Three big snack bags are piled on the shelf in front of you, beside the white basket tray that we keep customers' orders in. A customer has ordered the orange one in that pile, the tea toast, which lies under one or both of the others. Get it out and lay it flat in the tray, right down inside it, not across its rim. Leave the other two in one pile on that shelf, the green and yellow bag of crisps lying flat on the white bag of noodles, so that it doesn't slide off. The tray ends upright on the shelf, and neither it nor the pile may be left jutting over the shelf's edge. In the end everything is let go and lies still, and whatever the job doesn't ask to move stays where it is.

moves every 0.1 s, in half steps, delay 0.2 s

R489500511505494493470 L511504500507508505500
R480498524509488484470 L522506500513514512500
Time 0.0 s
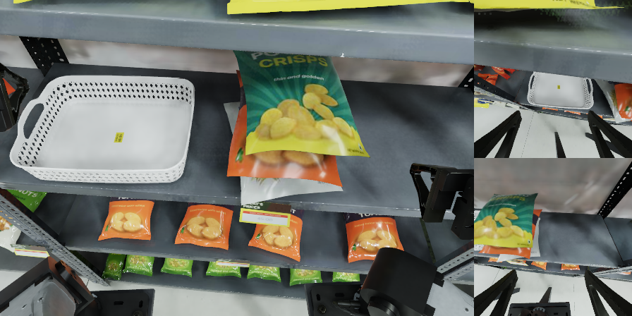C554 R570578305497552585600501503093 L430560318495555584600499507093

R464496537517482474483 L537510500520524519500
R455488547523478468500 L549504502527534524500
R449484551529478464500 L553500508530540527500
R445478551532474463500 L556498512534544529500
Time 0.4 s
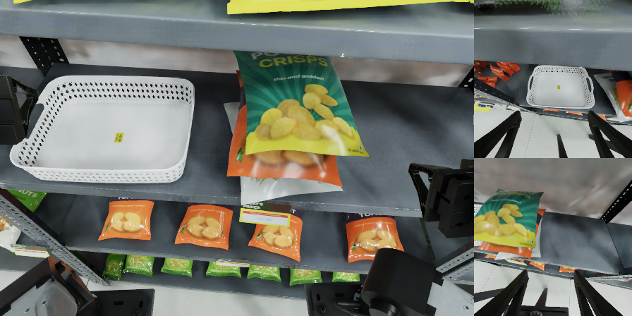C554 R566580308495551586599493510064 L432563317496551586600504503093

R441476545534476464500 L556498512536546529500
R441474541534478464500 L558496510536546529500
R445474536536482465500 L559494509537548532500
R445474530536484463500 L560496507537548532500
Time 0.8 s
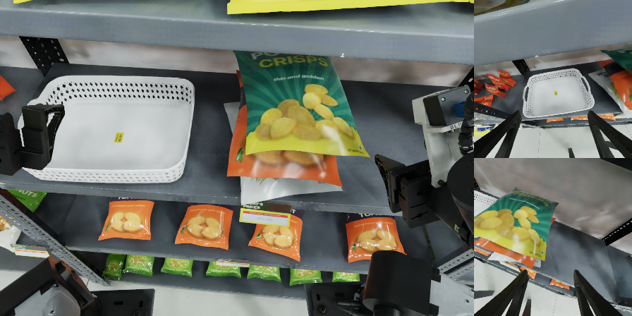C554 R557580314488542590593473525064 L439566318506540592598516487093

R443476525536484463500 L557498503537546532500
R441476519536484465500 L558498501537546532500
R439478512536484465500 L556498499537546532500
R439478506536484465500 L557498497538548530500
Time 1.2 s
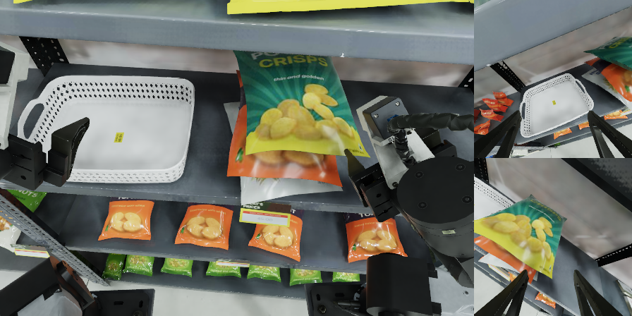C554 R545580318483531594580449531064 L447569319521527594589534470093

R438478499536484465500 L554500494538546530500
R439480495536486465500 L555502492536546529500
R442484490533488466500 L552500488534542529500
R443486486533490466500 L546498488531538525500
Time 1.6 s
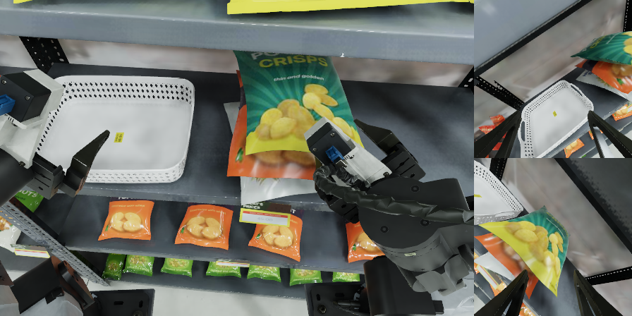C554 R536581317476522595565431532064 L452572320535518592579548461093

R445490482531490465500 L532494489523526518500
R447494481529492464500 L523492492515518510500
R453500483527494465500 L516492491510512506500
R456502487524496467500 L514496493507508505500
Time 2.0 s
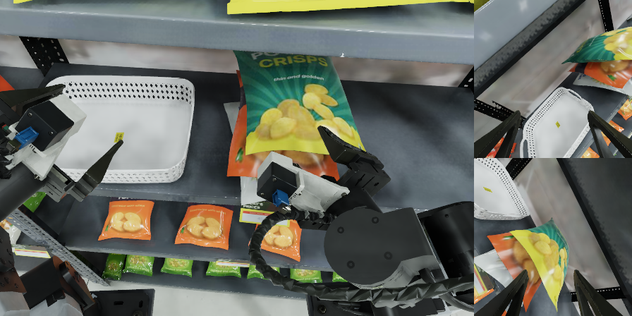C554 R525582315469514594545415527064 L457572319546511588567560457093

R471500491520498478500 L511500494503508503500
R476498495516500481500 L509502495502506501500
R480498496512500486500 L506502496
R479502498511500483500 L505502498
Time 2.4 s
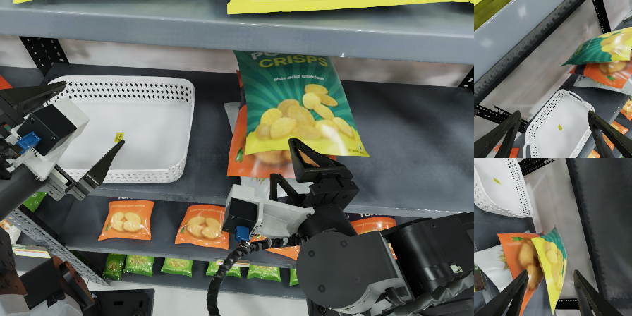C554 R519585312467510594526405519064 L458571319548510587565563457093

R483504500510500487500
R489500500507500492500
R491498501507500494500
R489498500505500493500
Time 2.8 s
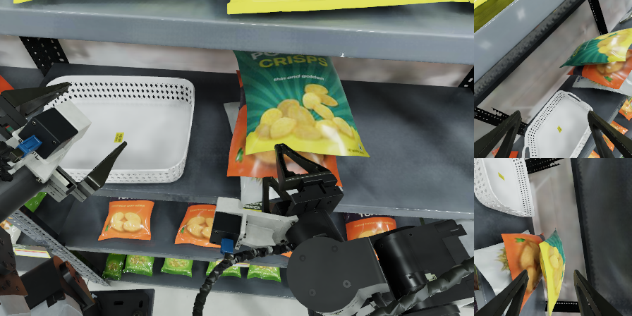C554 R515587312467508594514402514064 L459571318550510586564563456093

R487504501506500490500
R487506501504500489500
R493504501504500495500
R496498500
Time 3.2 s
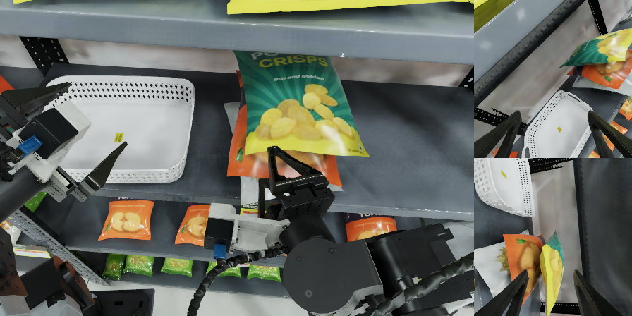C554 R513588312467508594508401511064 L459571318550510586564563456093

R499496502
R499494502
R499496502
hold
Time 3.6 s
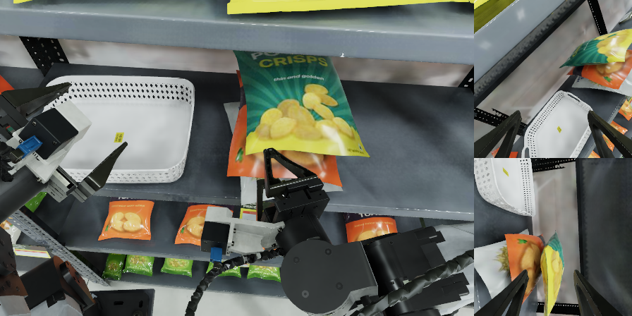C554 R513588312467507594506401510064 L459571318550509586564563456093

hold
hold
hold
hold
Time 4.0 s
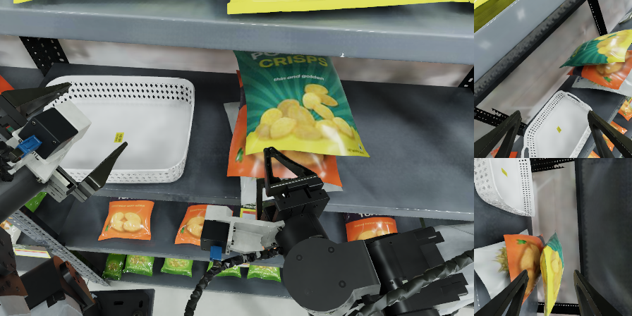C554 R513588312467507594507401510064 L459571318550509586564563456093

hold
hold
R501504509500506500500
R501508520500510500500
R503514531500516500500
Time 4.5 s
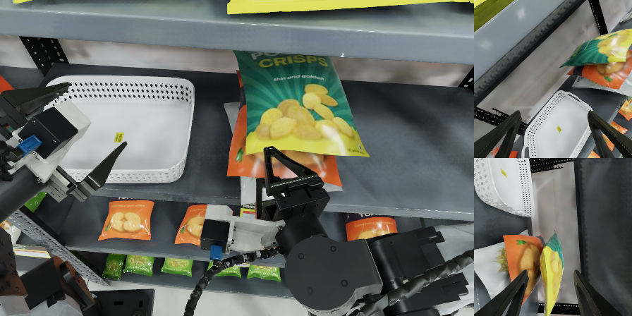C554 R513588312467507594508401510064 L459571318550510586564563456093

R501516535502520501500
R501510539503522503500
R503504542503522508500
R504498543503520510500
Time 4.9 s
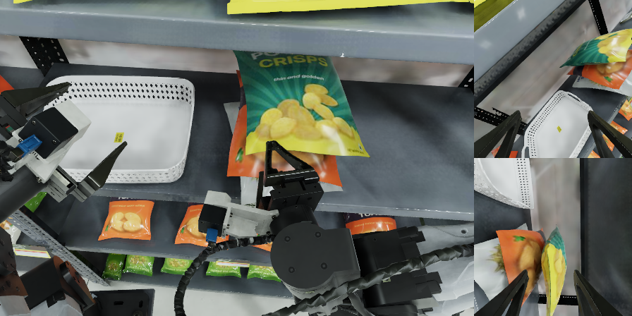C554 R515592318479507598506400508064 L459571318550510586564563456093

R501494541502518512500
R499492536502512512500
R496494533503508510500
R494492526503504510500
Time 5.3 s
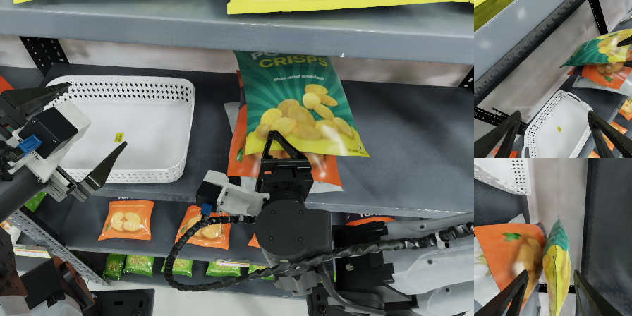C554 R516594325491506599506400507064 L459571318550510586564563456093

R494492521503502510500
R493492512501498507494
R493494506500498504494
R493496501
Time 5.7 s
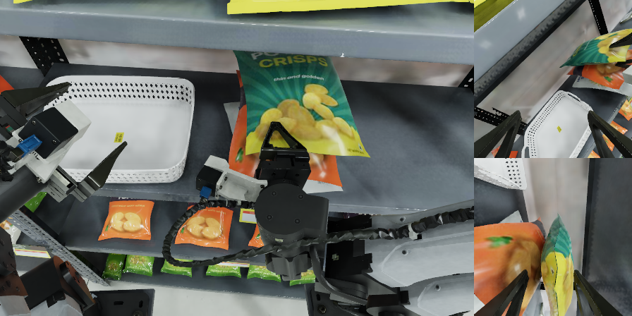C554 R517594329495505600510401506061 L459571318550510586564563456093

R494498500
R496498500
R496498500
R496498500502498501494
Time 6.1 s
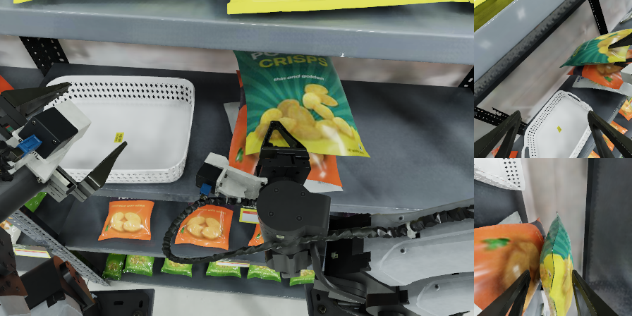C554 R517594329495505600510401506058 L459571318550510586564563456093

R496498500502498501494
R497498501500500500488
R500500500500500500488
R500500500500500500488
R500500500500500500488
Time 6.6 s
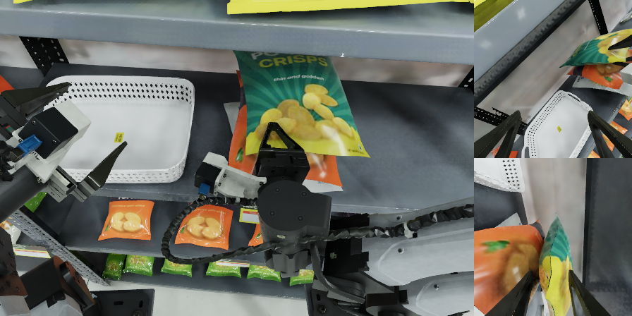C554 R516593329494505600511401505044 L459571318550510586564563456093

R500500500500500500488
R500500500500500500488
R500500500500500500488
R500500500500500500488
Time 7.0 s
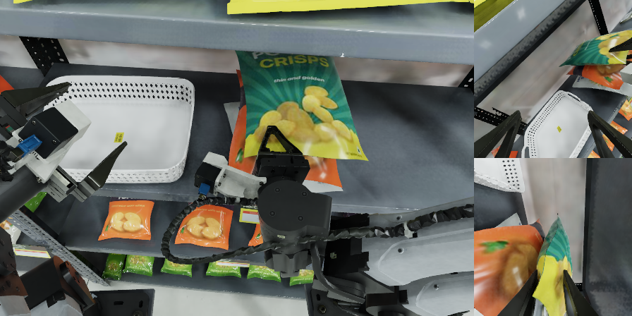C554 R516593329494505600511401505033 L459571318550510586564563456093

R500500500500500500488
R500500500500500500494
R500500500500500500494
R500484500500500500494
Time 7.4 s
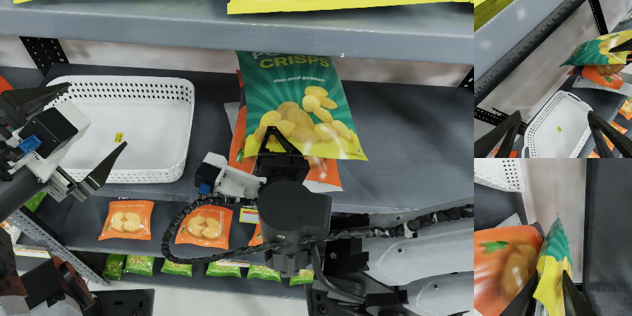C554 R516593329494505600511401505032 L459571318550510586564563456093

R502466501500500500504
R500450500
R497436501
R495452502
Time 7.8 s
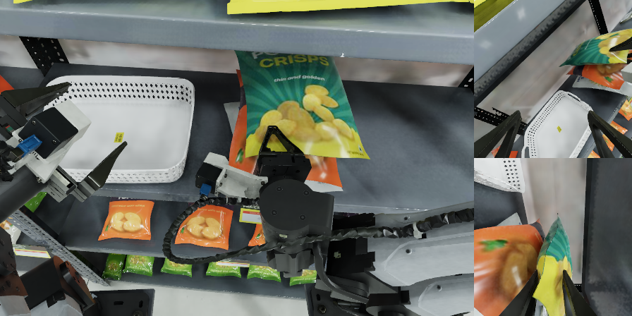C554 R517591329493505600510401506032 L459571318550510586564563456093

R497474501
R499490502
R499490502
R497486501
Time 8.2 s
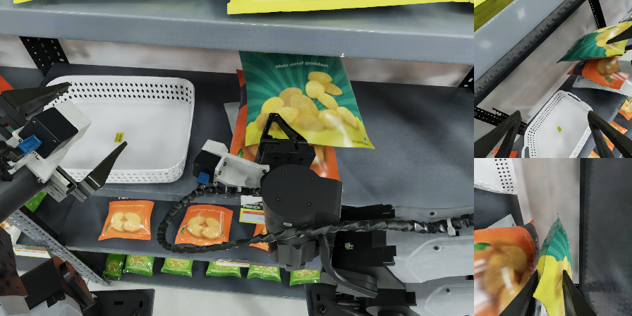C554 R516587329493505600509401506032 L459571318550510586564563456093

R497484501
R497482501
R500484500
R502490501
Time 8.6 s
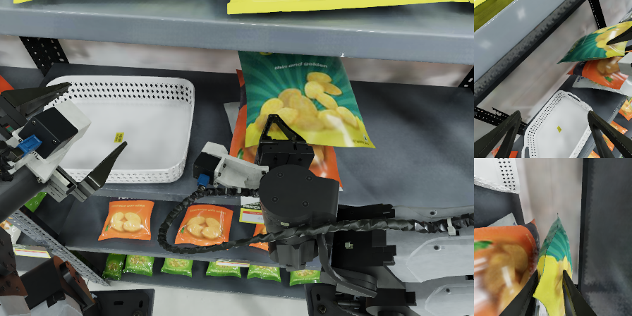C554 R516586329493506600509401506032 L459571318550510586564563456093

R503496499
hold
hold
R524502520498504499500 L506510507503508508500
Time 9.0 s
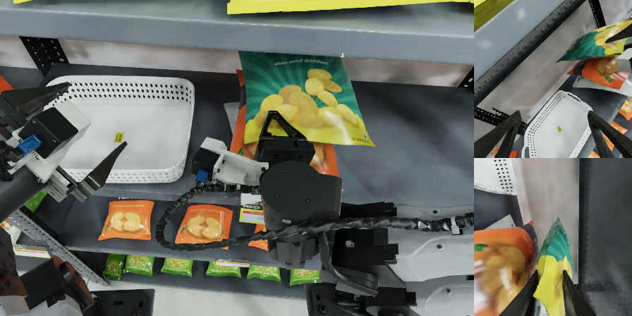C554 R516585330493505600511401506032 L459571318550510586564563456093

R544506541499506497500 L514518512509514514500
R539508537 L510518513507512514500
R537518536498498495500 L510520519510512517500
R535530536496492490500 L510518523513512520500
R541530542495490491500 L514524525514514523500
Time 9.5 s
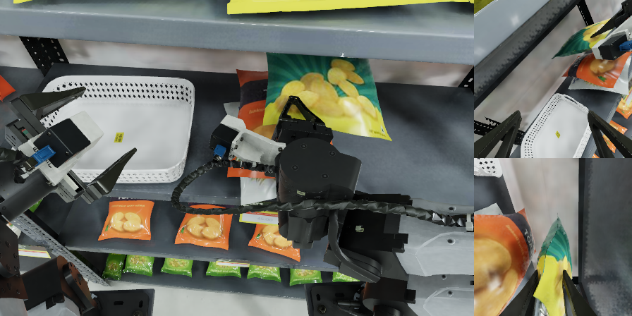C554 R524583336501504600514401504032 L462574319557510582557567453093

R548530543497492492500 L519528527517516526500
R544530541495488491500 L520528530521516528500
R532532534495486491500 L521524528522514526500
R535526531497484492500 L523526529524514527500
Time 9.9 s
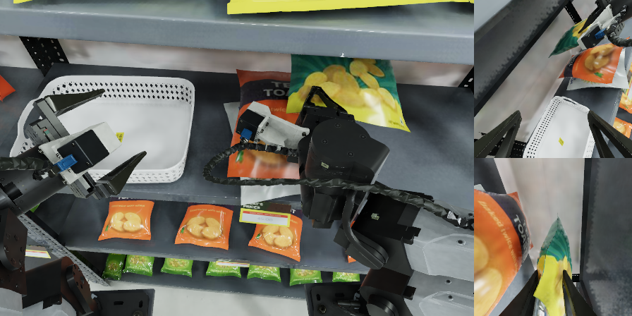C554 R536585344507506600513401505032 L467580322565512575544574450093

R537524532498484495500 L527524528527514528500
R530520527498482495500 L524522527526512527500
R535516525499484497500 L528524526527514528500
R538514524501482498500 L532524528529514529500
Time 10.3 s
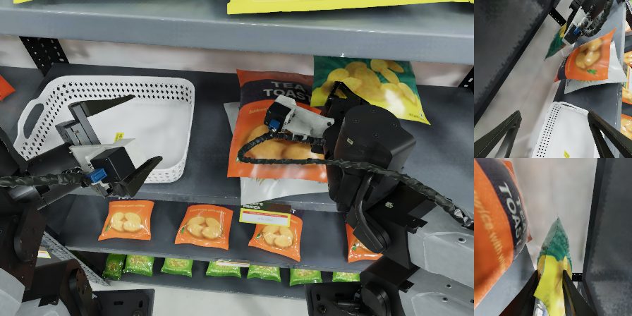C554 R546588350510508599511401507032 L472585324572513568532581451093

R529514518501480498500 L529524525526512526500
R537518515501482498500 L534526522529514525500
R537514515503480497500 L536524523533514526500
R529510514505480498500 L532522522532512523500
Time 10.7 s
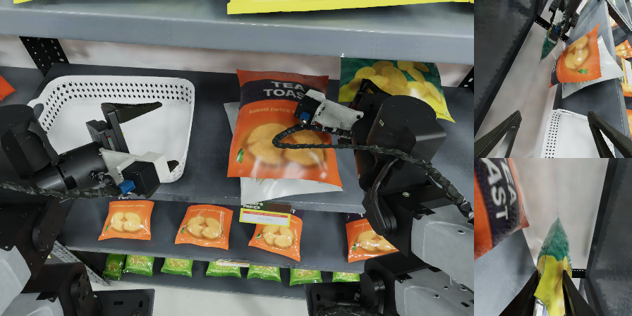C554 R558590353512512599511401510032 L478590327577517561517588455093

R535508510508482497500 L538522519532512523500
R536504506510480497500 L538522519533512524500
R535500505510478496500 L539520520533512524500
R543500500511482494500 L539522520532512523500
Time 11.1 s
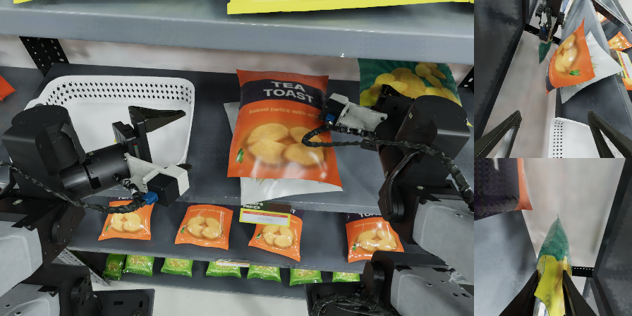C554 R570595356512517598512402515032 L486597328581520555501593464093

R540500497512478492500 L539520520532512522500
R540498497512478492500 L540516518533512520500
R539496494513478490500 L538512517532510517500
R525488497513476488500 L531504519529508514500
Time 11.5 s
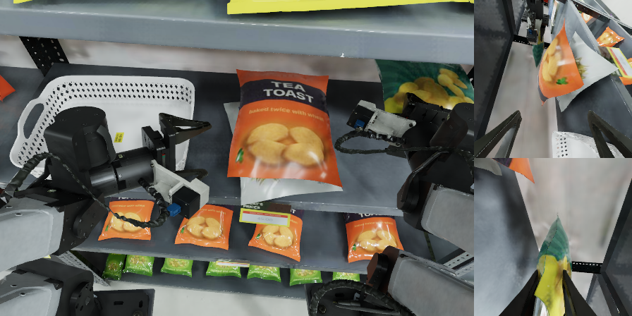C554 R582600355514520597514403518032 L492604329584525549489595470093

R517478500516476487500 L527496519526506510500
R512470503517478485500 L522492520523504507500
R502464505519480486500 L516488519520502504500
R500468504516482487500 L510486519516500502500
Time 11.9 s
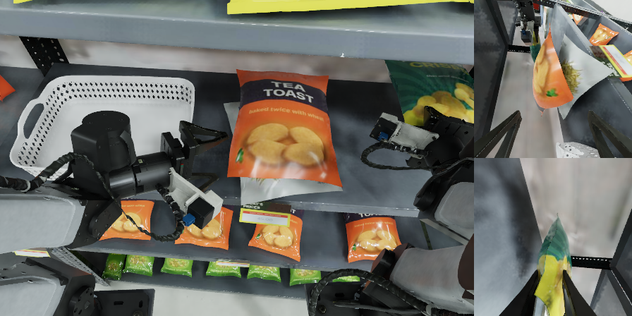C554 R591604353512522597516403520032 L498608329585528545480596479093

R497474503513482488500 L503484519513498501500
R501480503511484489500 L502484516509498499500
R501482503511486489500 L503486514506498500500
R499484502511486489500 L504488512
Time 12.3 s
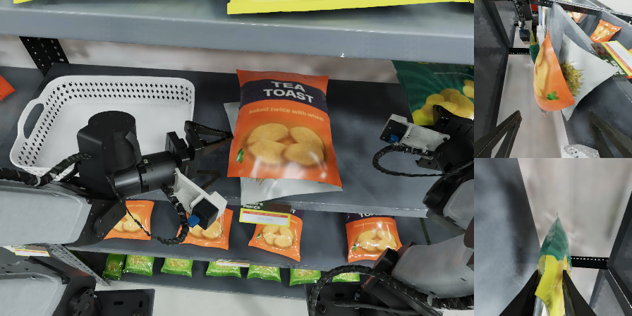C554 R595603353510519598514402517032 L499608330585527546478596484093

R499484502511488489500 L503492510
R499482502511488489500 L502498505
R495480502511488489500 L501500503
R490480503508488490500
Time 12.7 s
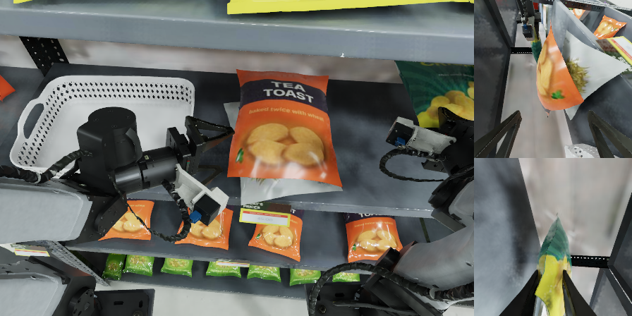C554 R597604352509518598514402517032 L499606331584526547478597486093

R488480504508488490500
R486482503507488492500
R487484501507490492500
R487486501507490492500
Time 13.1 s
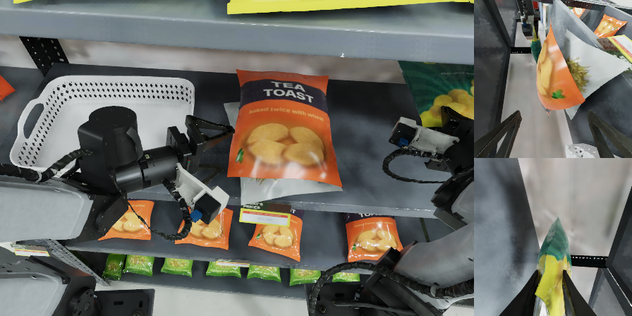C554 R598603352508517598512402516032 L499606332584526547478597487093

R488488502507492494500
R491492501504494495500
R494498500
R498504499
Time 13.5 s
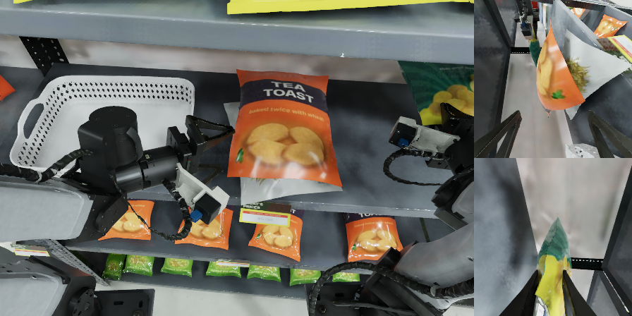C554 R596601353505514599508401513032 L499606332584526547478597487093

R501504498
R501506498
R501506498
R501506498
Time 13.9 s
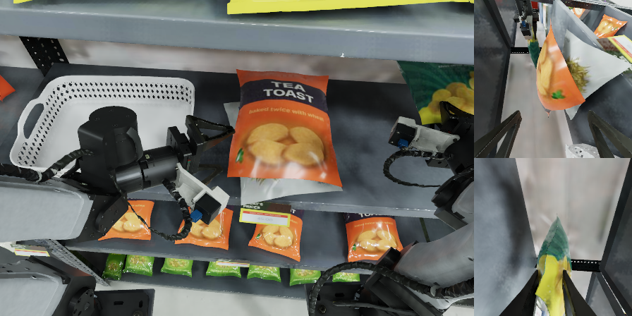C554 R596601353504513599508401513032 L499606332584526547478597486093

R501506498
R501504498
R500504500
R500504500
R500504500
R500504500
R500504500
R500504500
R501504498
R501504498
R500504500
R498504499
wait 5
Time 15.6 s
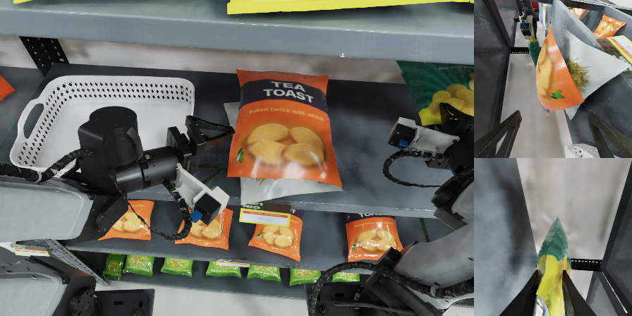C554 R596602353505514599508401514032 L499606332584526547478597486093

hold
L523498507501504498500
L547494517501510498500
L564496528501512498500
L565498537501510496500
L556500533501506496500
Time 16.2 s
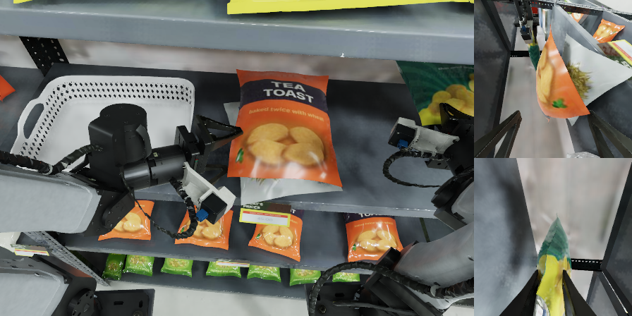C554 R596602353505514599508401514032 L504606332586527543477596487093

L546502529501504496500
L535500525
L530500523
L514512514501498496494
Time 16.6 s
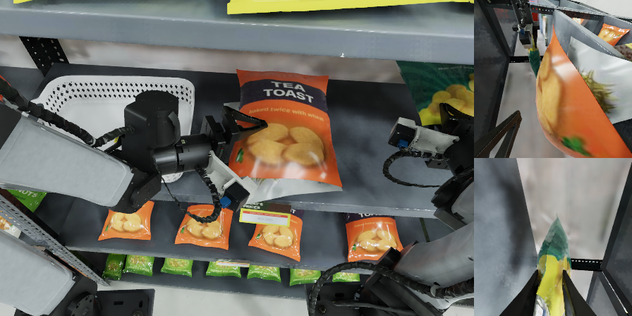C554 R596602353505514599508401514032 L514607337589526538476596488093

L501522507501498498494
L494520504501498498488
L493514501499498497488
L494510498499498497488
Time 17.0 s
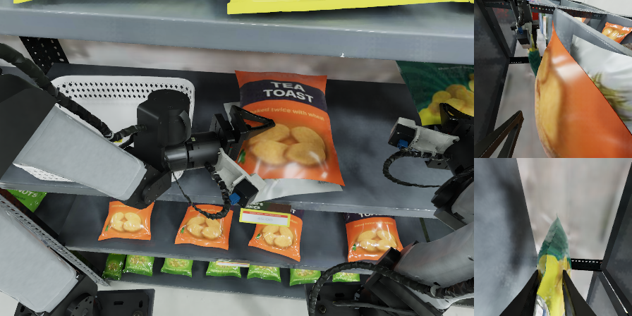C554 R596602353505514599508401514032 L517609339589525538477597489084

L495512496498500499488
L495514496496500499488
L493516495496500500488
L495514496496500500488
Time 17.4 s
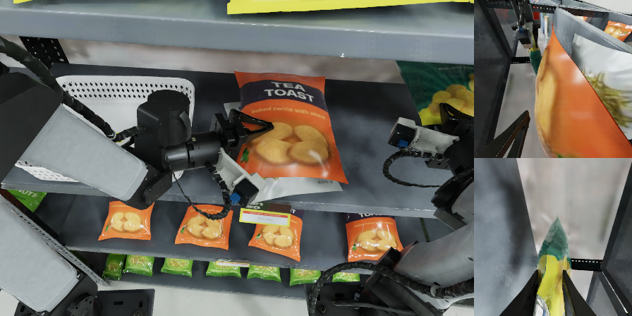C554 R596602353505514599508401514032 L517608339589524538478597491065

L497508497498500499488
L497506497498500499488
L496504499497500501488
L498504499497500501488
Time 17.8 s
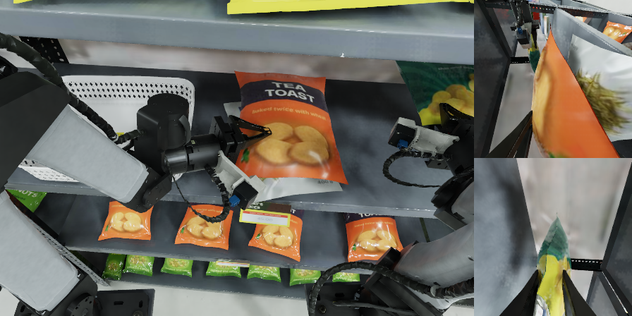C554 R596602353505514599508401514032 L516609338589524538478597490055

L498506499497500501488
L498506499497500501494
L498506499497500501494
L498488499497500501494
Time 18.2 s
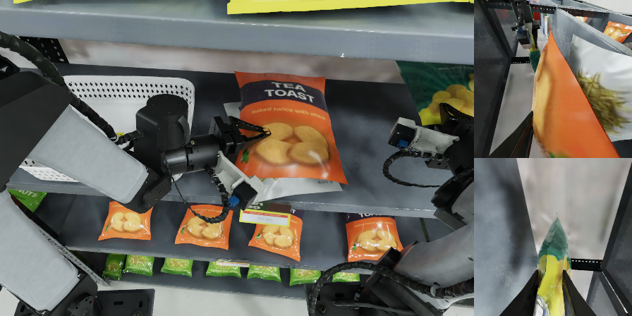C554 R596602353505514599508401514032 L516609338590523538479597491053

L499470497497500501504
L500454500
L502440501
L504446506
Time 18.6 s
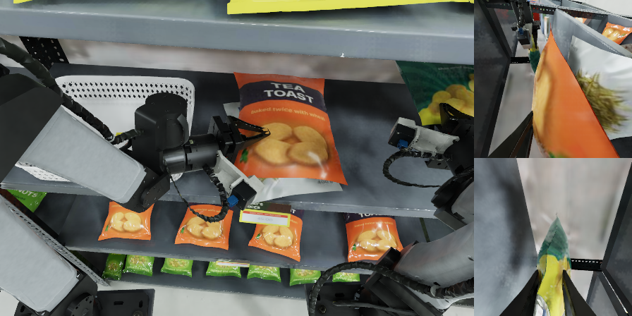C554 R596602353505514599508401514031 L516608337589525537478597488053

L507452509508500497500
L508456512513500494500
L509456514513500494500
L508456512516500493500
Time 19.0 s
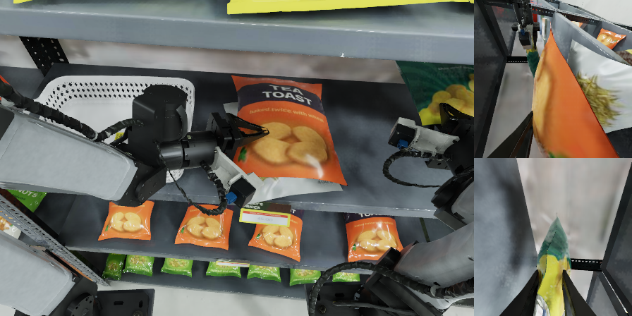C554 R596602353505514599508401514031 L515607336588530536475595483053

L508454512516500493500
L508456512516500493500
L508460512516500493500
L507468509513500494500
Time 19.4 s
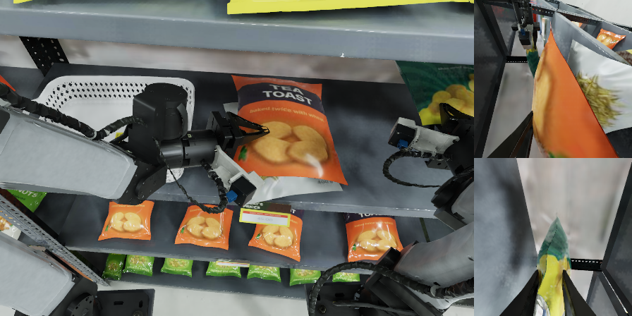C554 R596602353505514599508401514031 L515606337588530536475595483053

L504482506510500497500
L501488503507500499500
L501490503507500499500
L501492503
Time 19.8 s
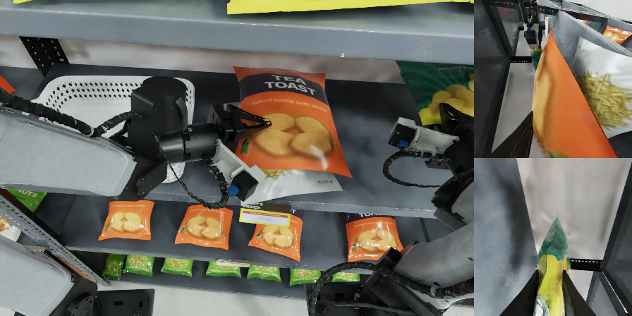C554 R596602353505514599508401514031 L516603338589527537477596486053

L501494503
hold
hold
hold
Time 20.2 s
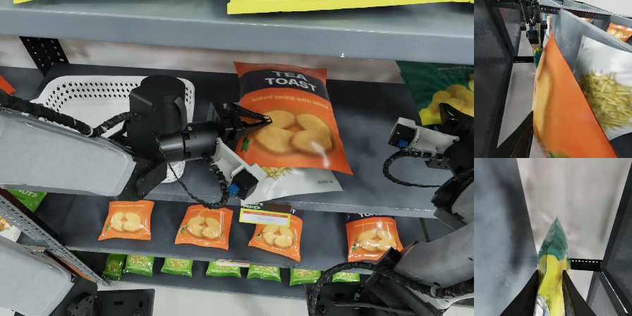C554 R596602353505514599508401514031 L516601338589525538478597489053

hold
L494500510498490499500
L487500521498478499500
L480498535496464499500
L470498544496454499500
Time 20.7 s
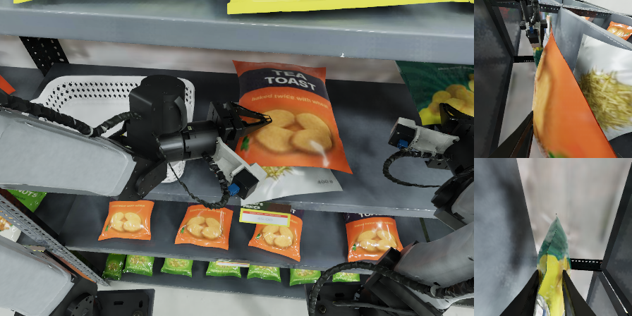C554 R596602353505514599508401514031 L515601340588525541478597489052

L464500546494448498500
L457504548493444497500
L454508546493442495500
L449510546493440495500
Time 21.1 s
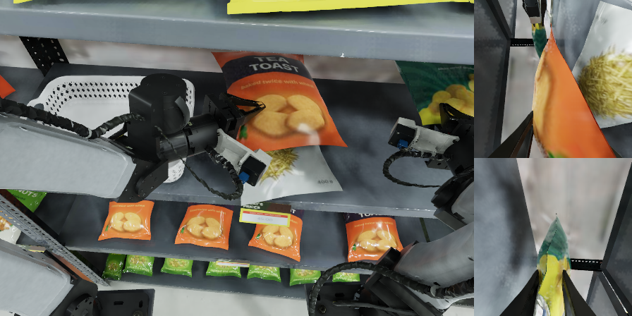C554 R596602353505514599508401514031 L513599346579524557480597487052

L444510542493440495500
L442510542493438495500
L439510538494438493500
L437508533494438493500
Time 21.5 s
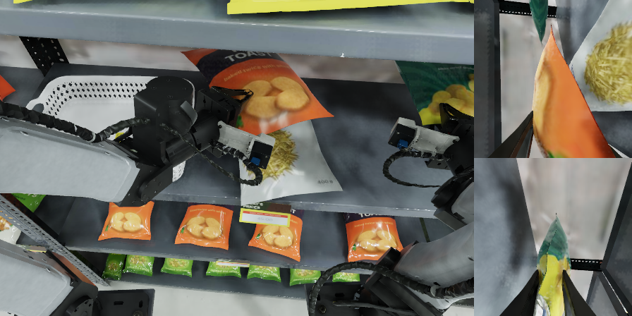C554 R596602353505514599508401514031 L506599353559524577485597481052

L432506529494438493500
L428506525494436493500
L422506516493436495500
L417504508491436494500
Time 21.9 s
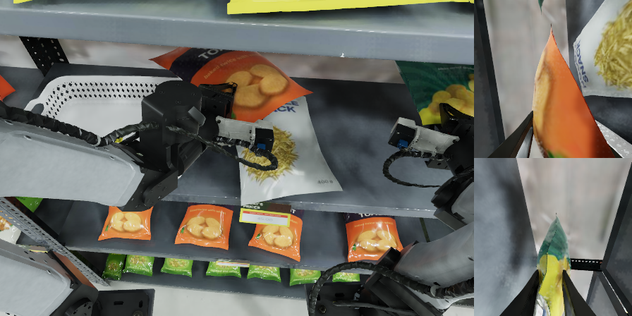C554 R596602353505514599508401514031 L499599357537524590492597477052

L408502498491436496500
L401504489489436496500
L392512480486438497500
L388524473484438498500
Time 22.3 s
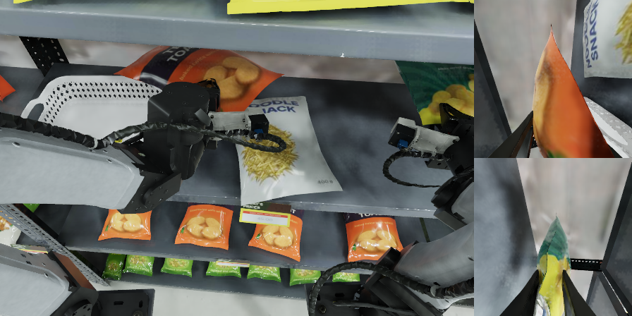C554 R596602353505514599508401514031 L490597357515525596500597475052

L413528476485454500500
L412538473480456501500
L406544471477456499500
L413540474478460500500
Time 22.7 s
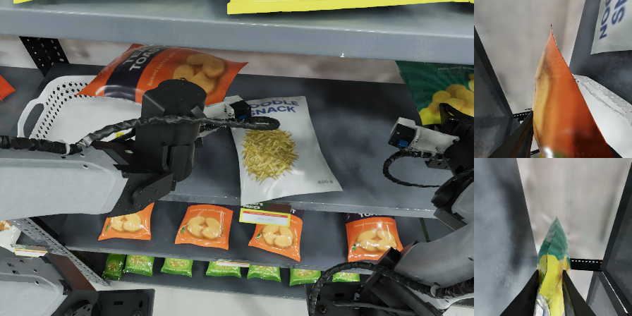C554 R596602353505514599508401514031 L478597354492529595510596472052

L406542476475458499500
L404548477472458495500
L418544480474466496500
L421552488469470492500
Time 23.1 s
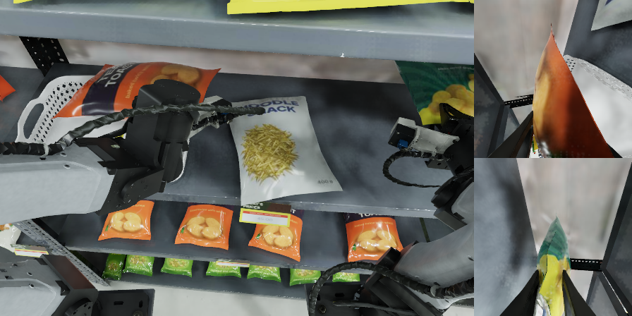C554 R596602353505514599508401514031 L468600352479536591517593467052

L429560500464476488500
L441564509464482483500
L455574510465490484500
L480578496471498491500
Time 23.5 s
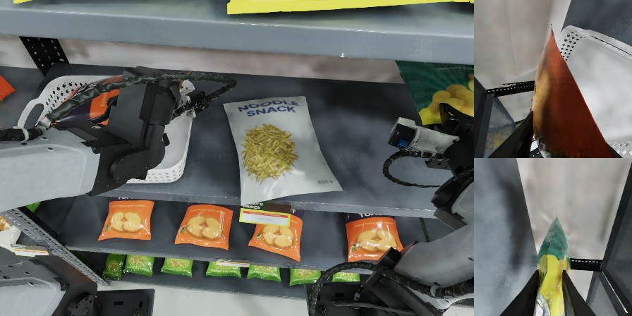C554 R596602353505514599508401514031 L456603354469547583529587461052

L494574489478500496500
L499556487486500499500
L495544485489498500500
L491536484491496501514
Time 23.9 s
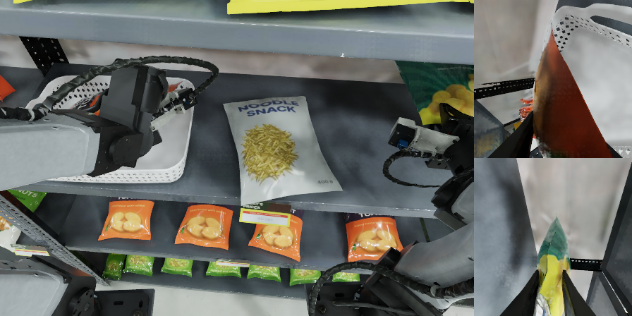C554 R596602353505514599508401514031 L453610356471557577534581453052

L490534483490496503510
L488536480488496502506
L487538478488496504500
L488536480488496504500
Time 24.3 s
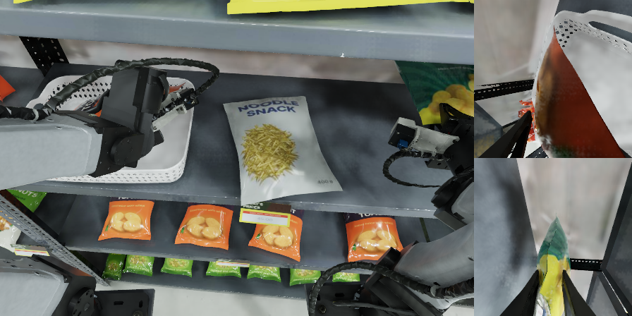C554 R596602353505514599508401514031 L454610356472556578535582454063

L491528486490496503500
L493516491493496501500
L502502479495498502504
L509494467
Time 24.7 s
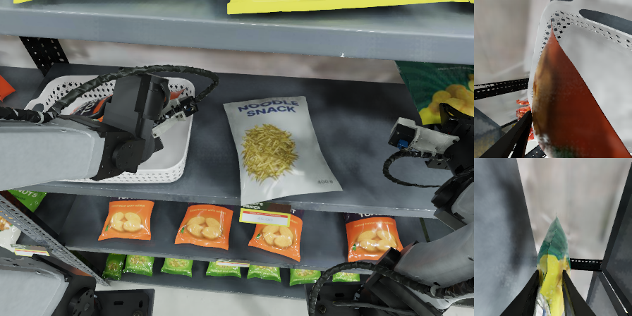C554 R596602353505514599508401514031 L453614355471559576535580452063

L519484454
L527474444
L528472436
L526476429499494502500
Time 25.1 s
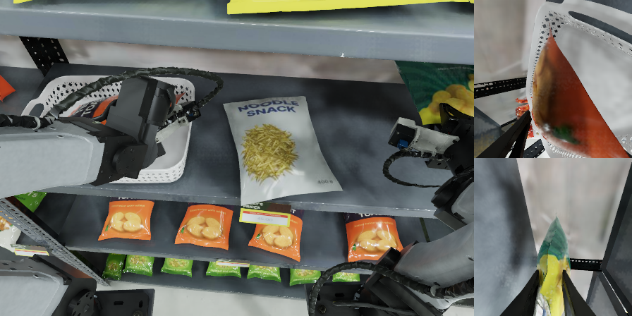C554 R596602353505514599508401514031 L455613350471559575535580450066

L523472427499492504500
L516468433499492504500
L505468450499490504500
L501464455499490504500
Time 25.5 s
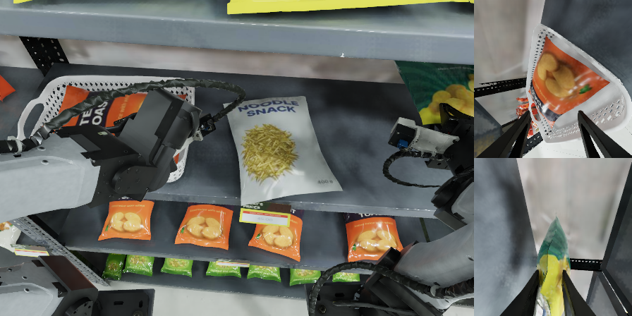C554 R596602353505514599508401514031 L463610340473559576534580450066

L503462454498492506500
L508458454500494504500
L505458455500494504500
L492470467500492504500
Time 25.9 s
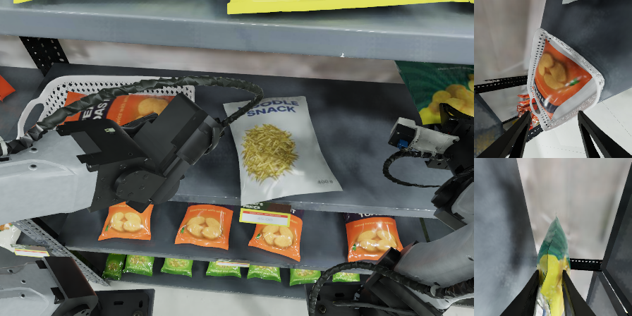C554 R596602353505514599508401514031 L467604333472560575535579450066

L485480479500492506500
L481488488500494506500
L487488495500498506500
L490486498
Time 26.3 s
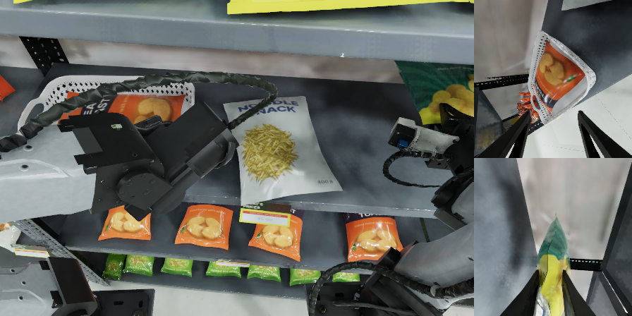C554 R596602353505514599508401514031 L468602330471560575536579451066

L493486497
L494486498
L496490499
L497494501
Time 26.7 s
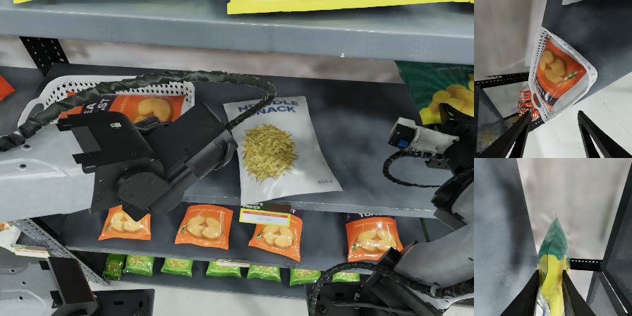C554 R596602353505514599508401514031 L467601329469560574535579451066

hold
hold
hold
hold
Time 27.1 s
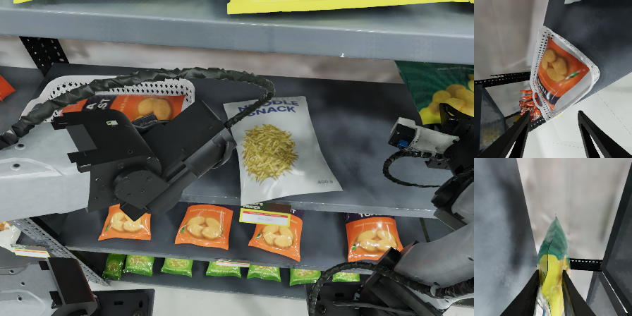C554 R596602353505514599508401514031 L466600329469559574535580451066

L523508496504510501526
L546514493506520502526
L570524487509530504514
L579536484510532506500
L562536486510526506500
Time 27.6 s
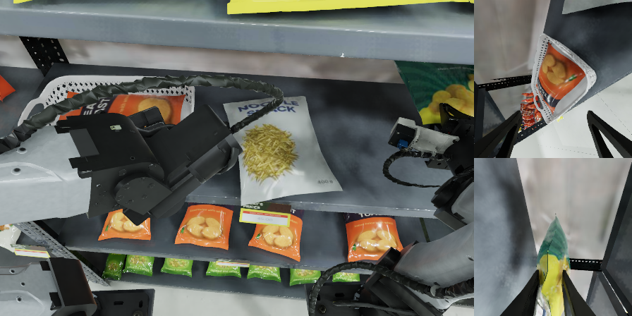C554 R596602353505514599508401514031 L471600328474557578532581451092

L564532487512526503500
L569528484514528501500
L567528484512526503500
L573532480512528503500
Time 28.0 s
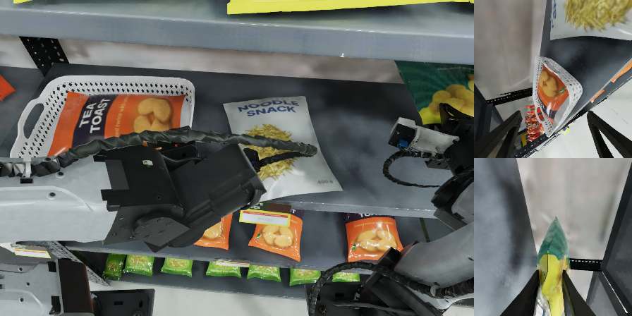C554 R596602353505514599508401514031 L483604325487552584520585451092

L573532480514528503500
L569530478514526503500
L572532477514528503500
L575532478514528501500
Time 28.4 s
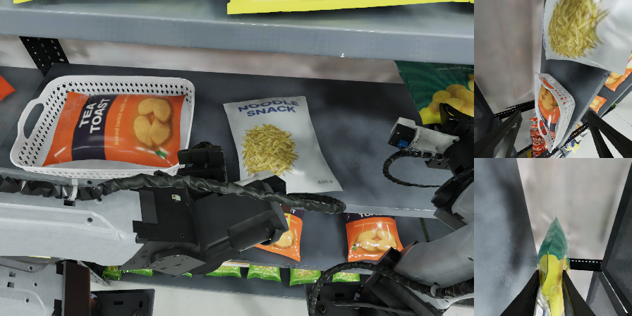C554 R596602353505514599508401514031 L493608322498548588510587452092

L569532478513526501500
L569536483514524503500
L565534489513522501500
L554532494512518503500
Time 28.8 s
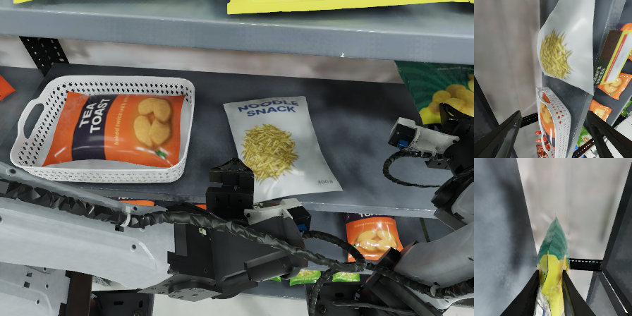C554 R596602353505514599508401514031 L506613318511542590499590457092

L546528499510516502500
L540522501509514499500
L533522503509512499500
L527522502506510500500
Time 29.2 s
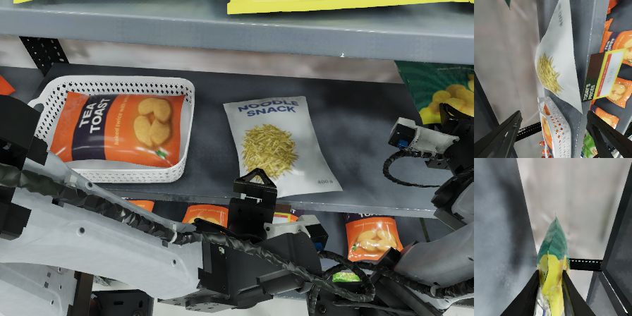C554 R596602353505514599508401514031 L513617317517539591494592462092

L519518501504508500500
L514516501504506500500
L513518501502506501500
L512522503502506501500
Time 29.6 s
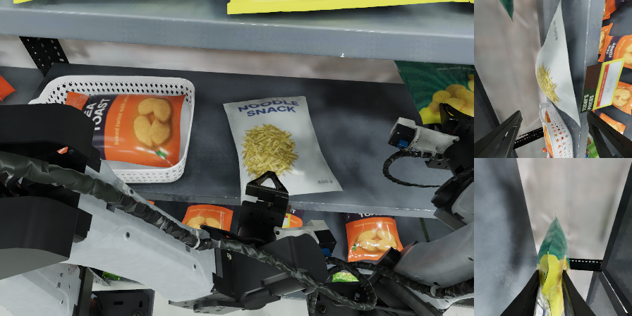C554 R596602353505514599508401514031 L518619318521536591491593465092

L512522503501506503500
L514520503502508501500
L511516500502506501500
L506514500
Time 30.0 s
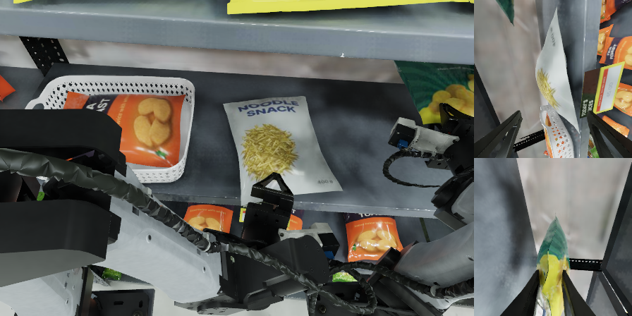C554 R596602353505514599508401514031 L520621318522534591489594467092

L503512499
L501512498
L498514499
L498514499
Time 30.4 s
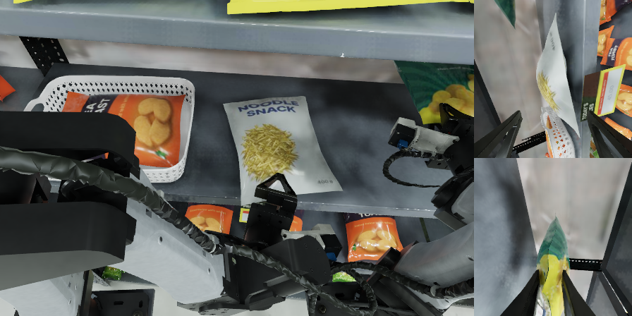C554 R596602353505514599508401514031 L521621318523533591488594469092

L498514499
L498512499
L500508500
L500504500
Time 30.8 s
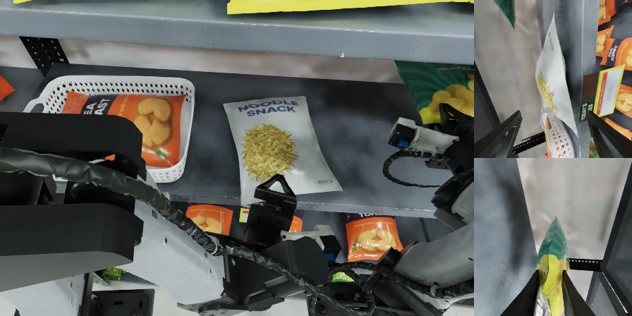C554 R596602353505514599508401514031 L521622318524533591489594469092

hold
hold
hold
hold
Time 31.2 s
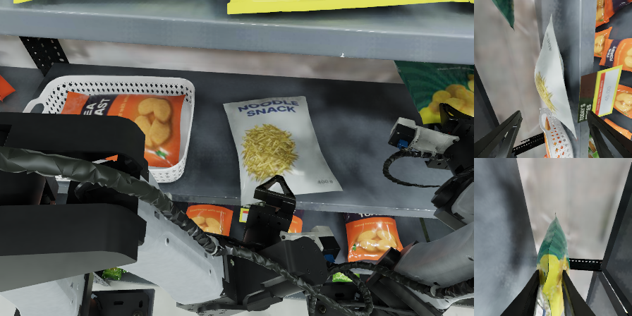C554 R596602353505514599508401514031 L521623318524534591489594468092

L502502522498492499500
L505502547498486499500
L509506564498480499500
L514508566498482499500
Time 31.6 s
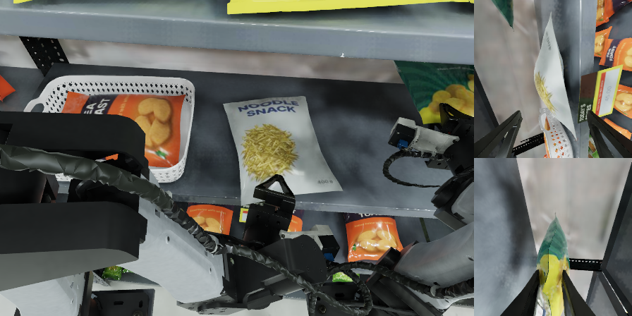C554 R596602353505514599508401514031 L520623320523534591489594467092

L515510553500488500500
L514512546499492502500
L514506536
L518498531501498496500
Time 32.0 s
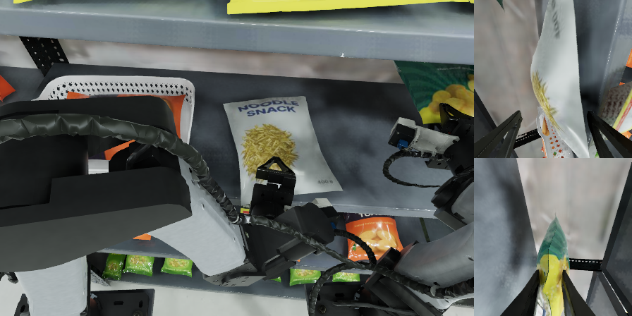C554 R596602353505514599508401514031 L520626331512535593492593465092

L517478522502500494495
L517466516501500496495
L516466509501502496488
L516468504501502496488
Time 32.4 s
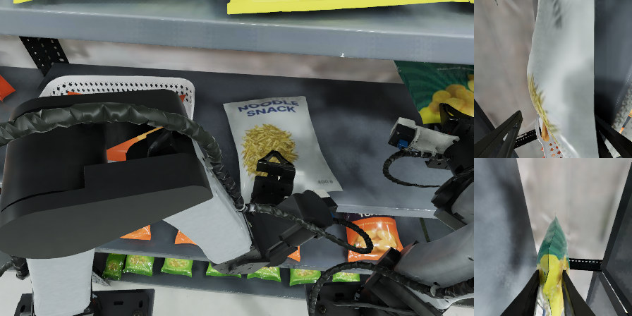C554 R596602353505514599508401514031 L520627334510536593492593465089

L512472503501500496488
L509476504501500496488
L511476504502500494488
L512474503503500493488
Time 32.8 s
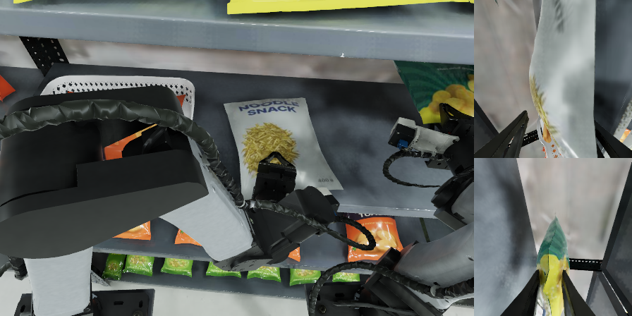C554 R596602353505514599508401514031 L521626335511536593491593465072

L509476504502500494488
L507482503502500494488
L504490501501500498488
L502498501501500498488
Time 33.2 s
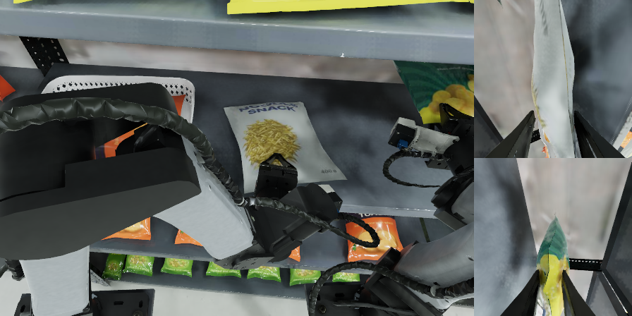C554 R596602353505514599508401514031 L522623335511535593492593465054

L500498500500500500488
L500498500501500498488
L500498500501500498488
L500498500501500498488
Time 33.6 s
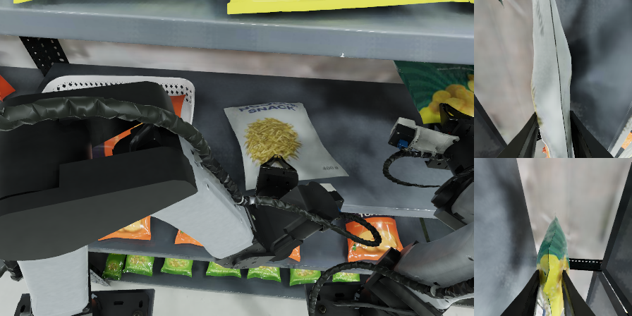C554 R596602353505514599508401514030 L522623335512535593492593465041

L500498500501500498494
R500500500500500500504 L500498500501500498494
L500490511501500498494
L500482522501500498504
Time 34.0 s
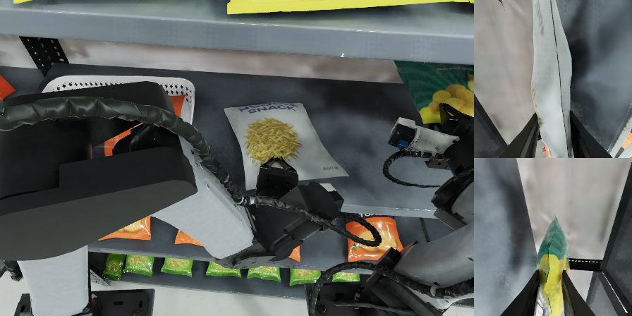C554 R596602353505514599508401514030 L522623335512535593492593465041

L499474530
L502470533
L506474522
L511480511
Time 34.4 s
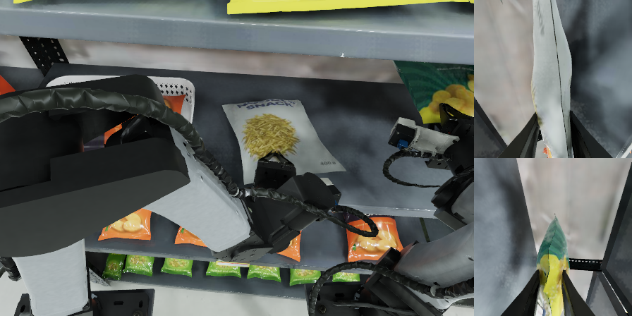C554 R596602353505514599508401514030 L521622339511536593492593464041

L509486504
L508490501
L506490502
L506488502
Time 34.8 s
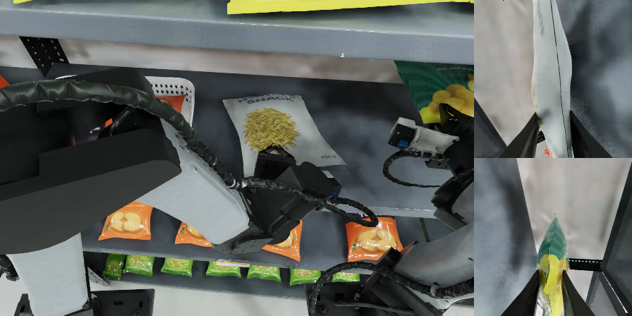C554 R596602353505514599508401514030 L522620340512536592492593464041

L506490502
L504490501
L502492501
L500494500
hold
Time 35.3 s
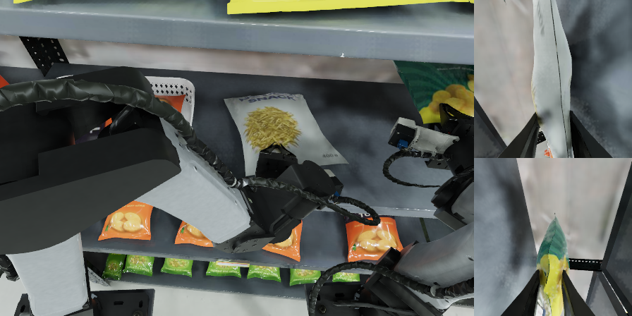C554 R596602353505514599508401514030 L522619340512536593492593465041

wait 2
L498498506502500501500
L496498511504502500500
L493498517506504500500
L489500522506506500500
L485508522507510503500
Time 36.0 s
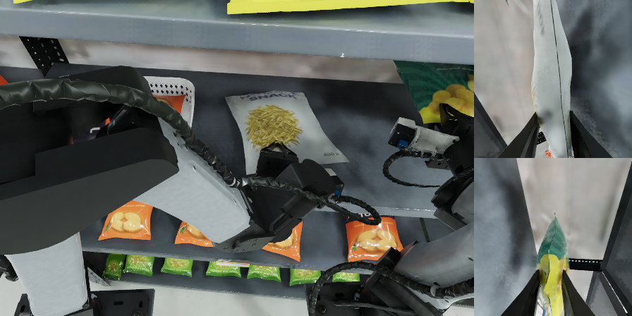C554 R596602353505514599508401514030 L523618341513534593493594467041

L486514520507512505500
L491518518507514505500
L496520516507514505500
L497530512507514505500
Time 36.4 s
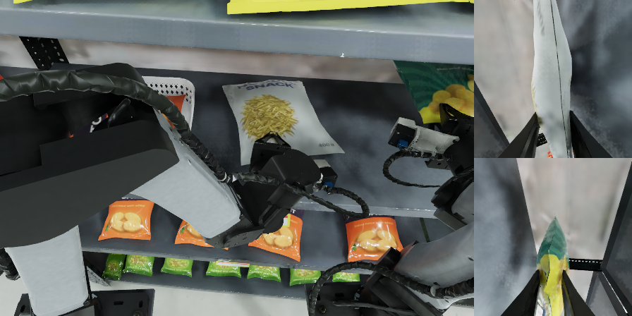C554 R596602353505514599508401514030 L520616345514529595493596472041

L497538507504514506500
L499544504502512505500
L499544502500510504500
L503546499499508502500
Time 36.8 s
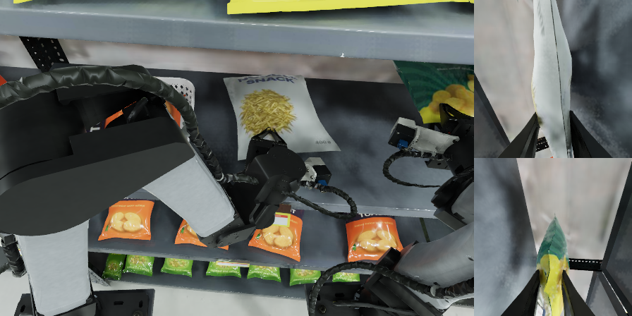C554 R596602353505514599508401514030 L519617348517526595491597476041

L499548497499508504500
L497542497497508503500
L497534497497506503500
L497528497497506503515
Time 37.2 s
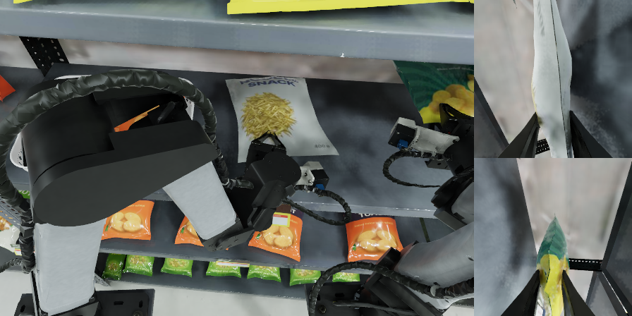C554 R596602353505514599508401514030 L520620348518525595490597477041

L498526495497506503515
L496530494496506505510
L496536494495506507500
L494536493494506509500
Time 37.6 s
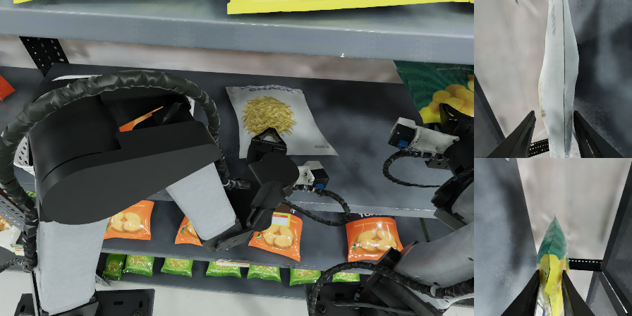C554 R596602353505514599508401514030 L520620348519523595492597478055

L495528496494504509500
L499516497496502505518
L501512498497502501518
L501514498497502501509
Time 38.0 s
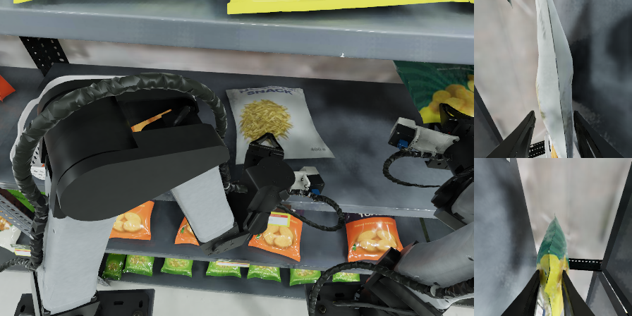C554 R596602353505514599508401514030 L519623348520525595490597477059

L501518498
L495516481
L491510462
L487504445
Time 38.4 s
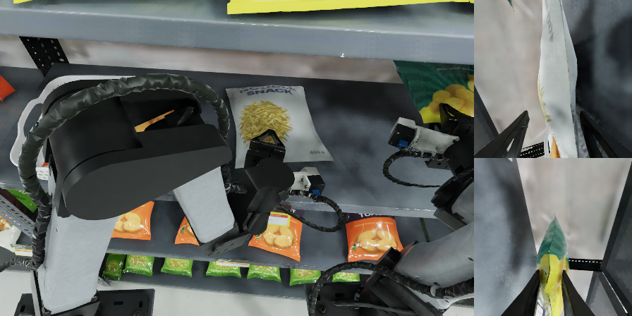C554 R596602353505514599508401514030 L519624348521525595490597477072

L490492440
L488480448
L485478462501492496500
L482486469501490498500
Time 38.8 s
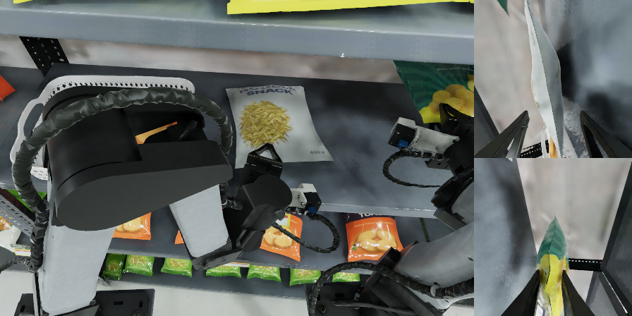C554 R596602353505514599508401514030 L518626340523527594487596476072

L483494474499492502500
L482496475499492502500
L483494478499492502500
L485492479498494499500
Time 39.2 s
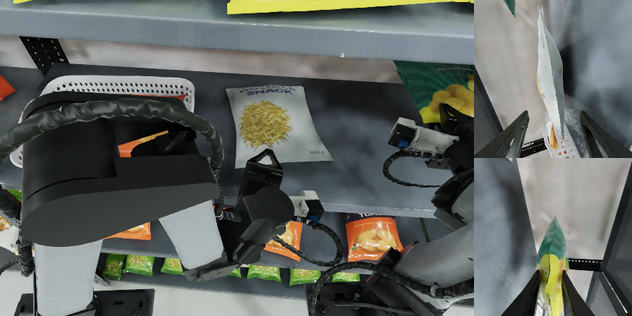C554 R596602353505514599508401514030 L517624336523525594488597477072

L486492477498494499500
L486494477499494502500
L487496484499494502500
L487498488499494502500
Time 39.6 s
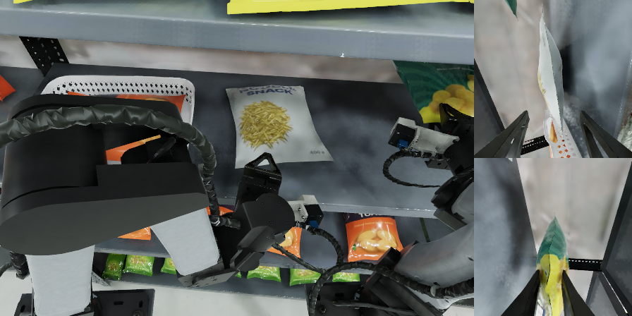C554 R596602353505514599508401514030 L517622332523525594489597477072

L487498495499494502500
L489496496
L490496494
L490496494
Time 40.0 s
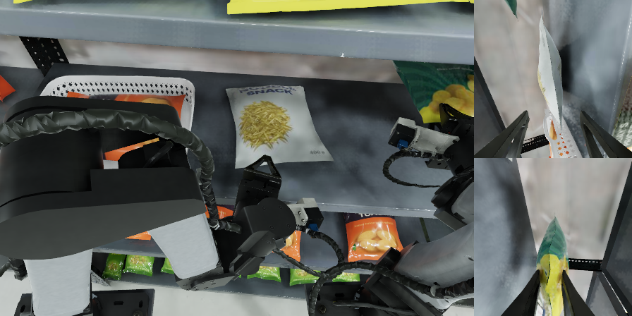C554 R596602353505514599508401514030 L516623332522525594489597477072

L491498494
L494500498
L496502500
hold
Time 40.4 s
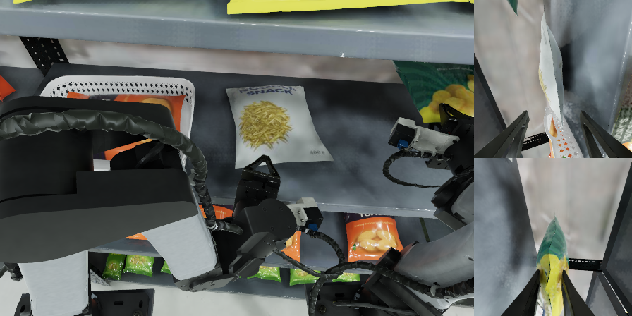C554 R596602353505514599508401514030 L515622331521525595489597477072

hold
hold
hold
R473496509 L490490498495504491500
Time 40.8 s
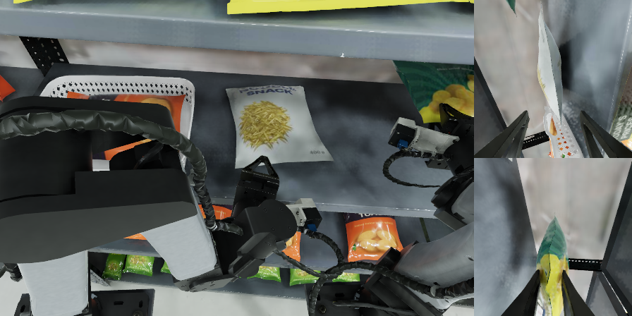C554 R596602353505514599508401514030 L515622331520526595488596476072

R445492519499498497500 L478480496489508485500
R448494516 L484482496489510485500
R447500513 L486482497486512481500
R447512513491508505500 L484492496484514481500
R438514516489508506500 L474492494481518482500
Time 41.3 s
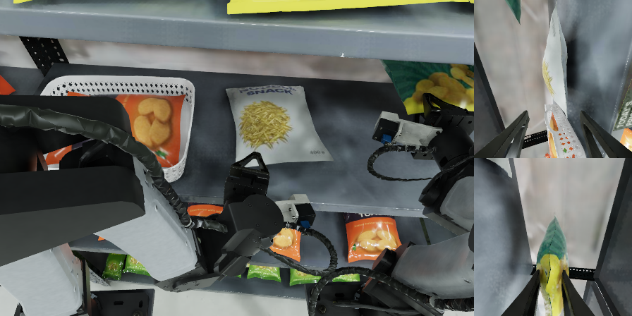C554 R587597356500511599503401511030 L512617330524526593496596474072

R429512515490506504500 L475486497479518477500
R438514510490510504500 L477486499480520475500
R441516507488512504500 L479490498480520475500
R440520504488514504500 L477496504477522476500
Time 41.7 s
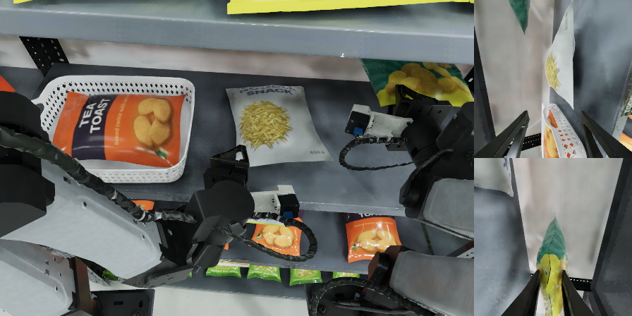C554 R574596359496511599501401511030 L505613330530529591506595468072

R438518503490512504500 L477496508477522476500
R444518501492512503500 L481496510477522476500
R445516497495512502500 L484502507478524478500
R442514494497512501500 L486506507478524478500
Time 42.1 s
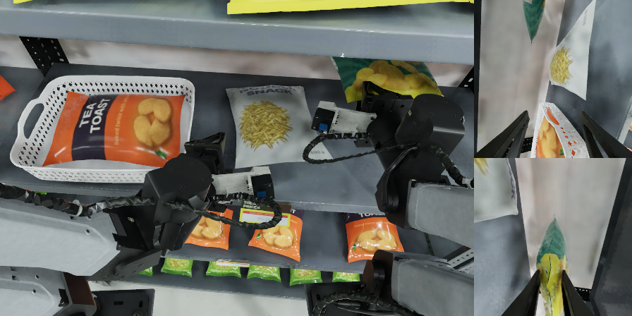C554 R558597360494514599500401514029 L497608334538530588521590461072

R442514494497512501500 L486506509478524478500
R444514488499512502500 L487502510480524479500
R448510486501514503500 L488498508481524477500
R445502482505512504500 L490494509481524477500
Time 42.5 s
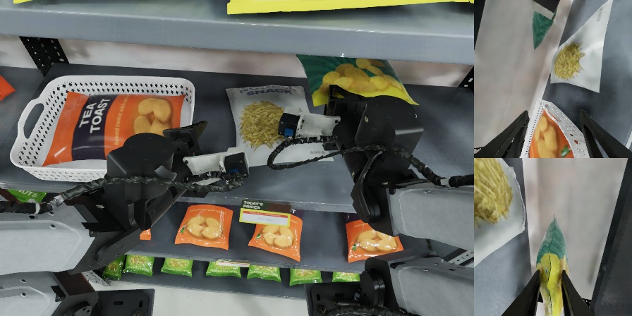C554 R545598359490517598498401516029 L491607338543531584529584454072

R444504478507512505500 L488488508484524476500
R448504475509512506500 L487482510484524474500
R448504473509512506500 L488472513487524473500
R456502470509512506500 L490466513487526473500
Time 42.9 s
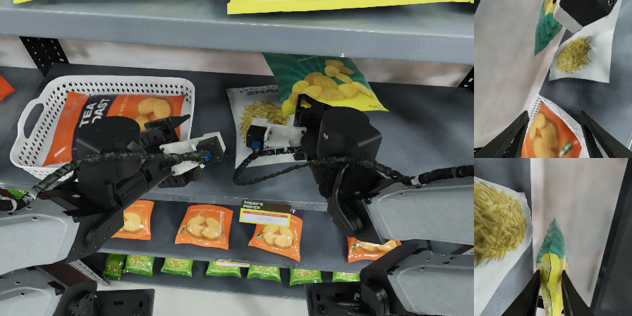C554 R529601354486517598496401517029 L483608341549534580537575446072

R465500473508512507500 L494466510489526474500
R477498478508514507500 L496470505490524477500
R485498483508514507500 L502478501490524481500
R496496490506514507500 L507486499493522486500
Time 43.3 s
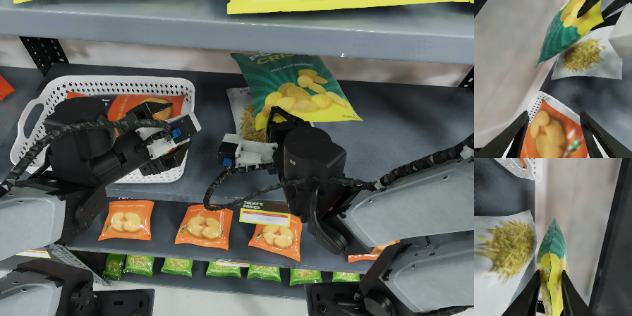C554 R520603349484515598495401515029 L477604345554532578544568442072

R497494492505512509500 L506486500494518487500
R496494494503510508500 L504486501496516488500
R492500493502508505500 L500484504496514488500
R491502494502508505500 L500482506497514490500
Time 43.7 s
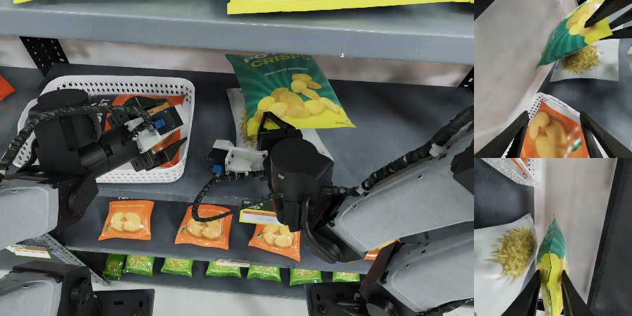C554 R517603347485513598496401512029 L476603345560531574545563437072

R491502494503508503500 L500480504497514490500
R491500496502508505500 L500482504497512490500
R491496496502508505500 L499486504497512490500
R496494500502508505500 L504490501497512492500
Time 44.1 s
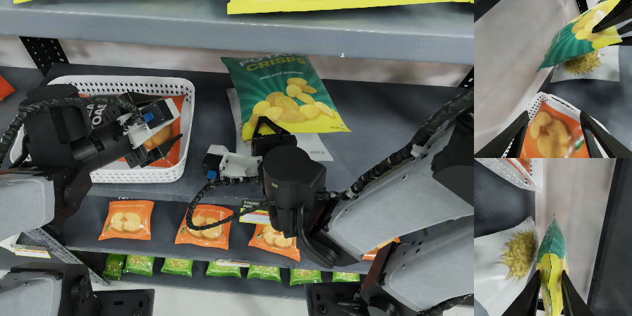C554 R514604344484512598496401512029 L473601346562529573547560436072

R501496503502508505500 L506490502498512495500
R505498504501508503500 L510488502500510496500
R503500503501508503500 L510490502501510496500
R503500503499506502500 L508492501501508498500
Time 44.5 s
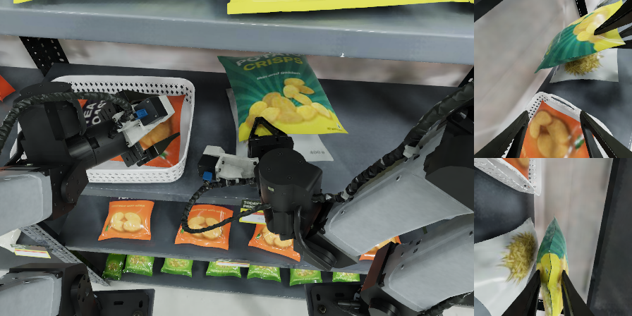C554 R513604344485511598498401511029 L473601346564529572548558434072

R503500503499506502500 L508492501501508498500
L506490502501506498500
L504492501
R500506500
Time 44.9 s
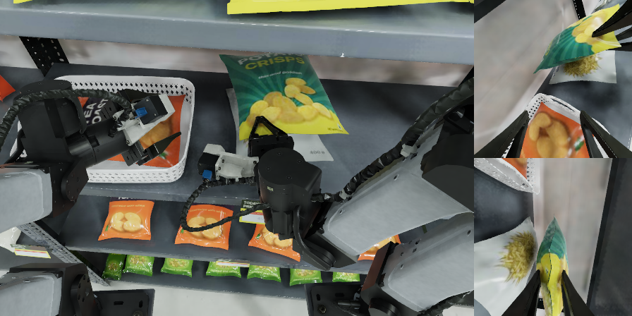C554 R514603344486510599499401510029 L473600347566528570547558433072

R500508500
R500506500
hold
hold
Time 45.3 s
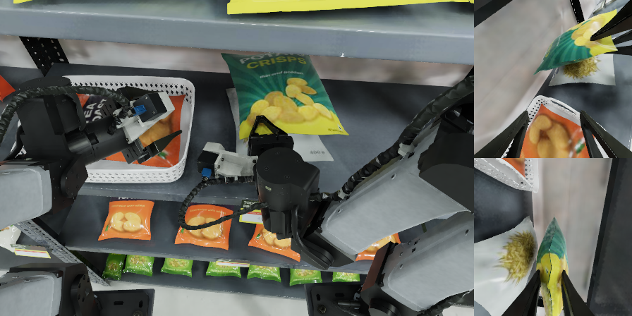C554 R514603345487511599499401511029 L474600346567528569546557432072

hold
hold
hold
hold
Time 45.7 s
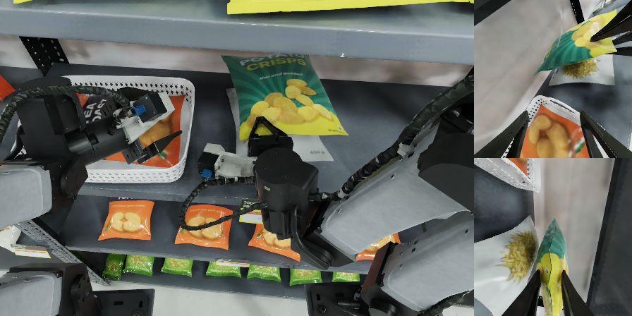C554 R514604344488512599498401511029 L474600346567528569546557432072

hold
R494502500
R489508500
R486514499
R486518497
R493514497
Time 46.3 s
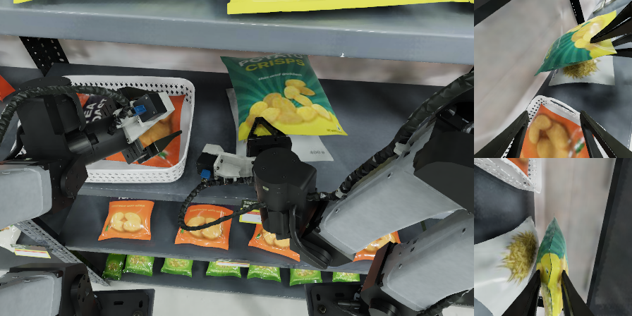C554 R512606344487513598497401512029 L474600346567528569546557432072

R498508499504504506500
R502504501506504507500
R504504501504504506500
R504502500
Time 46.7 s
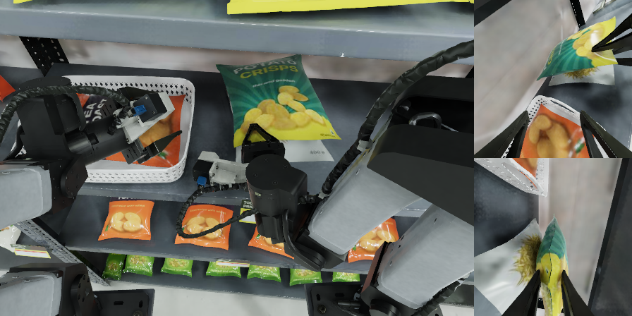C554 R511608344487513598496401513029 L474600346567528569546557432072

R504502500
R505502498501502503514
R505502498501502503510
R505504498500502500506
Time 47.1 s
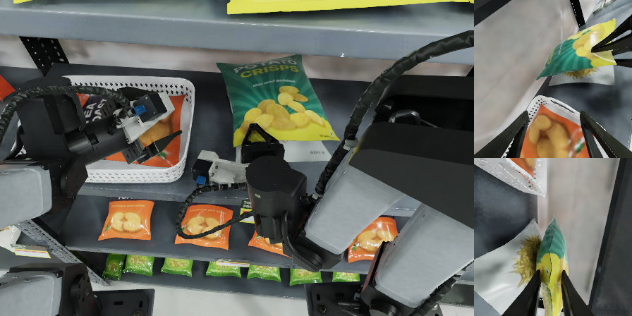C554 R511608344487511599498401511033 L474600346567528569546557432072

R505512498
R503514497
R503514497
R503512497497498497506
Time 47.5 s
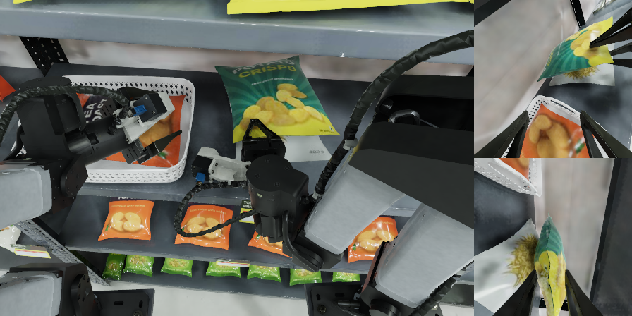C554 R511607345488510599500400510040 L474600346566528569546557432072

R503508497499498497506
R503508497
R503508497
R501504498
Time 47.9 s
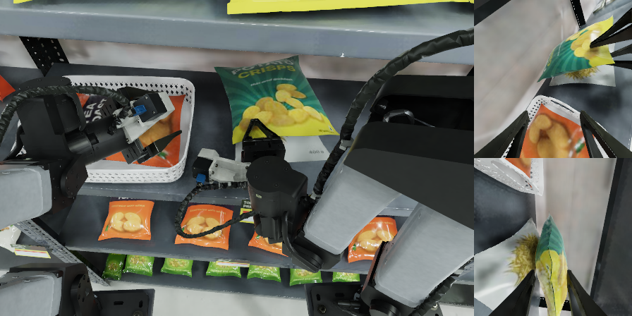C554 R512608344488510599499401510045 L474600347566528569546557432072

hold
R497498481
R493498463
R492496445
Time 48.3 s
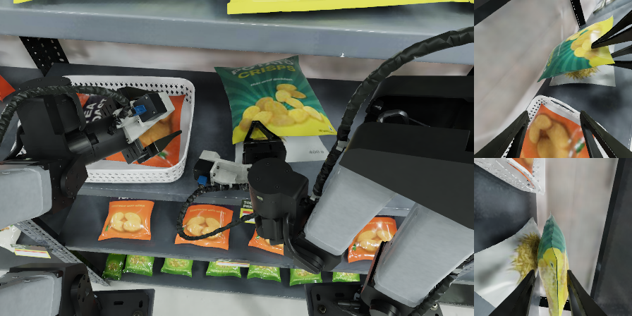C554 R512609344488511599499401511045 L474600347566528569546557432072

R498492445
R507492455499510502500
R514496465498512499500
R517500479499512497500
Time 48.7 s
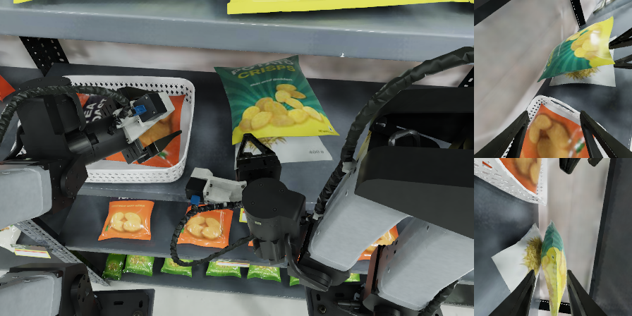C554 R508608335482510598499400510045 L474600347566528569546557432072

R516502483499510497500
R515506484500510496500
R512504481499508497500
R510500480499506497500
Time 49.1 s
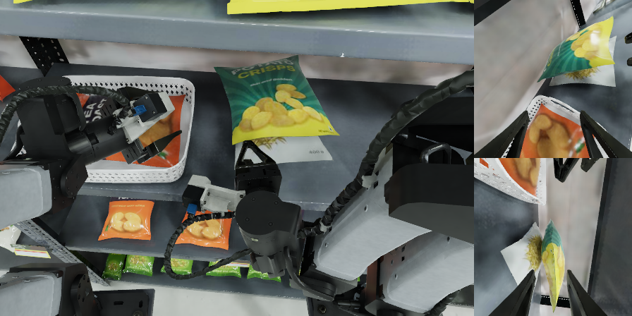C554 R508607331484510598499401510045 L474600347566528569546557432072

R511498483501506498500
R511498483501506498500
R511502489500508496500
R511502494499508497500
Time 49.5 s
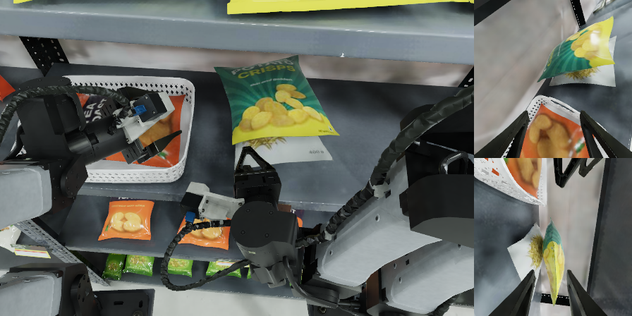C554 R508607328484510598500400510045 L474600347566528569546557432072

R512498498501508498500
R506496500
R506496500
R504496500
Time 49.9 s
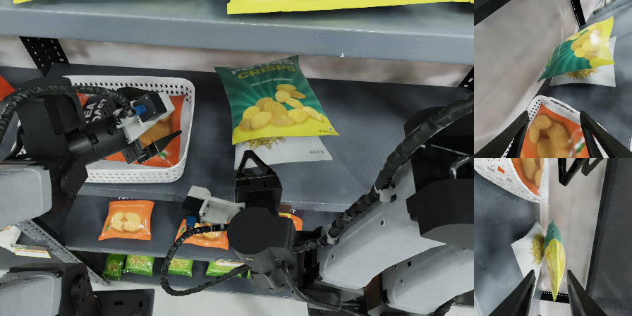C554 R509608327486510598499401510045 L474600347566528569546557432072

R502496501
hold
R500496500
R497496501
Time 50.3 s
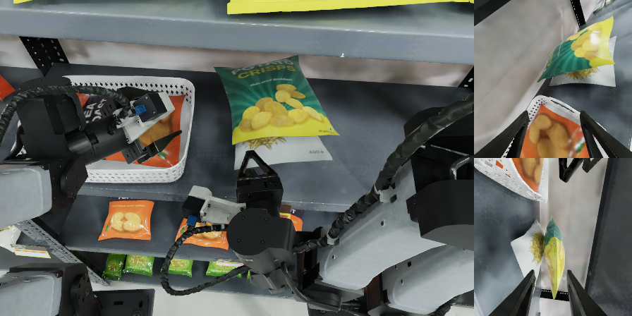C554 R509608327488510599498401510045 L474600347566528569546557432072

R497496501
R497498501
hold
hold
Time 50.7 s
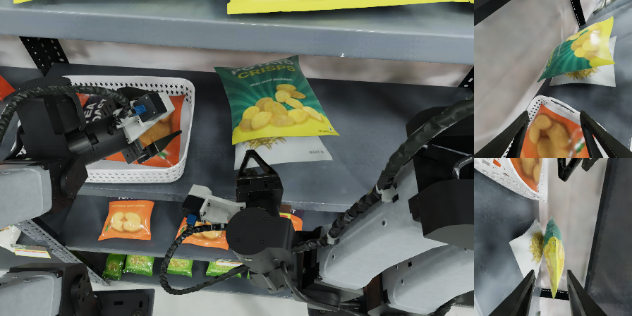C554 R509607327488510599498400510045 L474600347566528569546557432072

hold
R499486491500494500510 L492494482500502500521
R499474480500492500510 L486486466500502500521
R499462470498488499524 L481478441500504500511
R503468467499486493519 L487486426494508500500
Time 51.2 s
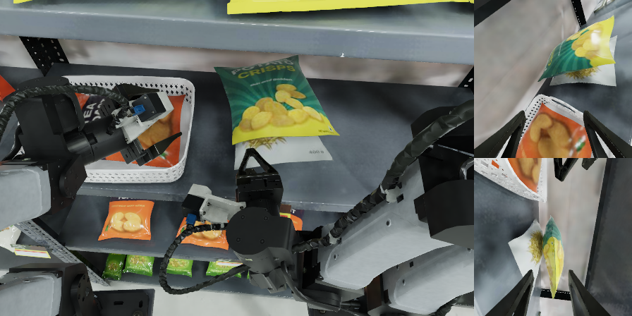C554 R509606327487509599500400509051 L472599346565528570547558434087

R505486476498492488511 L494508433487510499500
R507498483498494484520 L502526436482510497500
R505504487499496482520 L504528441480510496500
R505496487499496487511 L504526446483508495500
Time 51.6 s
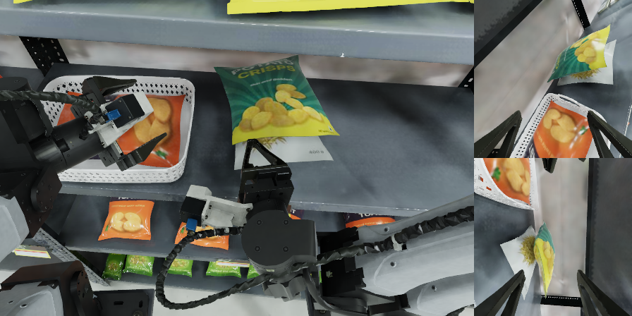C554 R508598322479508597504401509077 L468590339564523574547564439092

R502494490499496491500 L505520450485508494500
R500498494500498494500 L509520462487508495500
R501502496500500494500 L509522467487508495500
R501504498500500494500 L509522471487508495500
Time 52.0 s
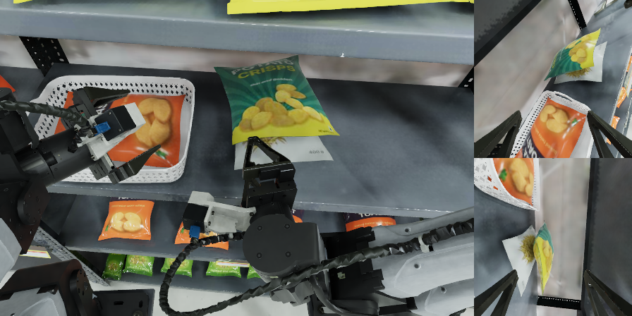C554 R509597320477509597500400510092 L467590333564525573547563438092

L507514471490508494500
L507510471491506494500
L507508471493506495500
L509508473493508495500
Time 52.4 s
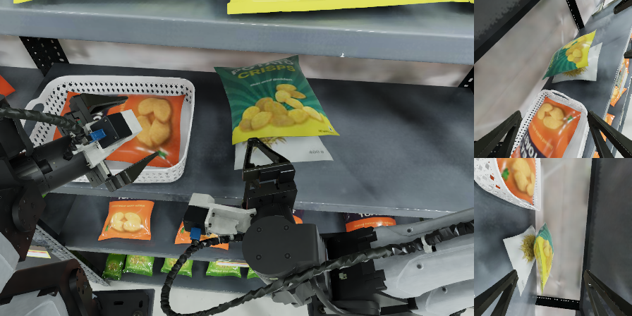C554 R509597320477510597499400510092 L466590330564526572547561436092

L508510480493508495500
L510510485493508495500
L512506487495508496500
L511504489495506496500
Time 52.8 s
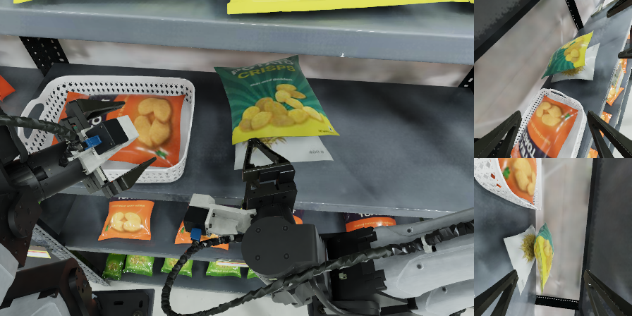C554 R509597320477510597498400510092 L466591328564527572547561436092

L510504491495506496500
L509502493497506497500
L507502494
L503500497
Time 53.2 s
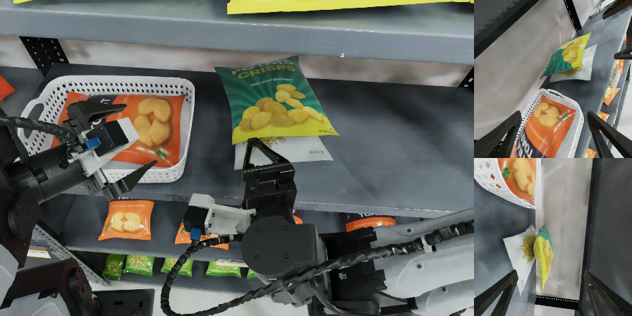C554 R509597320477510597498400510092 L466591327565527571547559434092

L503502499
hold
hold
hold
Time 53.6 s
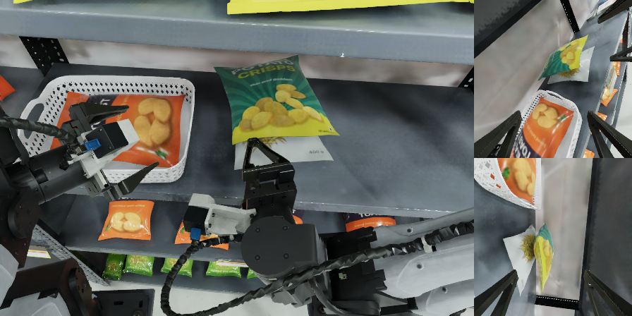C554 R509597320477510597498400510092 L467591326567527570546558433092

hold
hold
hold
hold
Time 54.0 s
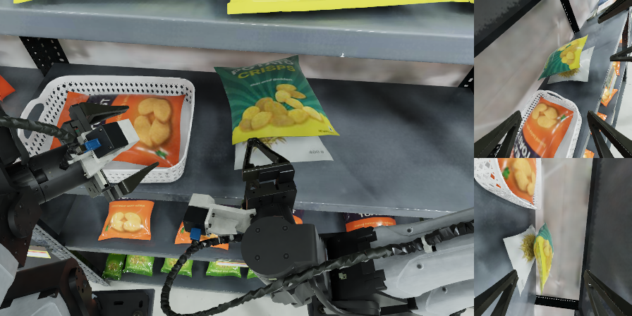C554 R509597320477510597498400510092 L467591326567527569546558433092

hold
hold
hold
hold
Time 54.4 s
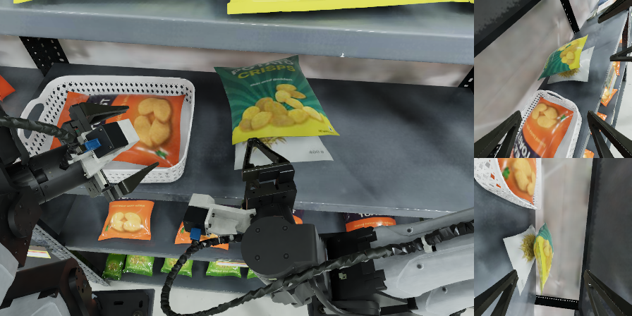C554 R509597320477510597498400510092 L467591326567527569546558433092

hold
hold
hold
hold
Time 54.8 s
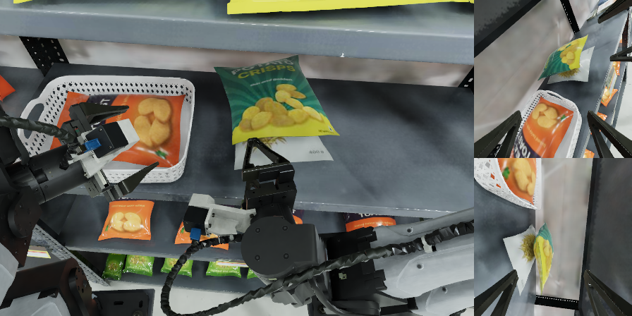C554 R509597320477510597498400510092 L467591326567527569546558433092

done
